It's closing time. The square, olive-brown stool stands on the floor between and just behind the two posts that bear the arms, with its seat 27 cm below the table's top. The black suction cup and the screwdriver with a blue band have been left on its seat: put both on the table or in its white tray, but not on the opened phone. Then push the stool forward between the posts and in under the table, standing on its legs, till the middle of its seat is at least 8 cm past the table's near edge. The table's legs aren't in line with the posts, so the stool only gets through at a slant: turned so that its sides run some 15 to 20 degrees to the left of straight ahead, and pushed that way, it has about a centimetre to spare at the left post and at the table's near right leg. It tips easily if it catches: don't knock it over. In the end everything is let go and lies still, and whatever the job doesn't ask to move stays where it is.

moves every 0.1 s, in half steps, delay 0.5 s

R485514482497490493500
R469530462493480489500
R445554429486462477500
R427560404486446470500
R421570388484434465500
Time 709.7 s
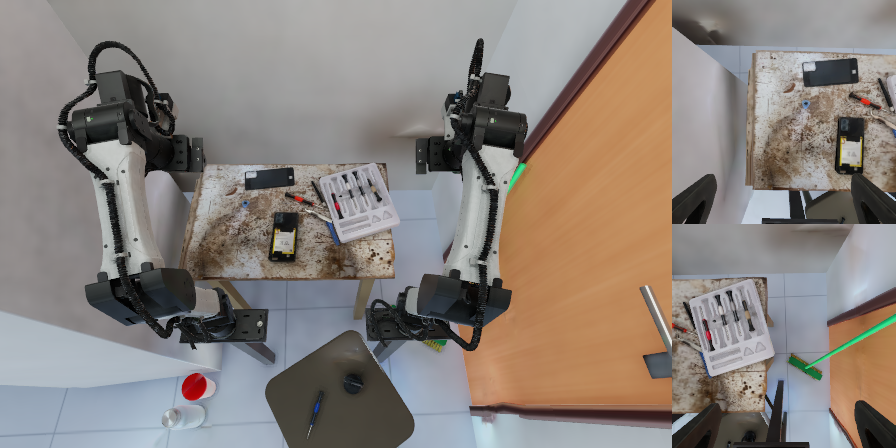C562 R561644365499588547600501501094 L422646366499589546600499503094

R426578380481430462500
R433584379476428462500
R443586378475430464500
R454582383476436467500
R462580385478442470500
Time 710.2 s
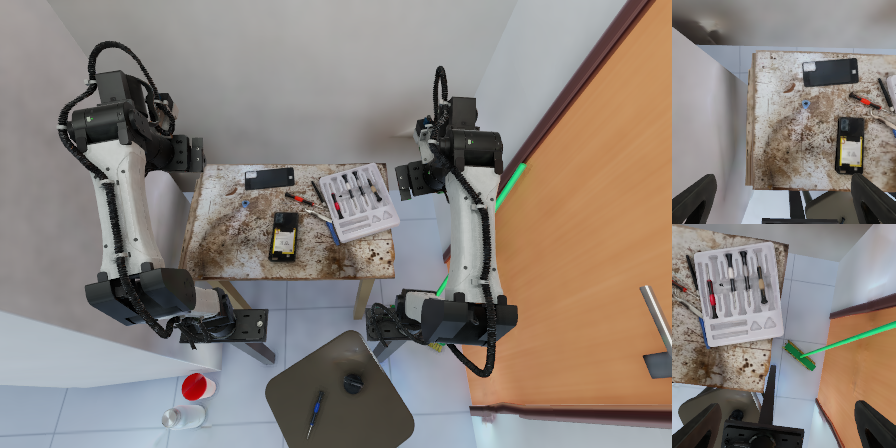C562 R552653356497592540598495518094 L422646366499589546600499503094

R469576390481446474491
R474574393482448475491
R479574396485450479489
R480574399486452480494
R477582397489448484490
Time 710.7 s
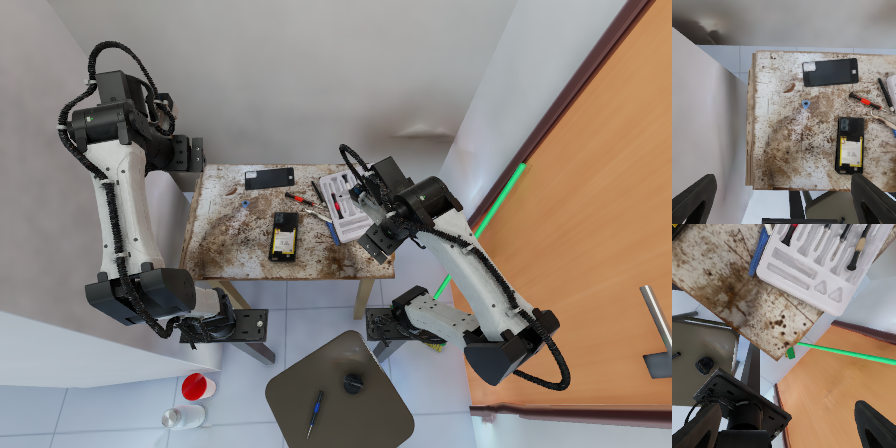C562 R532671332497597526567482572094 L422646366499589546600499503094

R467590393488446488493
R462602385487442490489
R461610380486440492493
R465618380486438496489
R467624381484438500492
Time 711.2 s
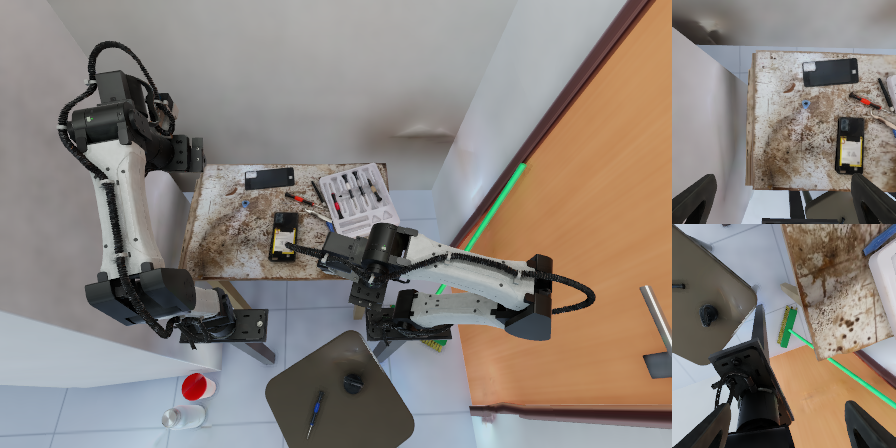C562 R523687310502599515523485596079 L422646366499589546600499503094

R476630389483438501493
R480636394481436505500
R490636409480438506500
R494632419479440508500
R496624434478446510500
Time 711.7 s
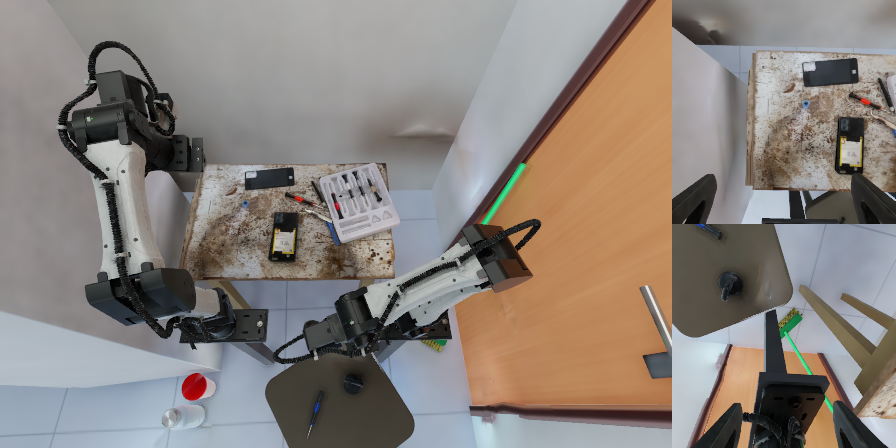C562 R518709288507599514473489596062 L422646366499589546600499503094

R498620442477452511500
R498612454478462510500
R496606460479468511500
R491586464480476509500
R491570469483484508500
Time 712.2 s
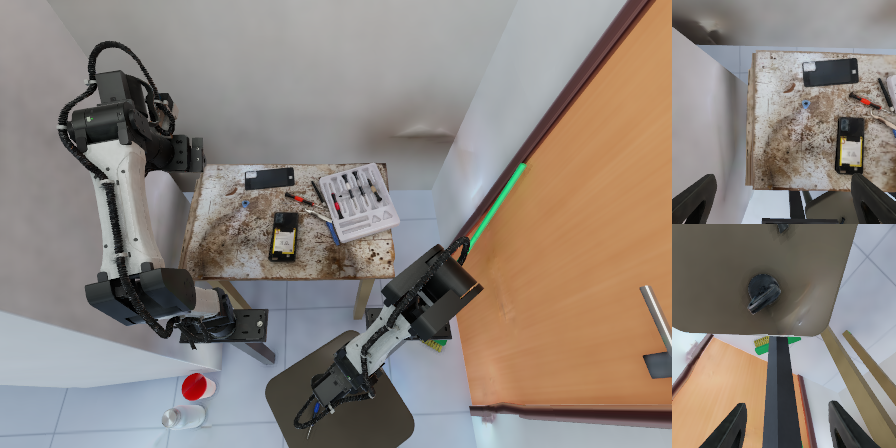C562 R519736273506599512438495578058 L422646366499589546600499503094

R491538473486490508500
R495518478490492505500
R499504483492494502500
R507504493497494498500
R513504501499494494500
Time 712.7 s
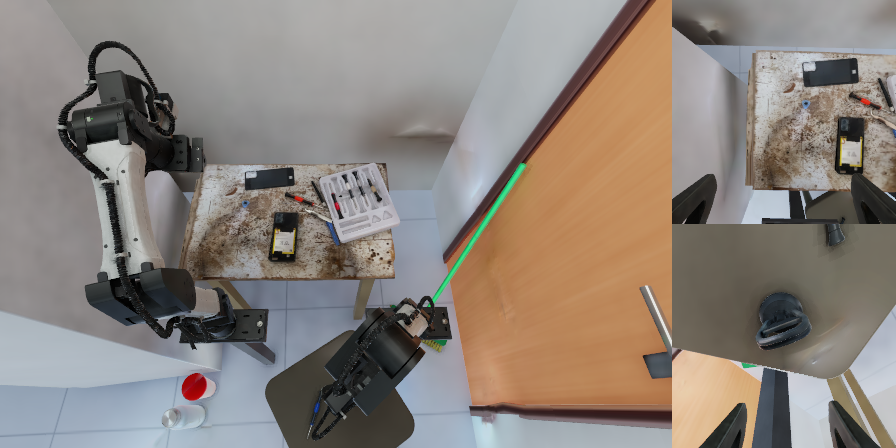C562 R521758269503600507424498564058 L422646366499589546600499503094

R517504503500494493500
R516502505501496494500
R514502504501498494500
R511502505
R509502505
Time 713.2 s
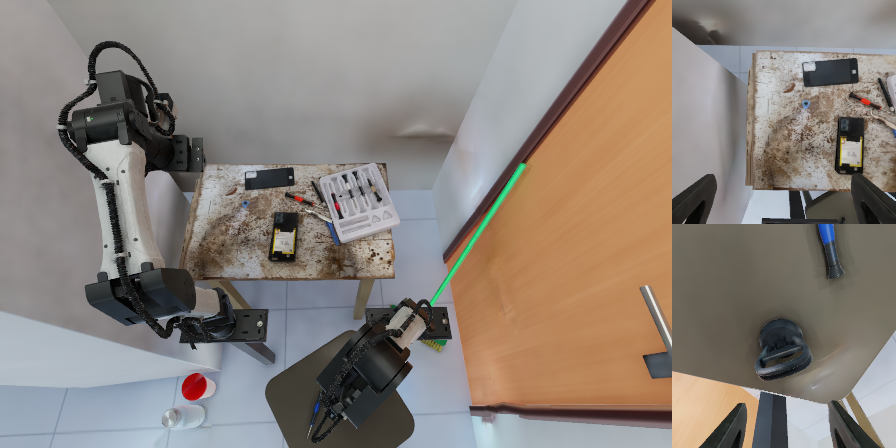C562 R518762266497600501422497563058 L422646366499589546600499503094

R506500506
R502500504
R502500504
R502500504
R502500504
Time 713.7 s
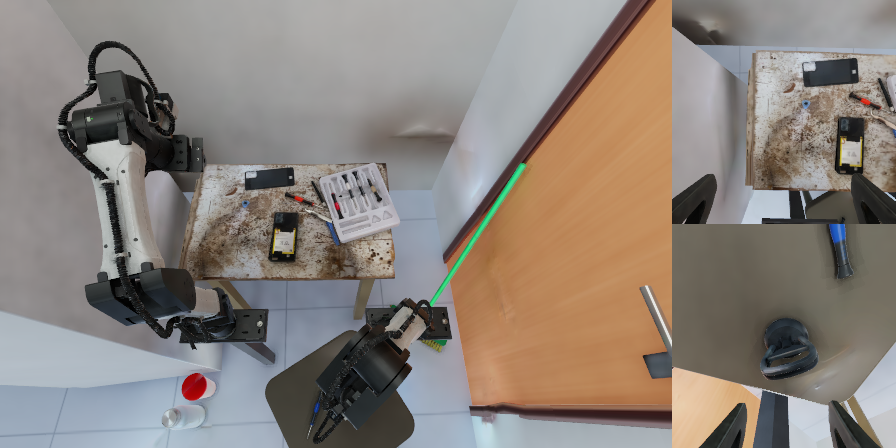C562 R519762266499600500421499561058 L422646366499589546600499503094

R502500504
R502500504
R502500504
R502500504
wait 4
R499500502500514500500
R499502502500526500500
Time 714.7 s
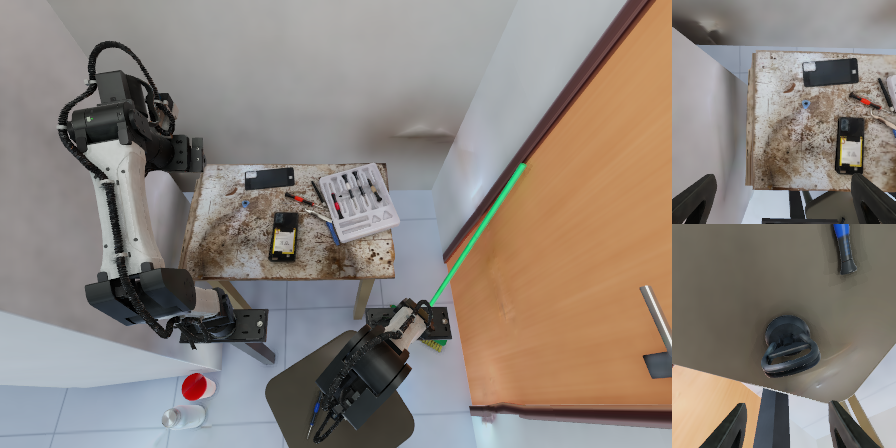C562 R520762266500600501421500561058 L422646366499589546600499503094

R497504501500546500500
R498504499500560500500
R496506500499570502500
R494506499499574502500
R492508498499578502500
R488508493498580503500
R485508491497580505500
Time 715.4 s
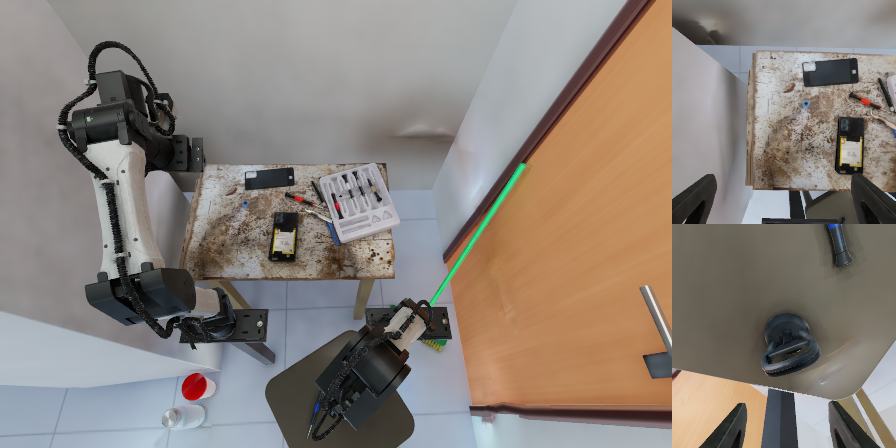C562 R520762267501600501428500569058 L422646366499589546600499503094

R480508487496582507500
R477508484495582509500
R474510482494582510500
R470512479494582510500
R470514479494582510500
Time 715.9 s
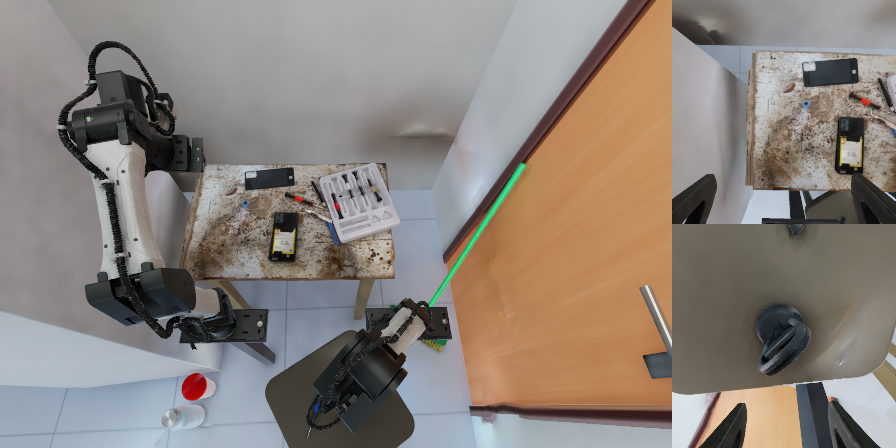C562 R522764268503600504462498592058 L422646366499589546600499503094

R470534479494564510500
R470552479494546510500
R472558481494528510500
R468550476490518513500
R466538472489512514500
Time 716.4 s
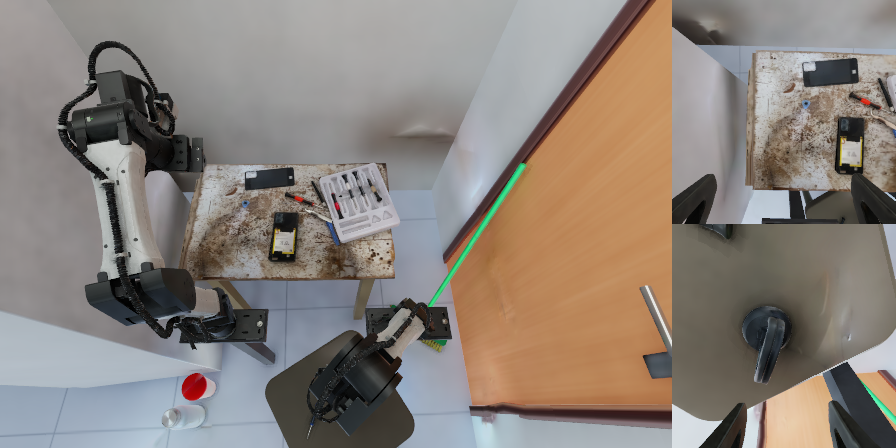C562 R523765269504600504506495600058 L422646366499589546600499503094

R466532472489510514500
R470520477490508513495
R470512479491506511495
R472506481491506511490
R474504482492506509490
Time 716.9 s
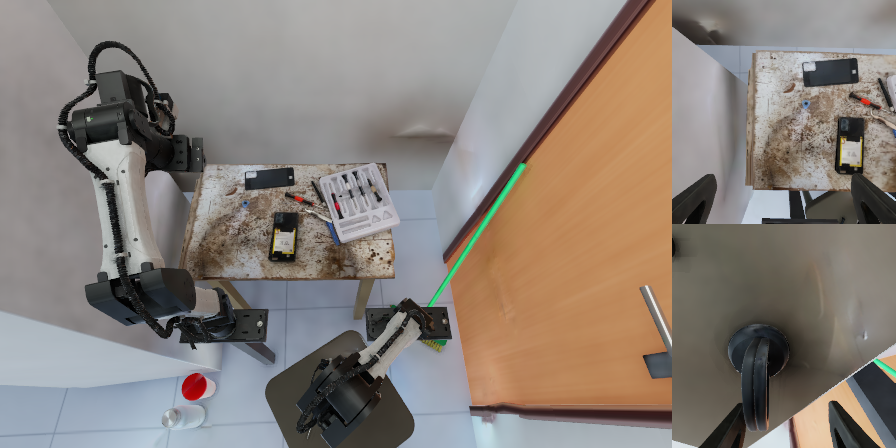C562 R523775269506600505526494596058 L422646366499589546600499503094

R477504484495506509490
R479504485495506509490
R480502487496504507490
R487502494497502505490
R492500498498502503490
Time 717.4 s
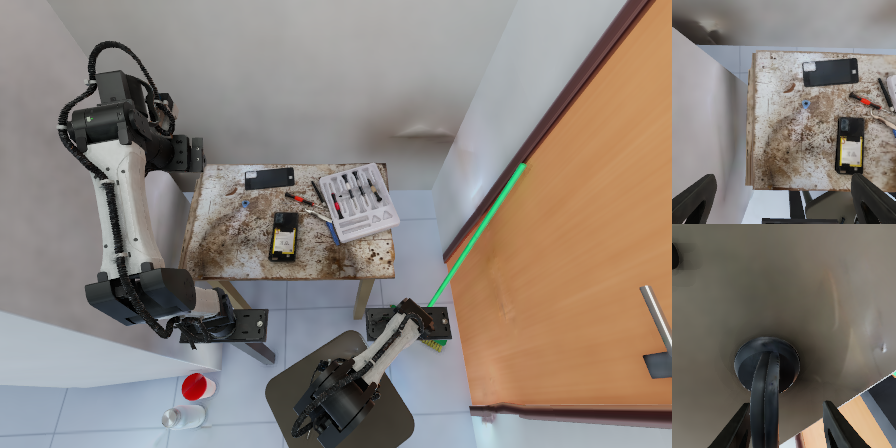C562 R521778268504600503528496596047 L422646366499589546600499503094

R496500500499500502490
R500500500502500501490
R501500503502500501490
R502500504503500499490
R501500503503500499492
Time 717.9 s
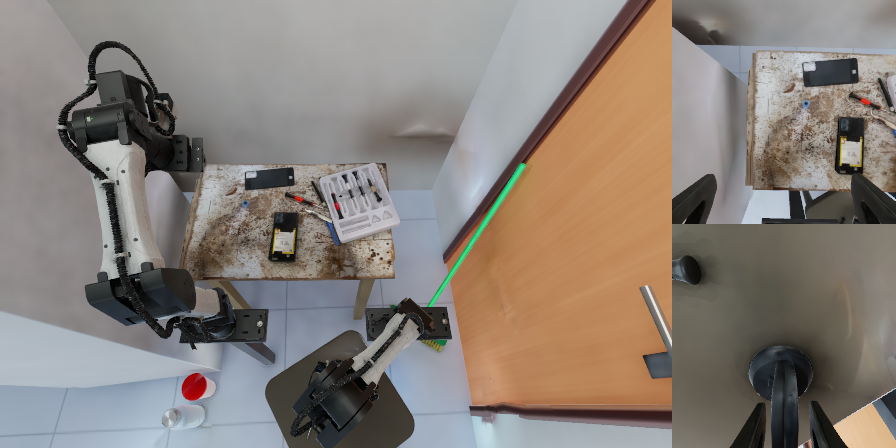C562 R519778266501600500530500595029 L422646366499589546600499503094

R501500503503498499494
R501500503503498499495
R501500503502500501495
R502500504503500499495
R501500503503500499505
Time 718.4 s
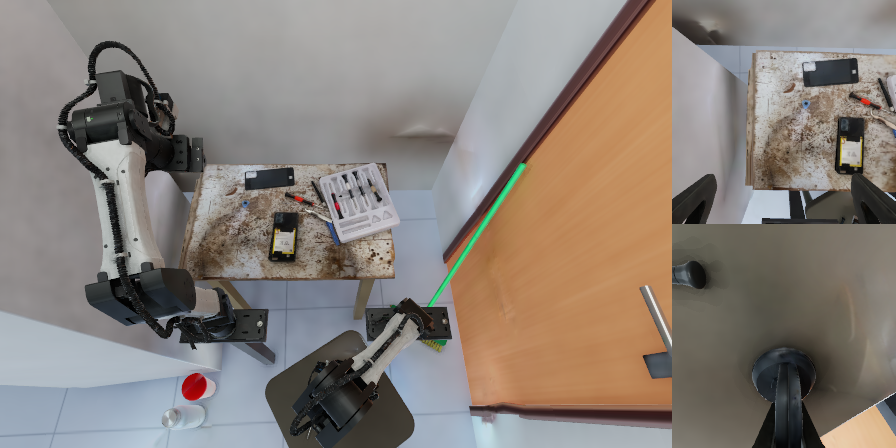C562 R518778266500600499530501595011 L422646366499589546600499503094

hold
R502500504
R503500507
R501500506
R502500504
R502500504
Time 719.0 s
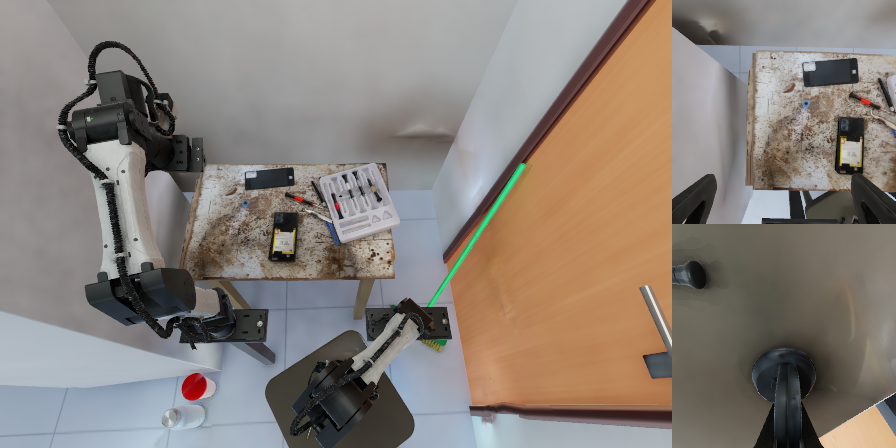C562 R518778266500600499530501595010 L422646366499589546600499503094

R502500504
R502500504
R504500505
R502500504
R502500504
R502500504
R502472504
R502444504
R480406509502496497500
R461382514499494494500
R441376534498490487500
R442378561502486482500
R466372587505484477500
R477362591501482479500
R500352599498484485500
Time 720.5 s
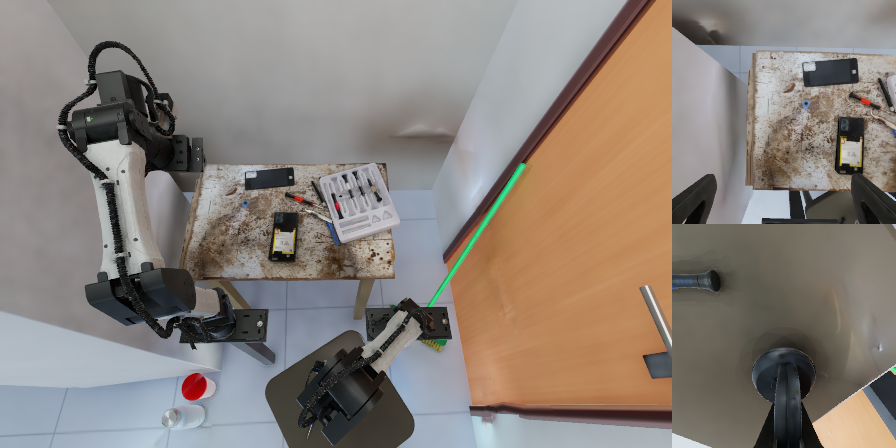C562 R517772266500600502531498595010 L422646366499589546600499503094

R516348601497488486500
R532350601496490491500 L519516484496502502500
R538352603495494492500 L537530466491504504500
R546358605496496495500 L569552437484508507500
R551362609495496497500 L586558417485508509500
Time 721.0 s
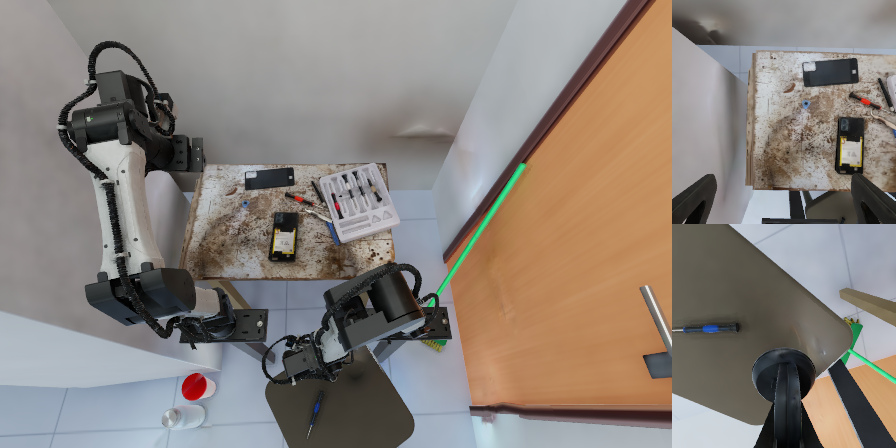C562 R500744280502600502536498593010 L422646366499589546600499503094

R559374614495496497500 L596568401482506510500
R563384619494494499500 L593574395481502512500
R573408622494492501500 L586580393478498512500
R576426624495490504500 L579582391478494512500
R572470605496486507500 L571582389478490512495
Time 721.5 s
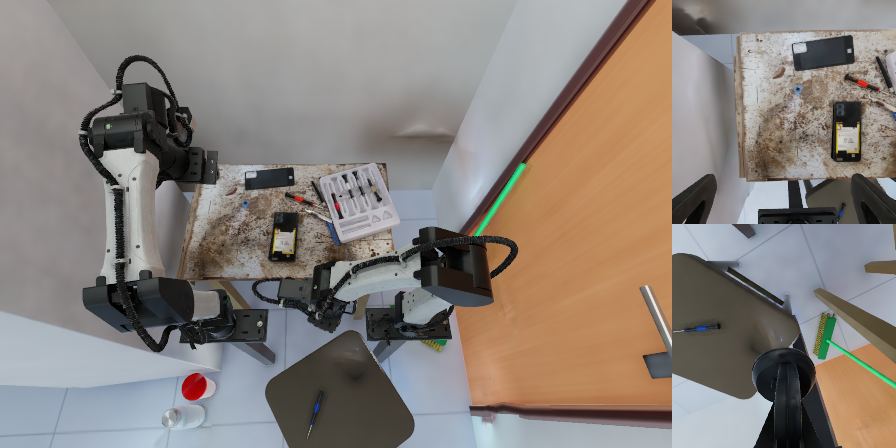C562 R502715304502600502544497590010 L430653360501592538600501495094

R556508588498484508500 L565580387481488512495
R526546549498478508500 L560582387484488511490
R498562529502478513500 L560584387487488511492
R482562517505482515500 L562588390489486510488
R476554520509488515500 L569592395491486506491
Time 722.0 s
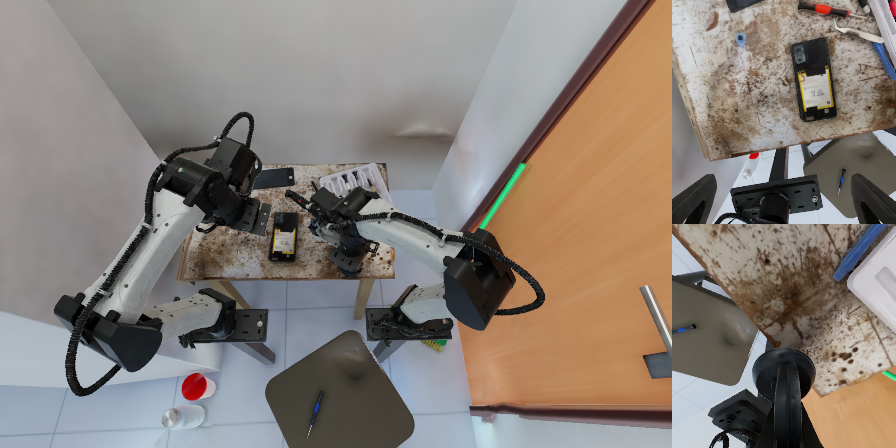C562 R517696332504600501556497583010 L455669340501597525597505478093

R471544524511492516500 L570600393491484504488
R471540524511494516500 L572602387491484499492
R473528521509494515500 L568606382489484498488
R474518519509494515500 L567608379489486495491
R475508518508494514500 L558612378489486495487
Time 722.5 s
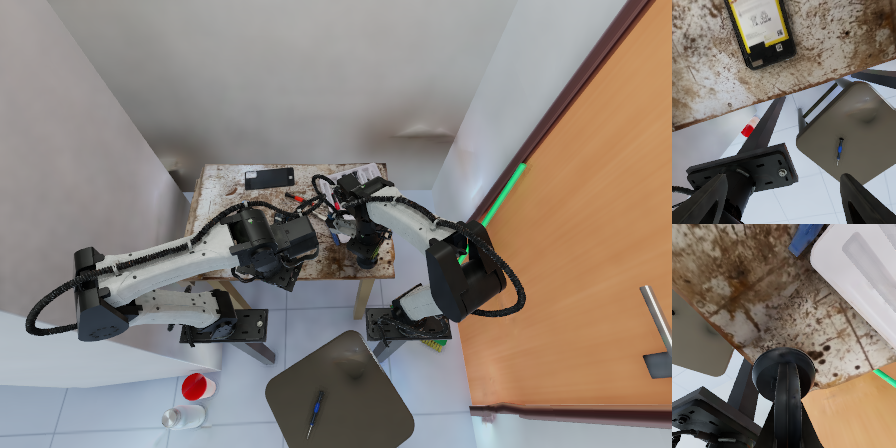C562 R526704337508600495552500585010 L470687315494599514594510467077

R476506516508494514500 L552614377488486493492
R480506514506494513500 L543618376488486493492
R480506514506494513500 L537622375489484491495
R481504512504494512500 L529628377491484492500
R483502508503496511500 L520632379491484492500
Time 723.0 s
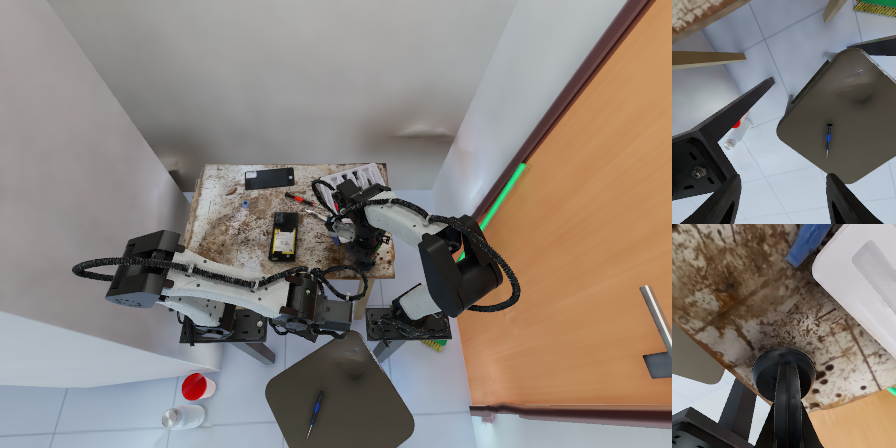C562 R525709338507600497552499586010 L483709292491599510592512463058

R488500504502498508500 L514634389490484489500
R493500500 L515632394488486488500
L518620413489486487500
L519610427490486489500
L516586451492488490500
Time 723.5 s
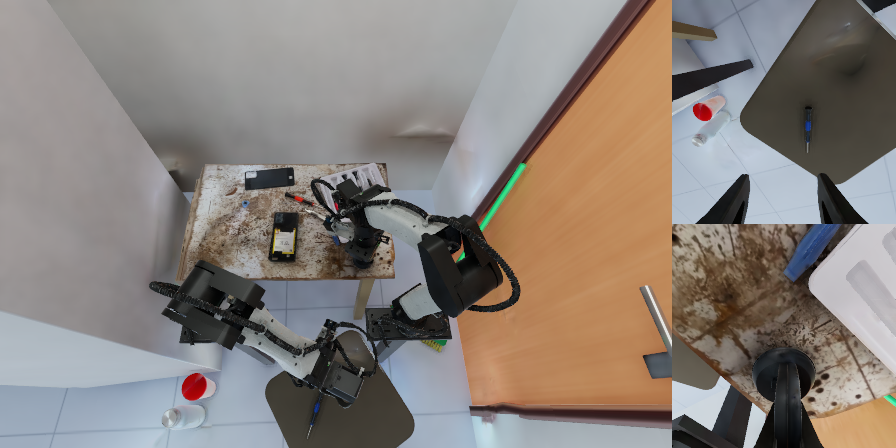C562 R524710340504600500549498587010 L490734268493600506592508463047

L513570468494490494500
L506542483497492498500
L502524489
L497510493
L492508498
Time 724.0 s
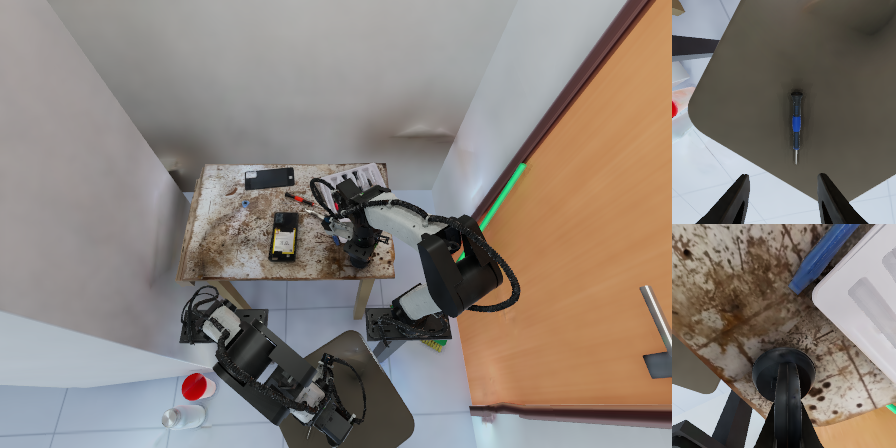C562 R523710340501600500548500587010 L490759253498600503594503465047

L487508502503498507500
L485510502503498507500
L483508504503500507500
L483506504503500507500
L490502505
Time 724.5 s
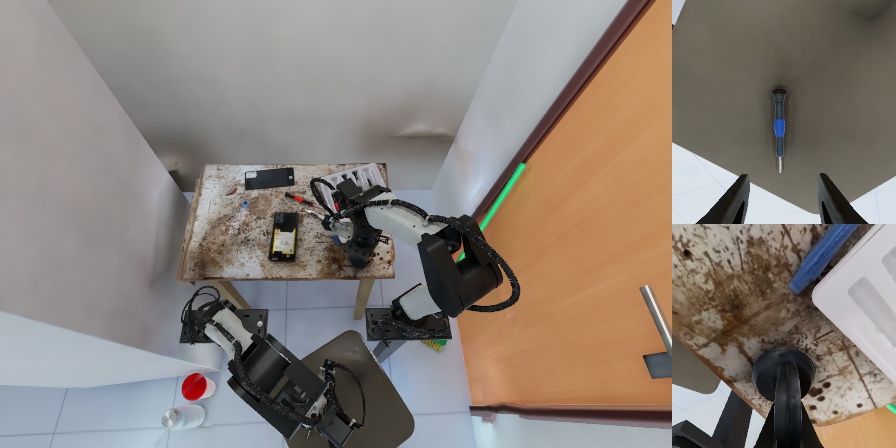C562 R523710340501600500549500587010 L492765249502600499595498468047

L492502505
L491502506
L491502506
L493500507
L494500506
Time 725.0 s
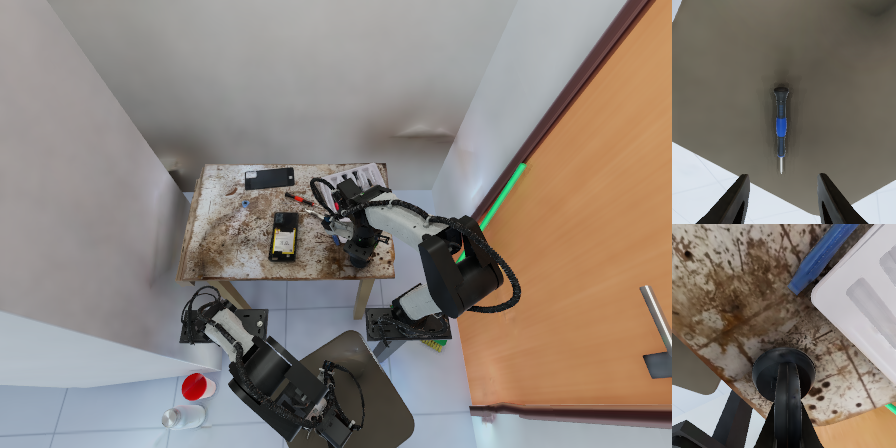C562 R523710340501600500549499587010 L492766249501600499595499469047

L495500504
hold
hold
hold
R500500500498500499537 L499518502
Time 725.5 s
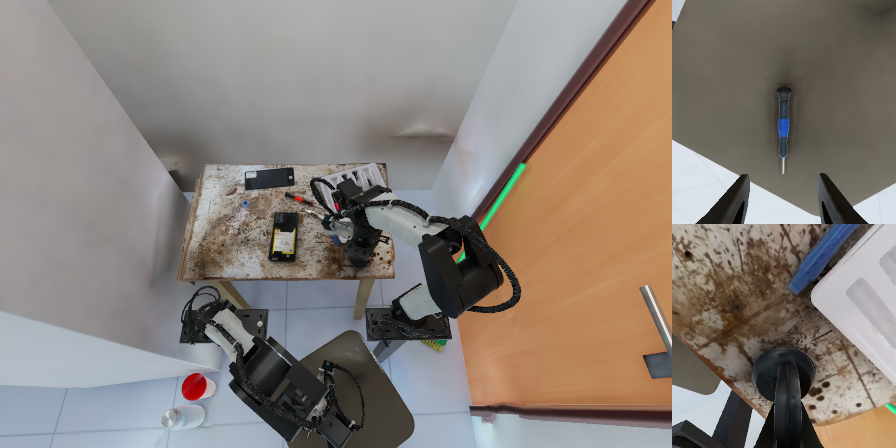C562 R523710340501600500549499587010 L491766249500600500595500469047

R500500500498500499537 L497536501500504500500
R500484500498500499522 L498560499
R500466500 L508572491496508495500
R500434500 L520568479492508490500
R497406505 L527558475489506487500
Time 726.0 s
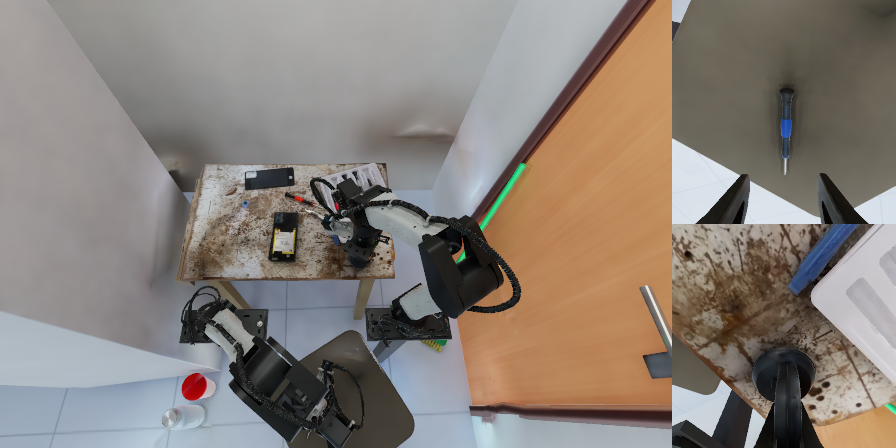C562 R523710340501600500549499587018 L491766249499600500595501469047

R497402505 L531542472489506487500
R502414497 L530532474489506487500
R507448488495500497500 L526526476491506488500
R507472488495500497500 L520526482492506490500
R505486491 L516518486494506491495
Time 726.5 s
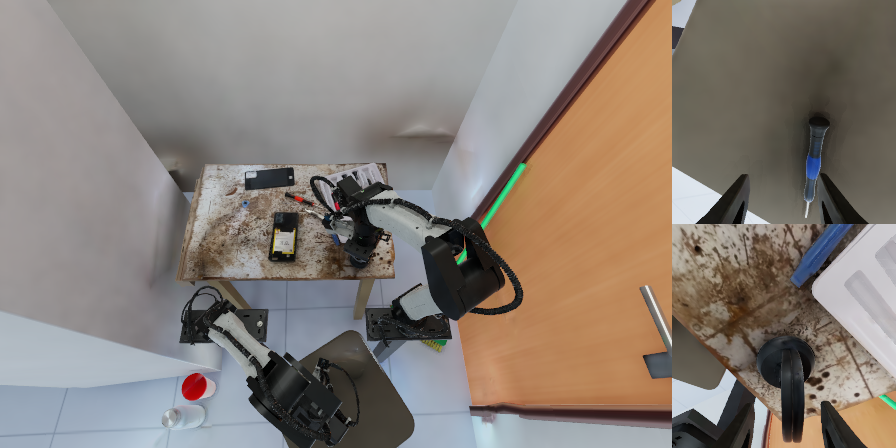C562 R523706340501600500549500587047 L486779253493600505595508469047

R501488498 L519508484494506491495
R499488502 L519504484494506491490
R498488503 L518504485494506491490
R497488505 L516504486493506493490
R497490505 L515504488494506494490
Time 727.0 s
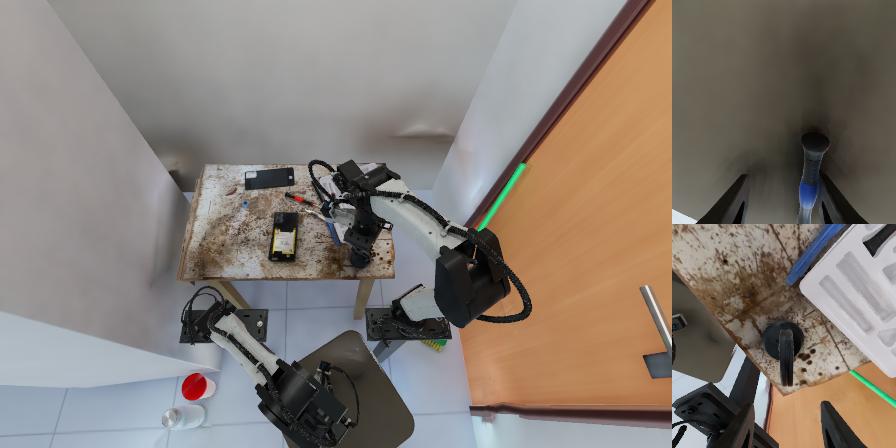C562 R523694341501600500549499587047 L488785251495600504595505468046

R498496503 L512502488494504494490
L510502492496504495490
L506502494498502496490
L502502497498500499490
L501502498498500499492
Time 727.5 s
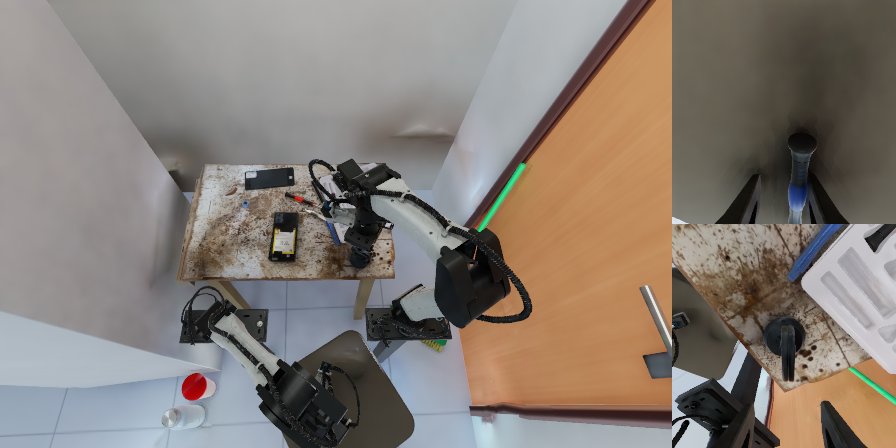C562 R523693340501600500549500587047 L489786251497600503595504468030

L497502501499500502493
L496502500499500502494
L496502500499500502495
L497502501499500502495
L497502501499500502505
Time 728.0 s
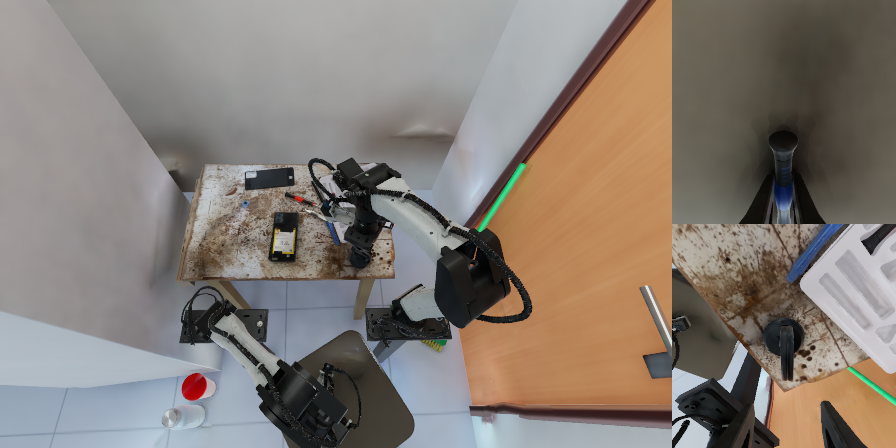C562 R523693340501600500549499587047 L491786250500600501594500466013

L496502500
hold
L497502501
L497502501
hold
L497502501
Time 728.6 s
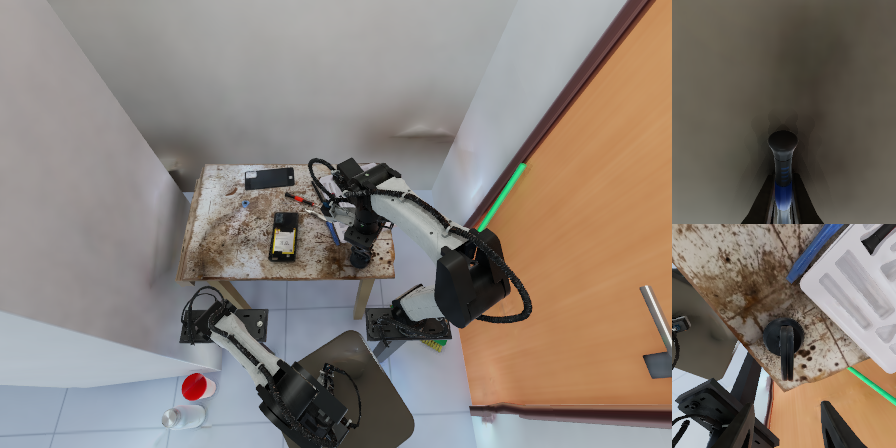C562 R523693340501600500549499587047 L491786250500600501594500466012

L497502501
hold
L496502500
L497500501
hold
L497502501
L496474500
L497446501
L496394514501498503500
L504346524
L516314547502494501500
L515312570502490504500
L494326609508488510500
L467338630513490517500
L448346639514492520500
L440350639514492520500
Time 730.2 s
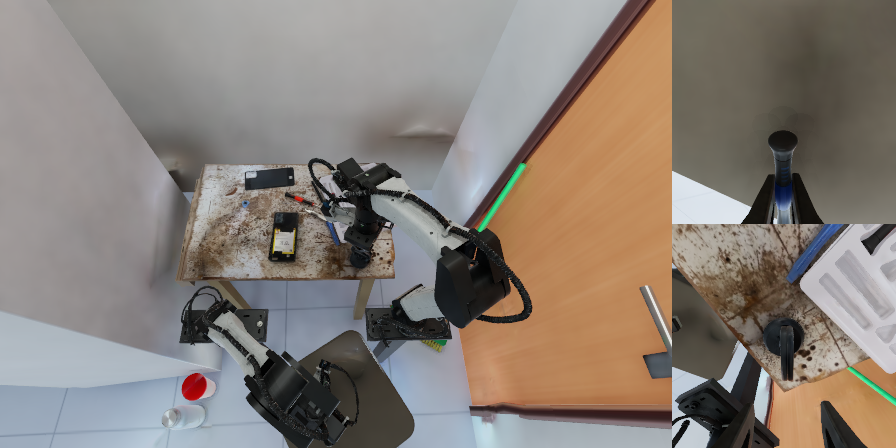C562 R523693340501600500549499587047 L488773251499600499594501465012

L428356644512492519500
L418362645511492521500
L404372650511492521500
L393378648510492522500
L386388648509494520500
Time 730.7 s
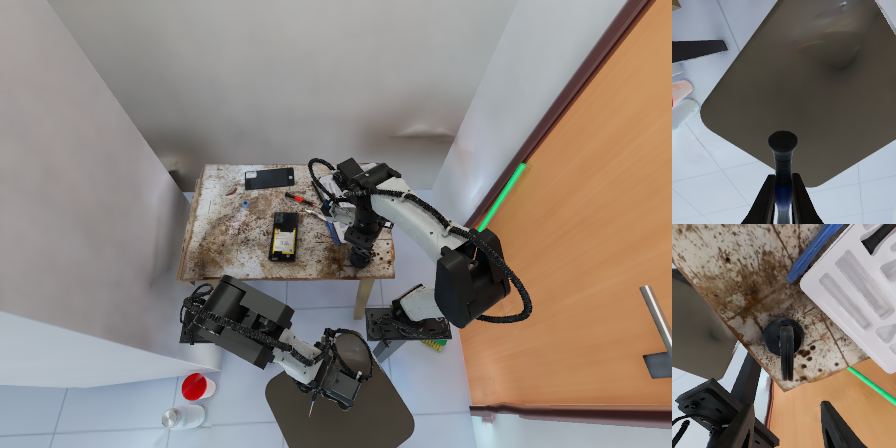C562 R523693340501600500549499587047 L494741267501600496597498474012

L385394645507494516500
L384408640506496513500
L382418632507500511500
L376436619505504510500
L374444610506506509500
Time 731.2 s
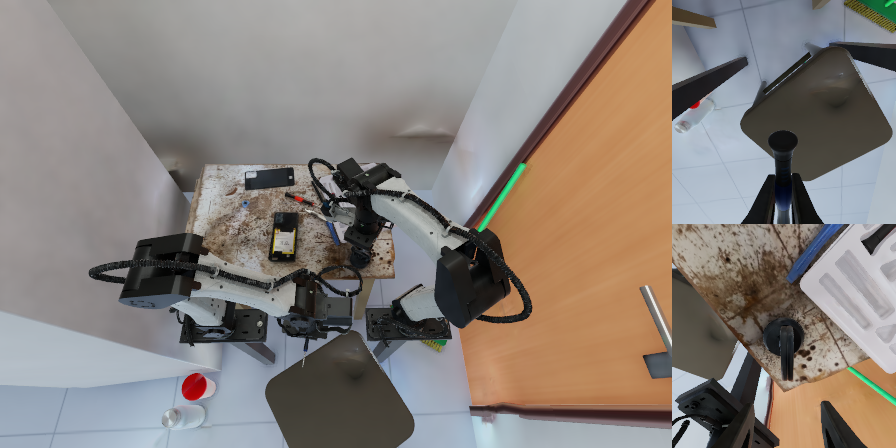C562 R523693340501600500549499587047 L486717294500600497599500487012

R492500471501486498500 L369456603506508506500
R485502444502472497500 L368462597507510504500
R477508397503450495500 L359476589505514503500
R476516359502434489500 L353490583504516505500
R484528347501430487500 L372520563505520503500
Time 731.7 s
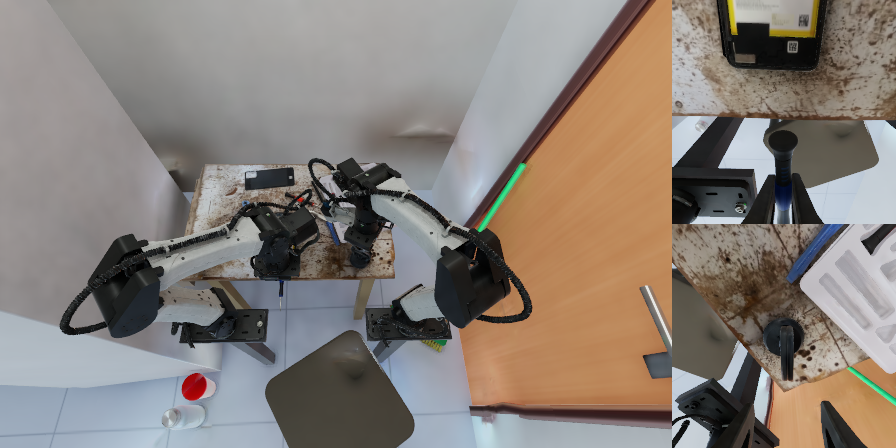C562 R523693340501600500549499587047 L469704324499600496600502503012

R494536353502434482500 L399540553509522501500
R505548362503440480500 L442552537512522503500
R508554369503442480500 L469560521510516504500
R508564371504440486509 L482552510509510505500
R500576373505440489509 L485540512511504505500
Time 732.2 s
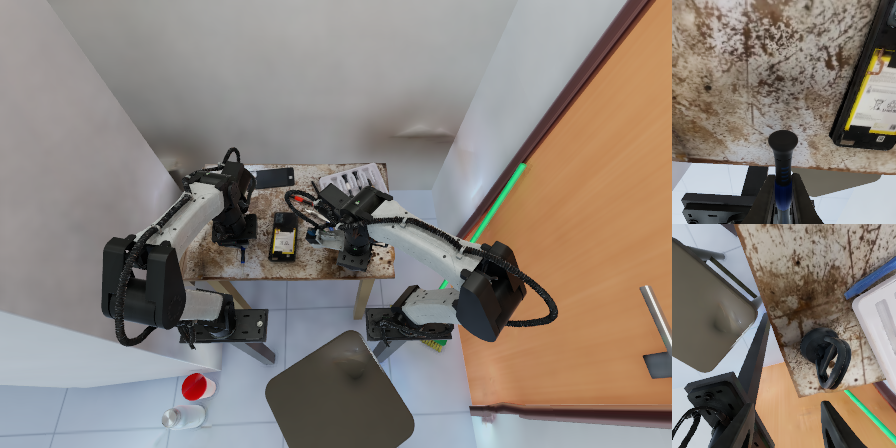C562 R515693325499600503520497598047 L442703343501600495600500510012

R493592369504436493513 L484530514511500505500
R489602364502434497509 L485524512511498505500
R488610359499434502514 L485514509509496505500
R490612355498432503510 L487504506509496505500
R494616353497432505514 L486498503506496506500
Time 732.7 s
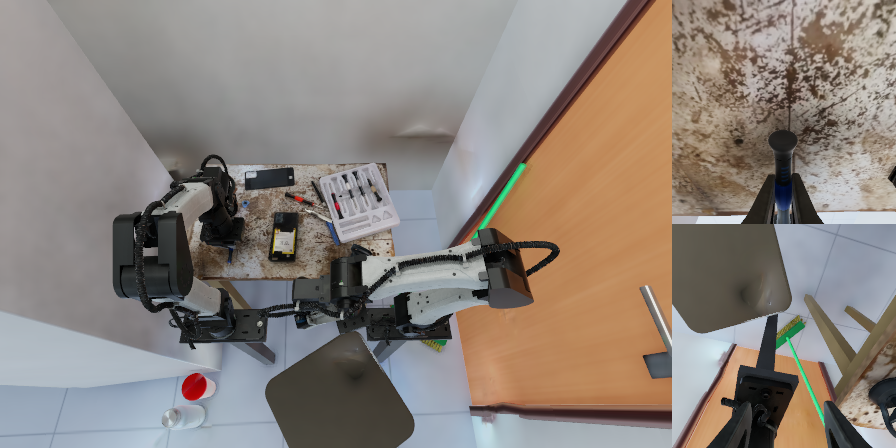C562 R512701295506600504466498594053 L434715347502600494600498500012

R495614351494432506509 L486498501506496506500
R489610341491430506513 L486498501506496506500
R488608336489426507509 L486498501506496506500
R496610338490424505509 L486498501506496506500
R507610347492422505505 L486498501506496506500
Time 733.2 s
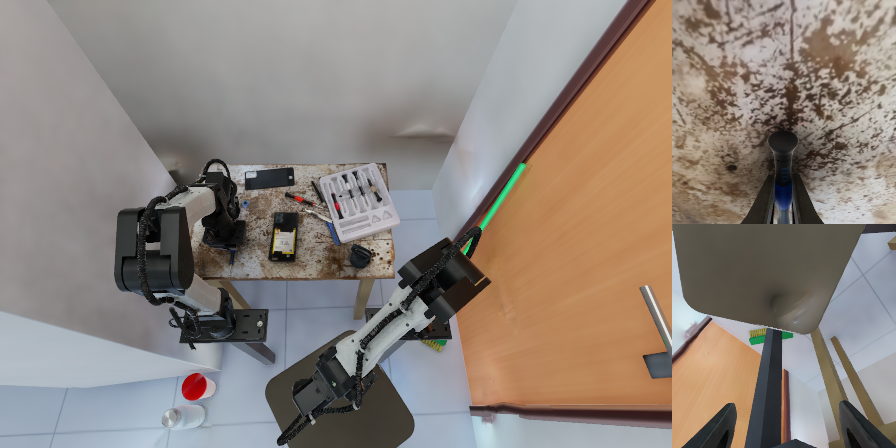C562 R513721267510599513424500565075 L434719348502600496600498499012

R513612356498422503500 L486498501506496506500
R517614361501420503500 L487498502506496506500
R519616369504420505500 L486498501506496506500
R524616381507422504500 L486498501506496506500
R525604402509428505500 L487498502506496506500
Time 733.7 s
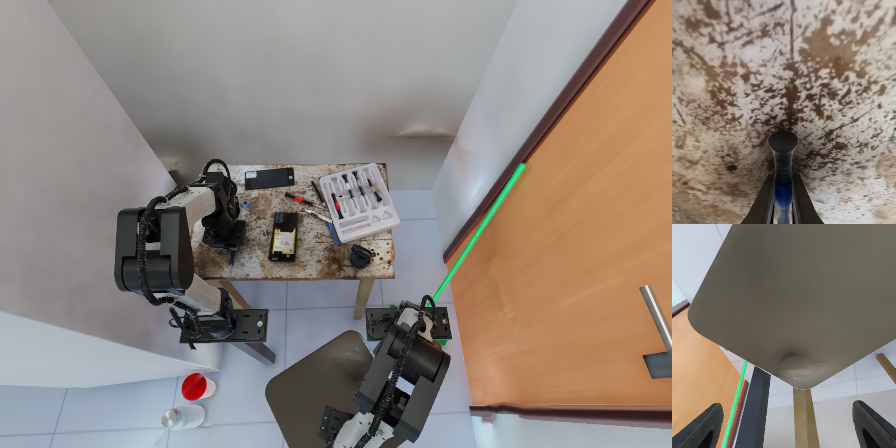C562 R514744237505599515403501523092 L434719348502600496600498498012

R524594426514436504500 L486498501506496506500
R523574462517448503500 L486498501506496506500
R521564485520456503500 L486498501506496506500
R518542516522470502500 L486498501506496506500
R514528530521480501500 L486498501506496506500
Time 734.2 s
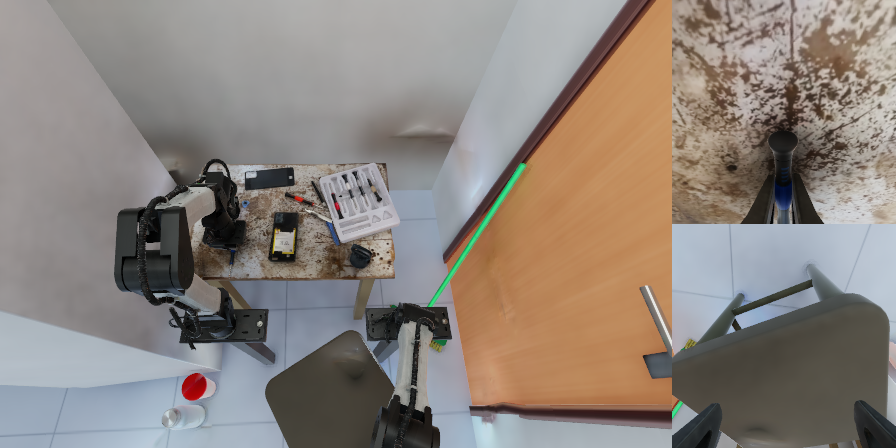C562 R517766205497599511403499476093 L434719348502600496600498498012

R514520539519488500500 L486498501506496506500
R514518539518490502500 L487498502506496506500
R513518536516492500500 L486498501506496506500
R514518534516492500500 L486498501506496506500
R513516532513494501500 L487498502506496506500
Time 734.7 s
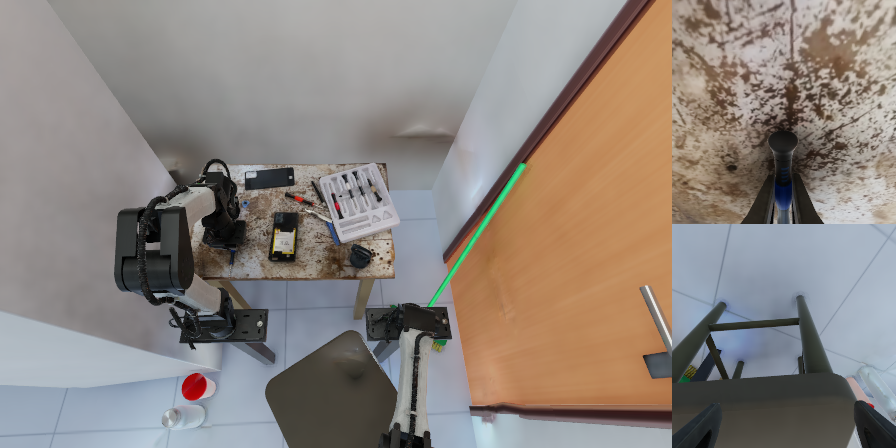C562 R518778190492599508412497452093 L434719348502600496600498498012

R510512522509496501500 L486498501506496506500
R505504510 L486498501506496506500
R501502506 L486498501506496506500
R499502506 L486498501506496506500
R501502506 L486498501506496506500
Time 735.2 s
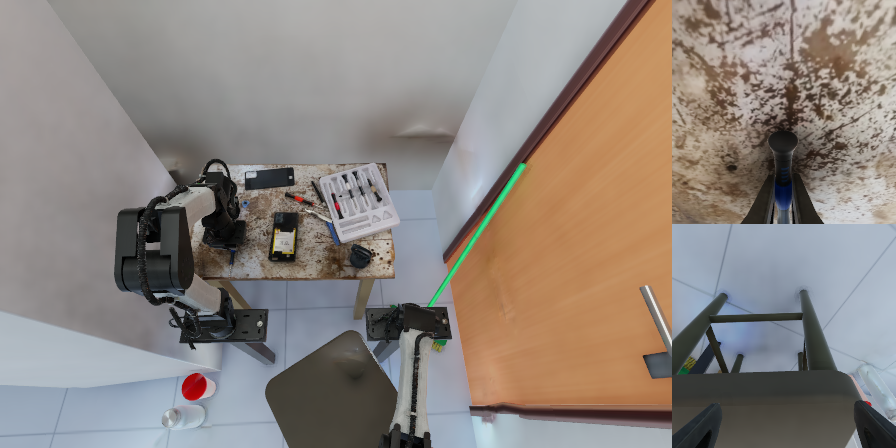C562 R519779193491599513414499449093 L434719348502600496600498498012

R501502506 L486498501506496506500
R501502506 L486498501506496506500
R501502506 L486498501506496506500
R500502504 L486498501506496506500
L486498501506496506500
L486498501506496506500
L486498501506496506500
L486498501506496506500
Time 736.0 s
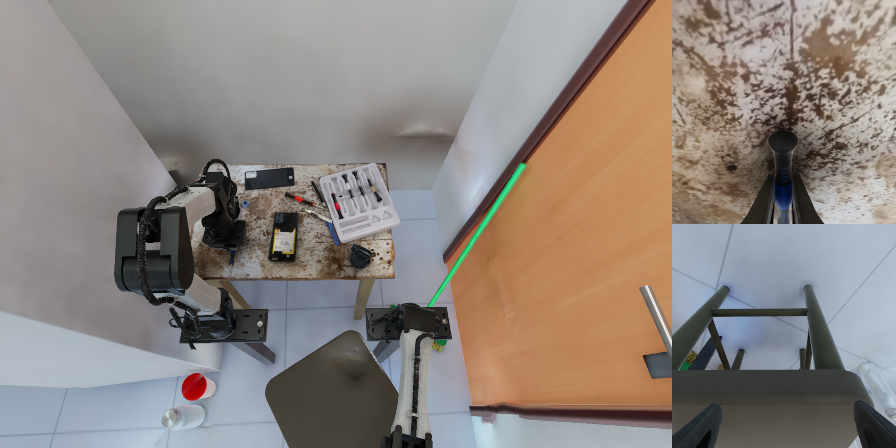C562 R520780195491598515415500448093 L434719348502600496600498498012

L486498501506496506500
R498514499 L486498501506496506526
R496532502 L486498501506496506526
R494556506 L480480502505496508517
R491574506 L467464501504496517500
R487566499 L466434502506496518500
R481550486490500501500 L472406504506496513500
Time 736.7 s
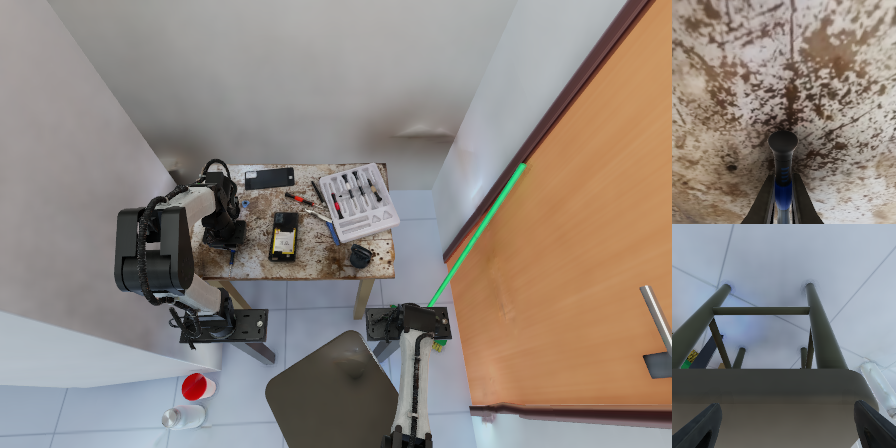C562 R520780196491598516415501448093 L434719348503600496600497499016

R476526471486500503500 L477402500505494510500
R469516470485500502500 L478396489502494508500
R469512478486500503500 L480396476496494510500
R472510485489500503500 L480408471496494510500
R471510501492502502500 L480410471498496508500
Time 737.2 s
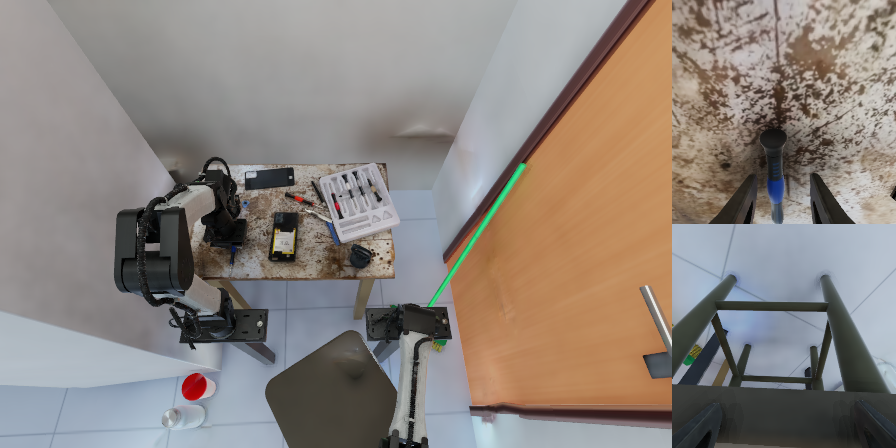C562 R522791203492597522415505448093 L435716349504600497600496498037

R471510517494504501500 L482414468498494508500
R466508528496506502500 L483432471498496508500
R458502542501508503500 L482448472499494509500
R451496552502510504500 L481464470498494508500
R448494557505512503500 L482468475500494507500
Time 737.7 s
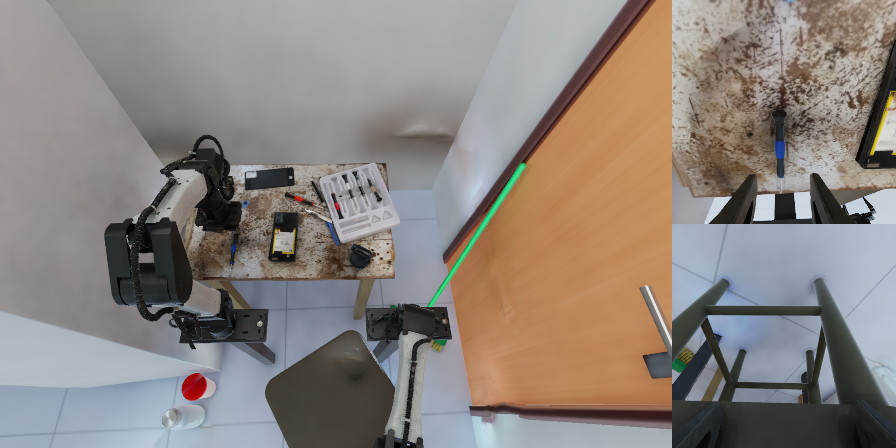C562 R519794202492598518415503448093 L435701353503600500600497498037

R445490555507514504500 L482468480502494508500
R446490554507512504500 L482468484505496508500
R447486548505512503500 L485472486505496508500
R448486546504512505500 L489482491501496506500
R450484544504512505500 L494494494
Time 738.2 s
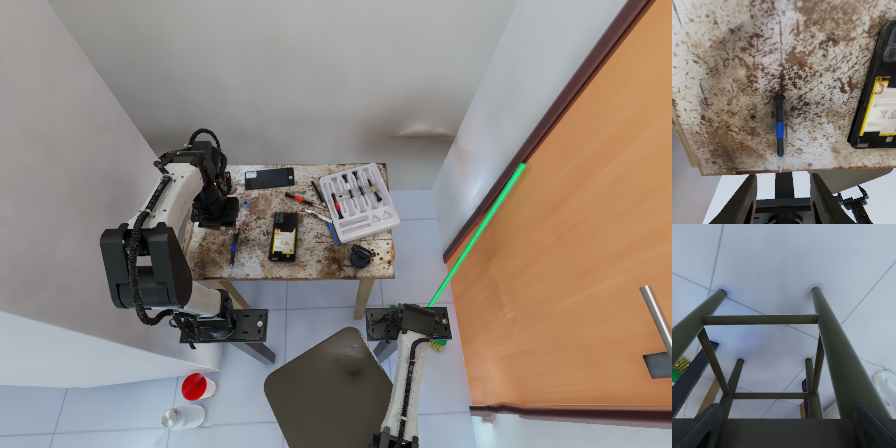C562 R516796205493599513413501451093 L435695351503600498600496498037

R450484544502512504500 L497502498
R450482544502512504500
R448484546503512502500
R448484546505514503500
R452482543505512503500
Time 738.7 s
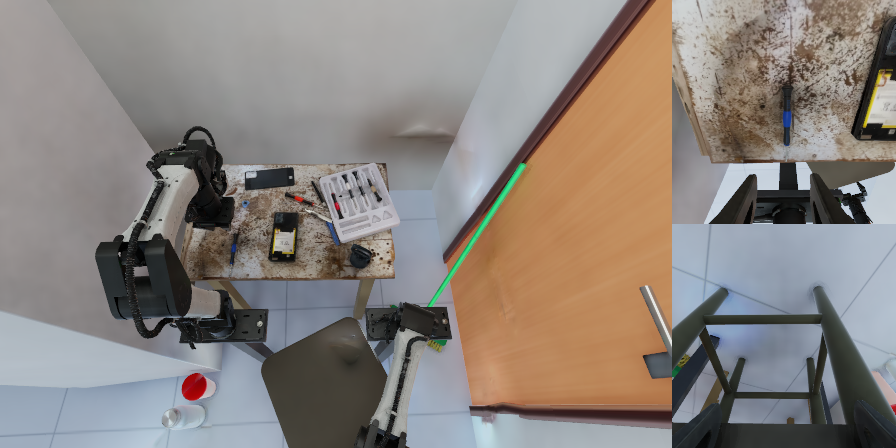C562 R510797213494599515410501457093 L433691349500600500600500499037

R462482535504510505500
R466482533502508504500
R467482527502508504500
R467482527502508504500
R467482527502508504500
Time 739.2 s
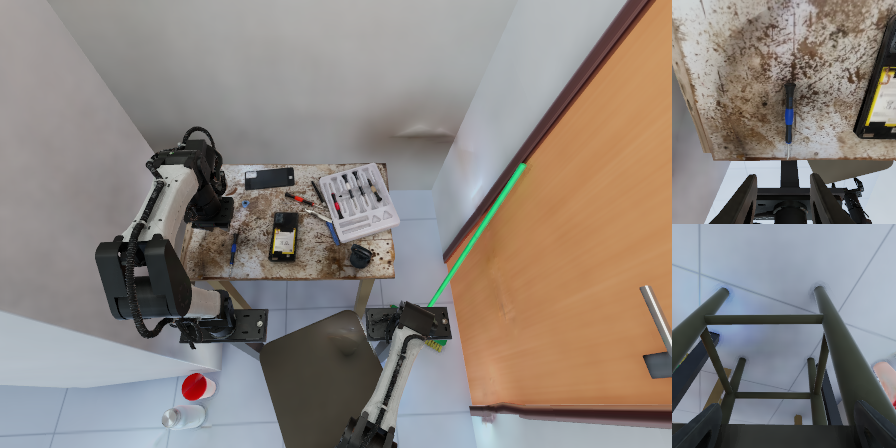C562 R504797220496599515407502463093 L432691349500600499600500500037

R470482522502506504500
R469480521502506504500
R469480523504508505500
R468482525505508503500
R470482522504506505500
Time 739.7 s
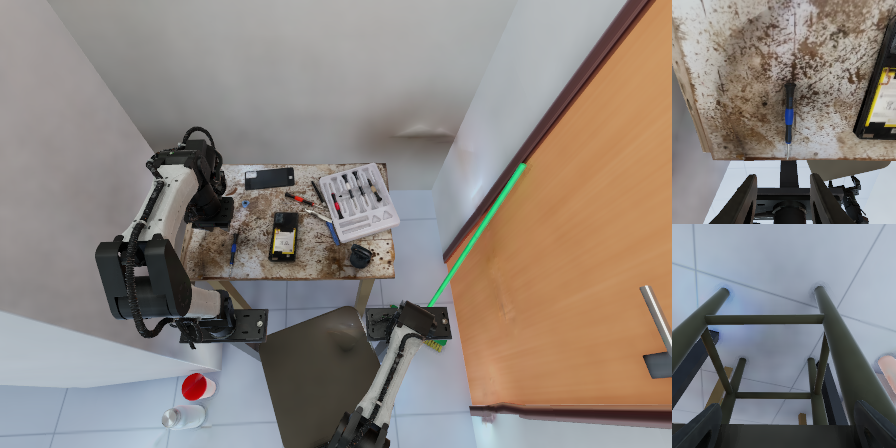C562 R501797224496599515406501466093 L432691349500600499600500500037

R474482519505506503500
R479482520505504503500
R479482515505504503500
R480482518505504503500
R480482518505504503500
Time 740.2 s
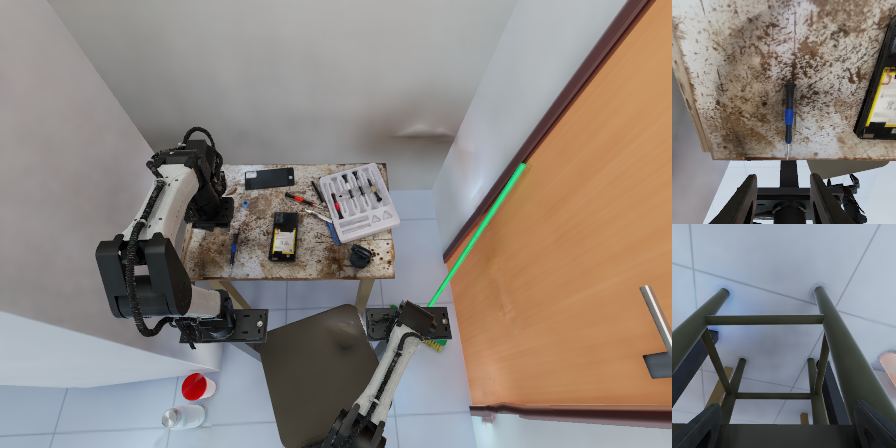C562 R499797225496599515405501468093 L432691349500600498600500500037

R482482515505504503500
R486486508
R493490503
R500490500
R501492498
R501494498
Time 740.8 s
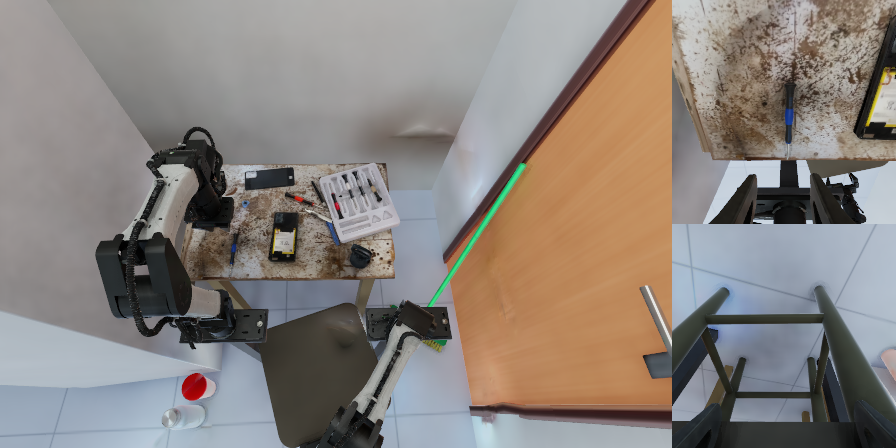C562 R497797227496599516405501470093 L432691349500600498600500500037

R502498497
R503500495
R503500495
R502500497
R502500497
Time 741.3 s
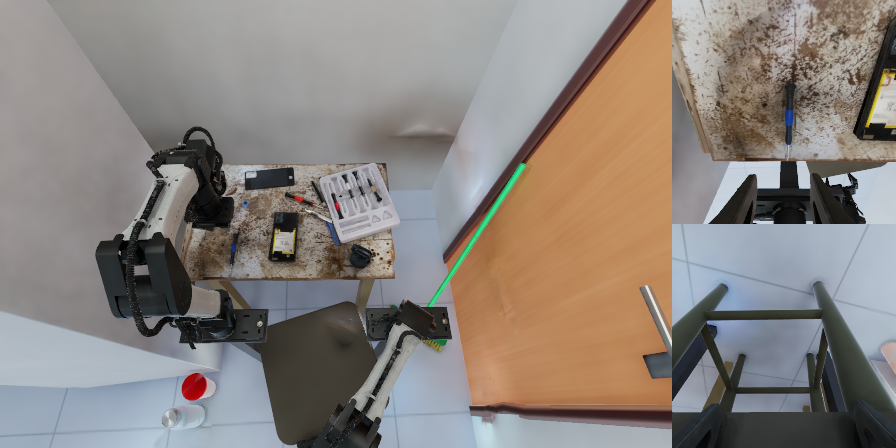C562 R496795229495598518404501471093 L432691349500600499600500500037

R502500497
R502500497
hold
R518500497
R535500496
R553500502
R568502504497504498500
R555506506493508500500
R535508505490510501500
R510510506487512502500
R500512512487510502500
R497510517487510502500
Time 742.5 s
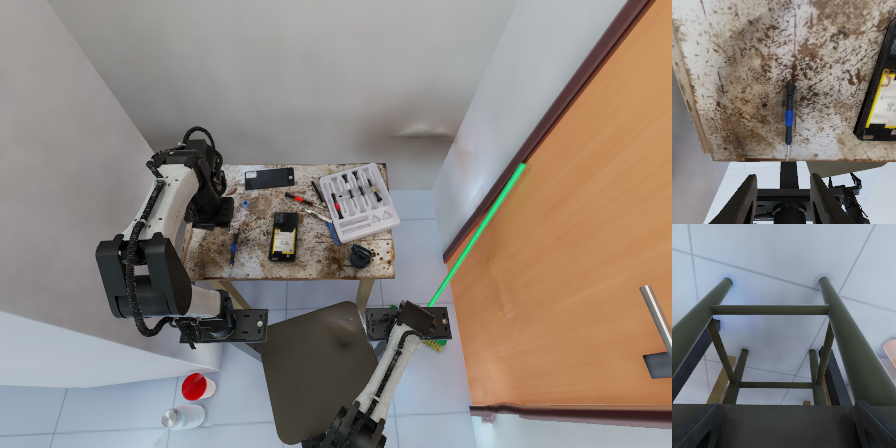C562 R501794231495598521405502469094 L432691349500600499600500500037

R495510527490510501500
R492512540493510500500
R490514548496508500500
R488514554497508498500
R485514559497506498500
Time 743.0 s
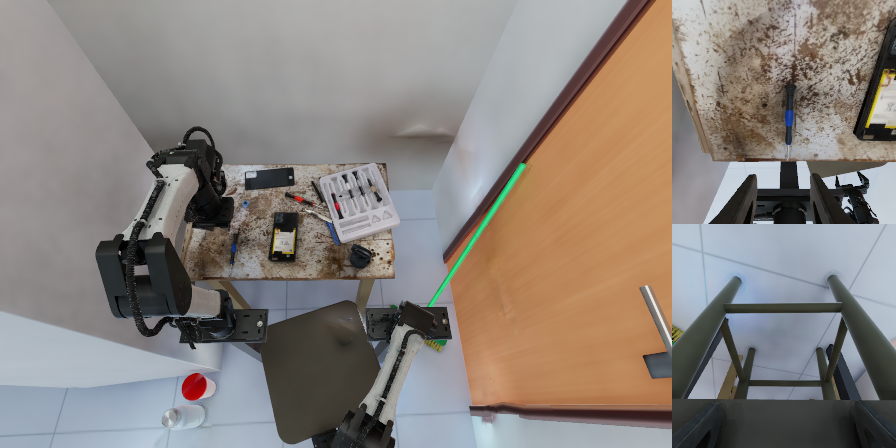C562 R506793233495598520405501470094 L432691349500600499600500500037

R486514562
R486514564
R489514564
R490514562
R488514561
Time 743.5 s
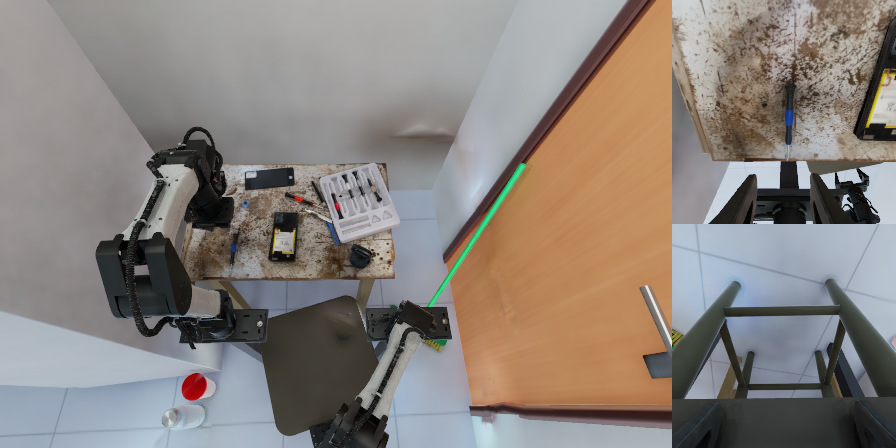C562 R504793238495598518404500472094 L432691349500600499600500500037

R487514560
R484512561
R484512556
R487512544
R489510538
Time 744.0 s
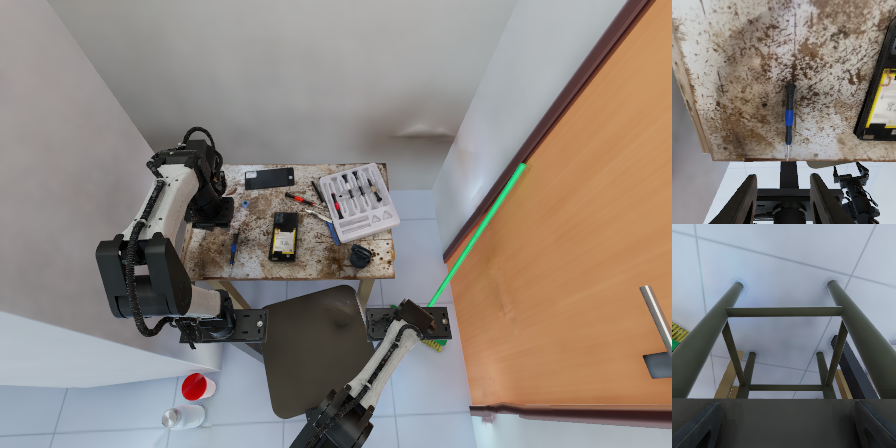C562 R501793248496598517404501474094 L432691349500600499600500500037

R490510531
R488510530499500506500
R487510529499500506500
R488510523500500507500
R488510523500500507500
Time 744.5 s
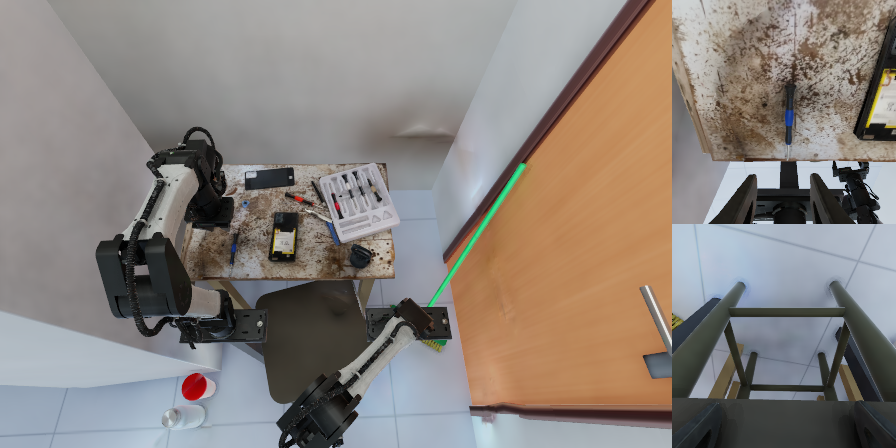C562 R499793258498598518403503474094 L432691349500600499600500500037

R487510525500502507500
R487510529502502508500
R489510526502502508500
R490510520502502508500
R492510516500502507500
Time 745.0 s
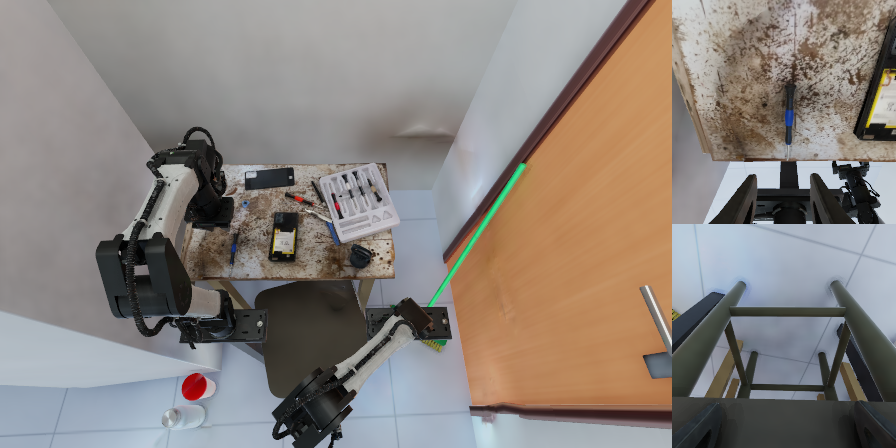C562 R498793261498598518404503473094 L432691349500600499600500500037

R493510515500502507500
R493512515500502507500
R493512515500502507500
R493510512500502507500
R494510510
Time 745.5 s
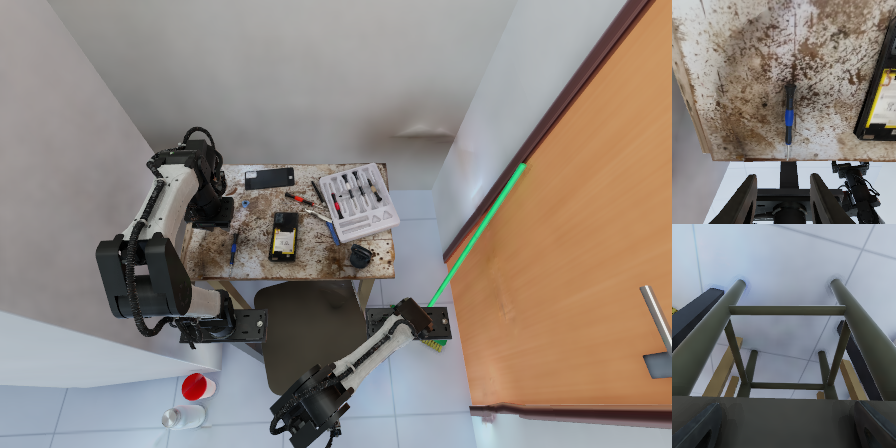C562 R497793263498598519404503473094 L432691349500600499600500500037

R497510505
R500510504
R502510501
R502510501
R503508499
R506506499
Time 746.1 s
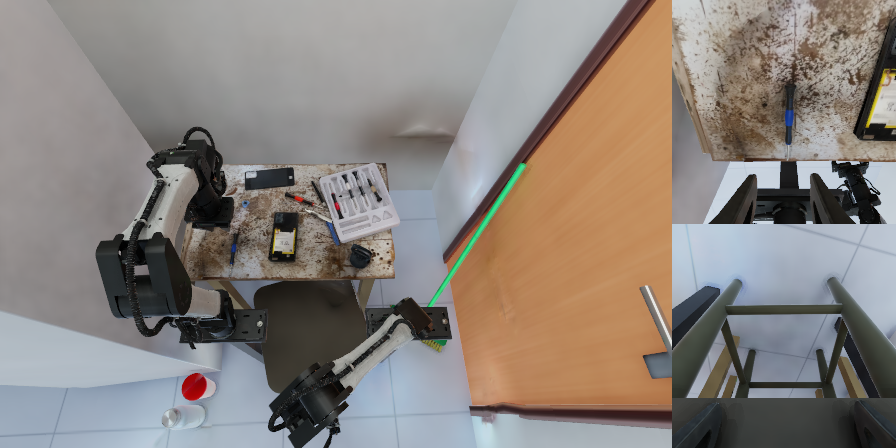C562 R496793265495598519403501474094 L432691349500600499600500500037

R506504499
R506502499
R504502498
R505502496
R505502496
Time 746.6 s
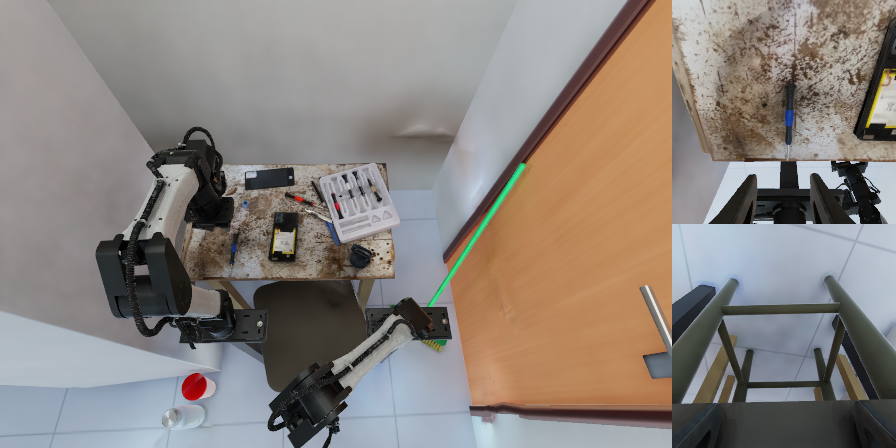C562 R496794265493598520403499474094 L432691349500600499600500500037

R505502496
R505502496
R506502499
R506500499
R504500498
hold
R504498498
R506498499
R504498512502498497500
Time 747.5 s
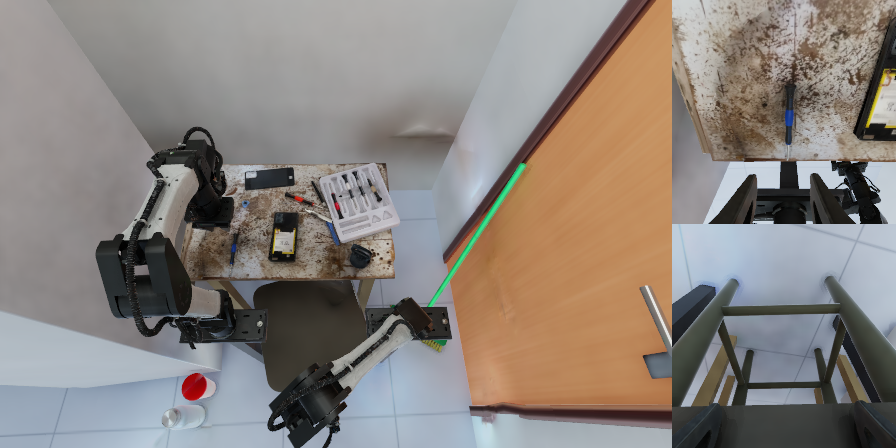C562 R496794265494598520403499474094 L432691349500600499600500500037

R503498525506496499500
R501498536509494501500
R501496548512492503500
R499496558517492506500
R495496565519492507500
R488494570523494509500
R482494571524494510500
R477492572524496510500
R475492571524496510500
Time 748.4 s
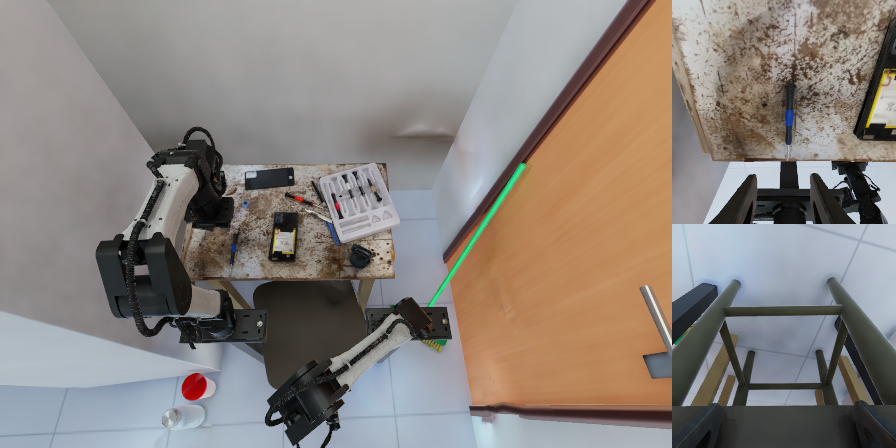C562 R496795267495598520404500473094 L432691349500600499600500500037

R471490571525496513500
R470488568525496513500
R468488567525494513500
R465488565525494513500
R463488564524494515500
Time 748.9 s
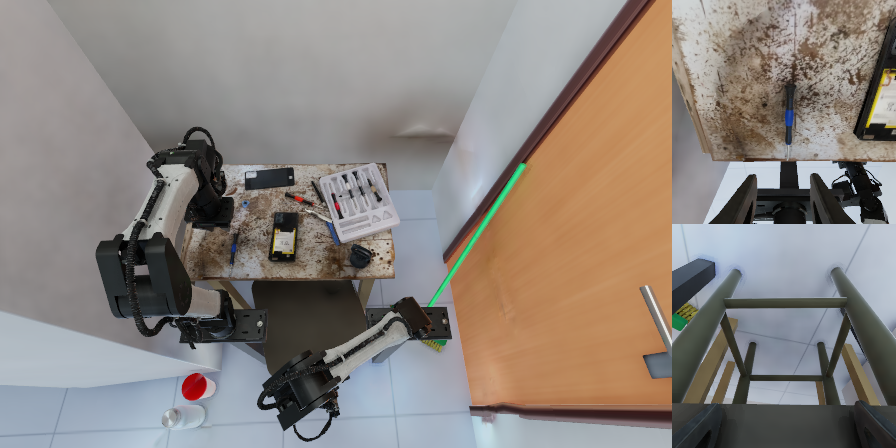C562 R495795276494596526404502472094 L432691349500600499600500500037

R460486562524494515500
R457486563525494517500
R454484563527494517500
R451484564526494518500
R451482561526494518500
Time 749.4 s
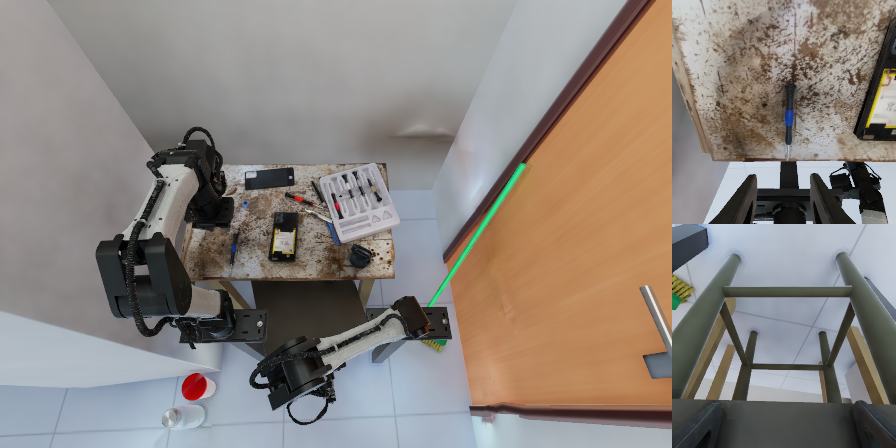C562 R493795287493593535404503472094 L432691349500600499600500500037

R452482548522494518500
R451482542522494518500
R449482537519494519500
R449482534519496519500
R449482534519496519500
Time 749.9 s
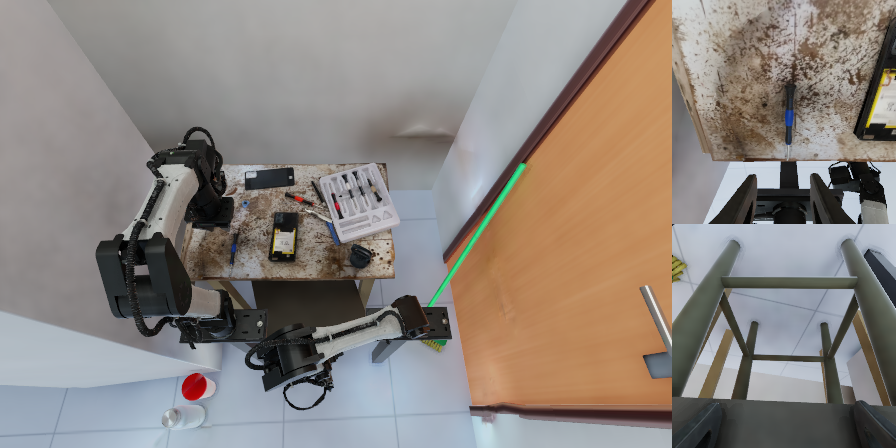C562 R491795296492591542404505472094 L432691349500600499600500500037

R450482528518496520500
R453482527516496519500
R450482528516496519500
R446482530518498520500
R448482527516498519500
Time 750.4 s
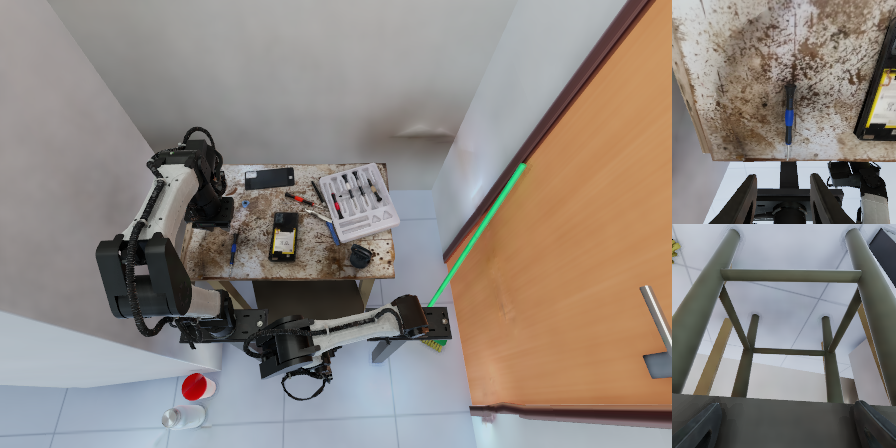C562 R490795302491588547404506471094 L432691349500600499600500500037

R451482522515498518500
R454482518515498518500
R454482514512498519500
R456482515512498519500
R454482514512498519500
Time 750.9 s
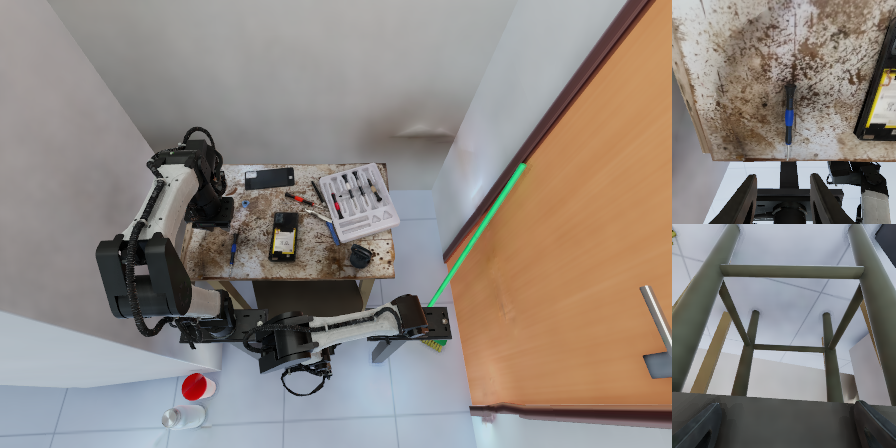C562 R489795305491586550405507471094 L432691349500600499600500500037

R458482512512498519500
R463484508509498515500
R471488506507498511500
R478492501503498507500
R485494498
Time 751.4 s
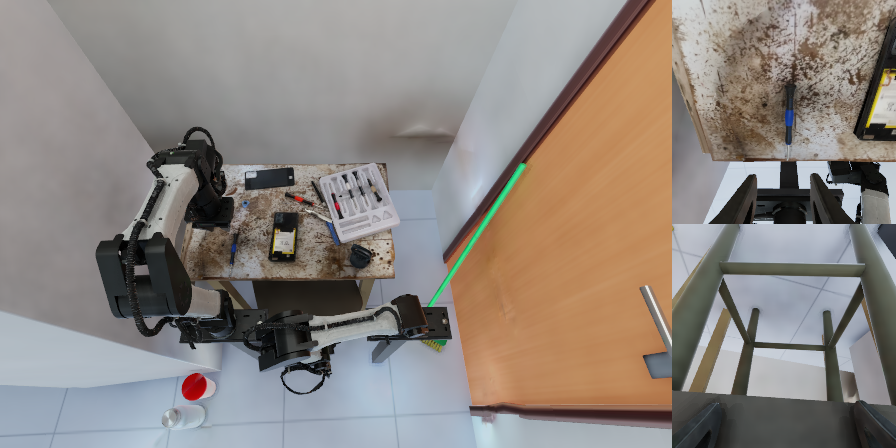C562 R489795306490585551405507470094 L432691349500600499600500500037

R490496496
R493498496
R493498496
R494498494
R494498494
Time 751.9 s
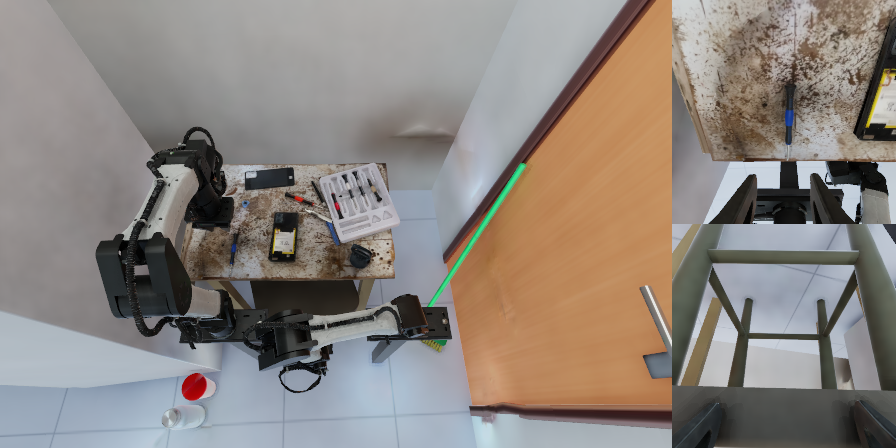C562 R485793308485582556405503470094 L432691349500600499600500500037

R494498494
R496498495
R496498495
R495498497
R496498495
R496498495
R501496479
R509494463
R528482435494502499500
R551474414491502492500
R569452406482504484500
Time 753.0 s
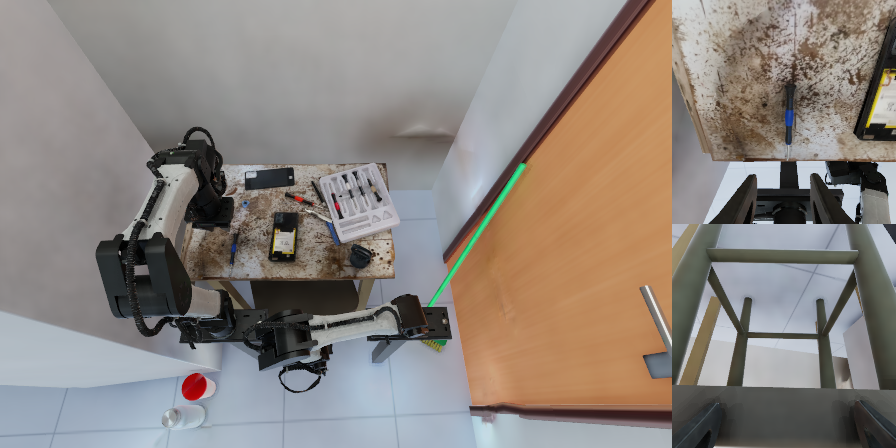C562 R484793308484581556405502469094 L432691349500600499600500500037

R586438414472508476500
R596434435469512470500
R596442444469510467500
R593460456474508465500
R593472463477506465500
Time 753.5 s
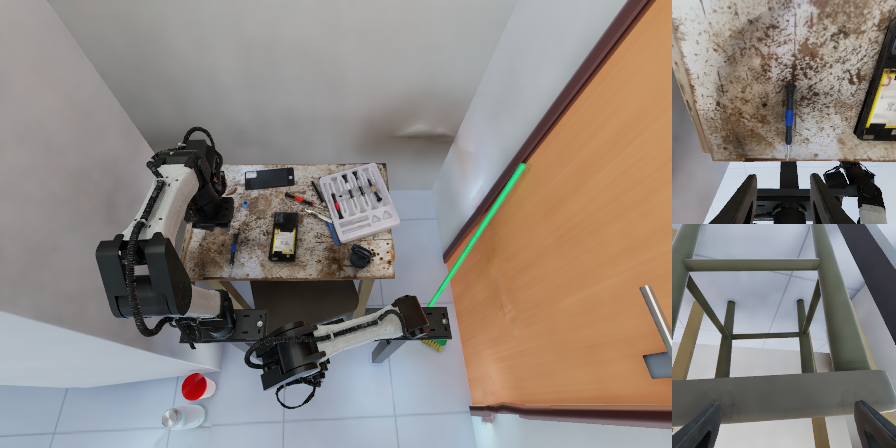C562 R478787297475581552406493466094 L432691349500600499600500500037

R589494482486506466500
R583508495493506470500
R574516501496504472500
R571516503497504475500
R568516504499502476500
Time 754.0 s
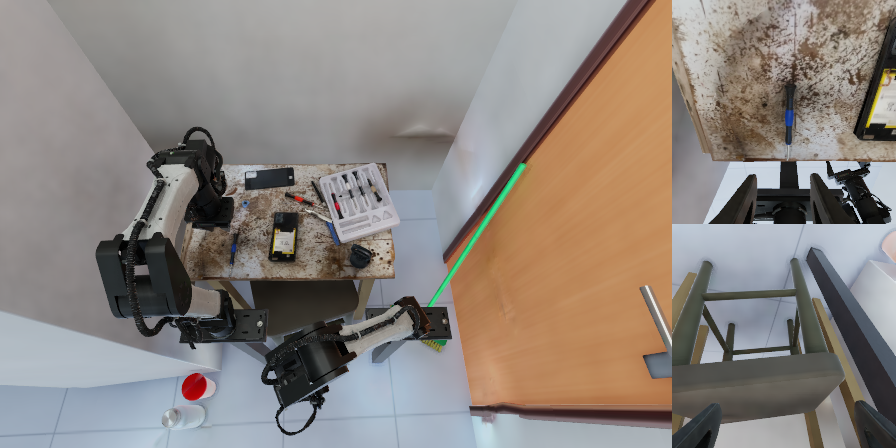C562 R481771283477590537406489468094 L432691349500600499600500500037

R565514505499502478500
R556512504500502481500
R540510503499502486500
R525508506501502491500
R510506504
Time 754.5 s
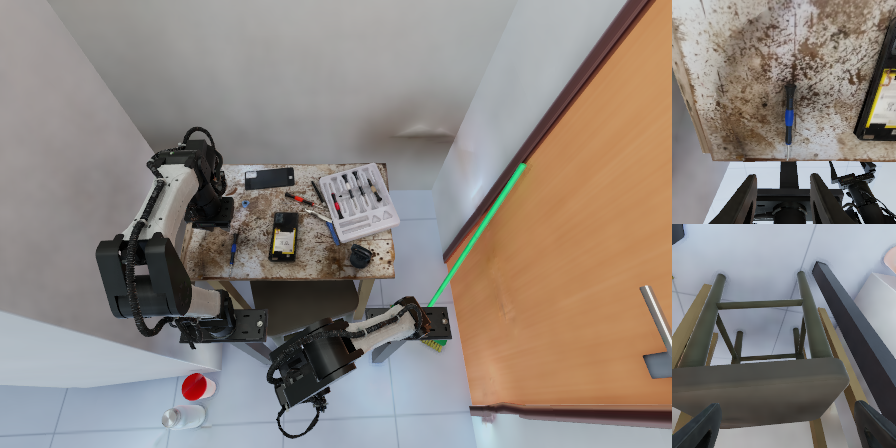C562 R484770281481592533405492470094 L432691349500600499600500500037

R507506504
R505506503
R504506505
R504504505
R501504503
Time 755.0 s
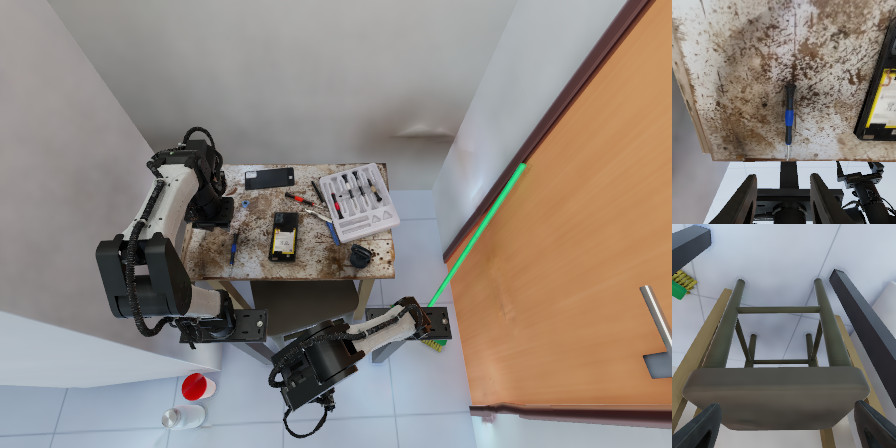C562 R491770281489594533404499471094 L432691349500600499600500500037

hold
hold
hold
hold
hold
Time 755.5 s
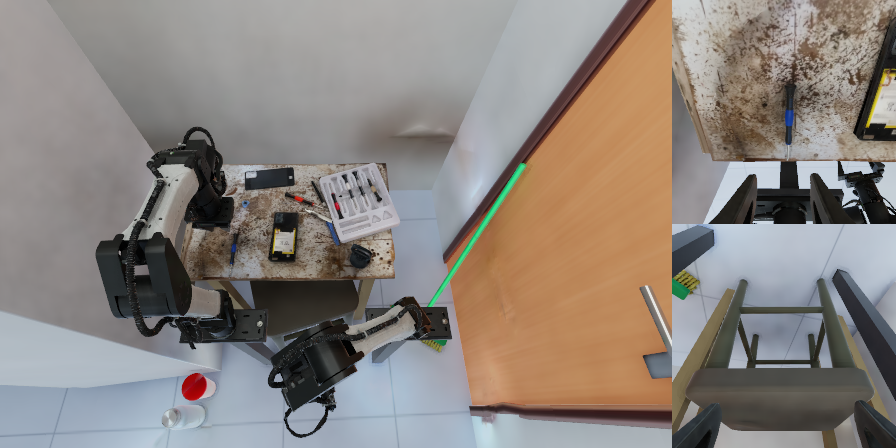C562 R492771281490594533404500471094 L432691349500600499600500500037

R497500498
hold
hold
hold
hold
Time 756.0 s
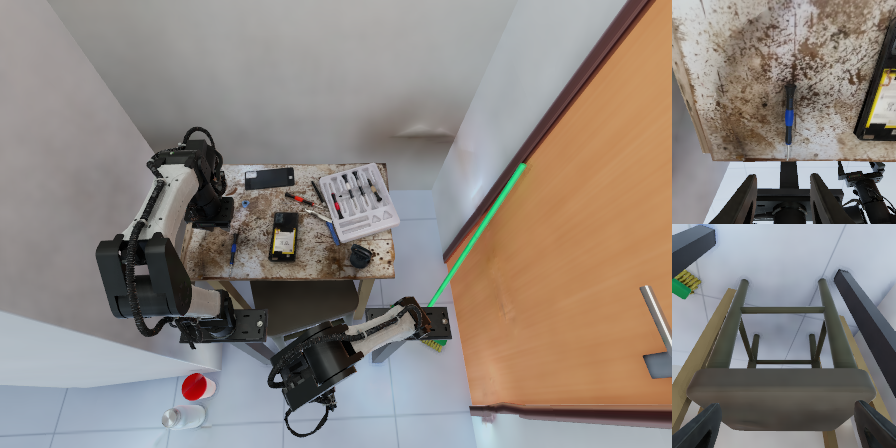C562 R492771281491594533404501471094 L432691349500600499600500500037

hold
hold
hold
hold
hold
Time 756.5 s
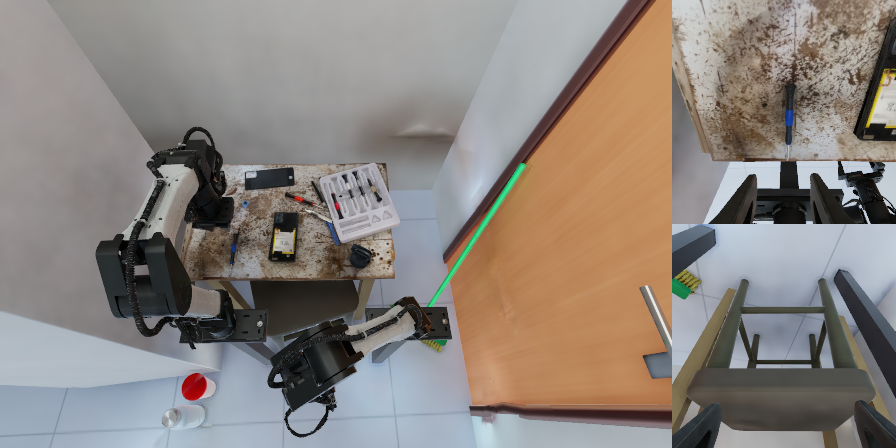C562 R492771281491594533404501471094 L432691349500600499600500500037

done
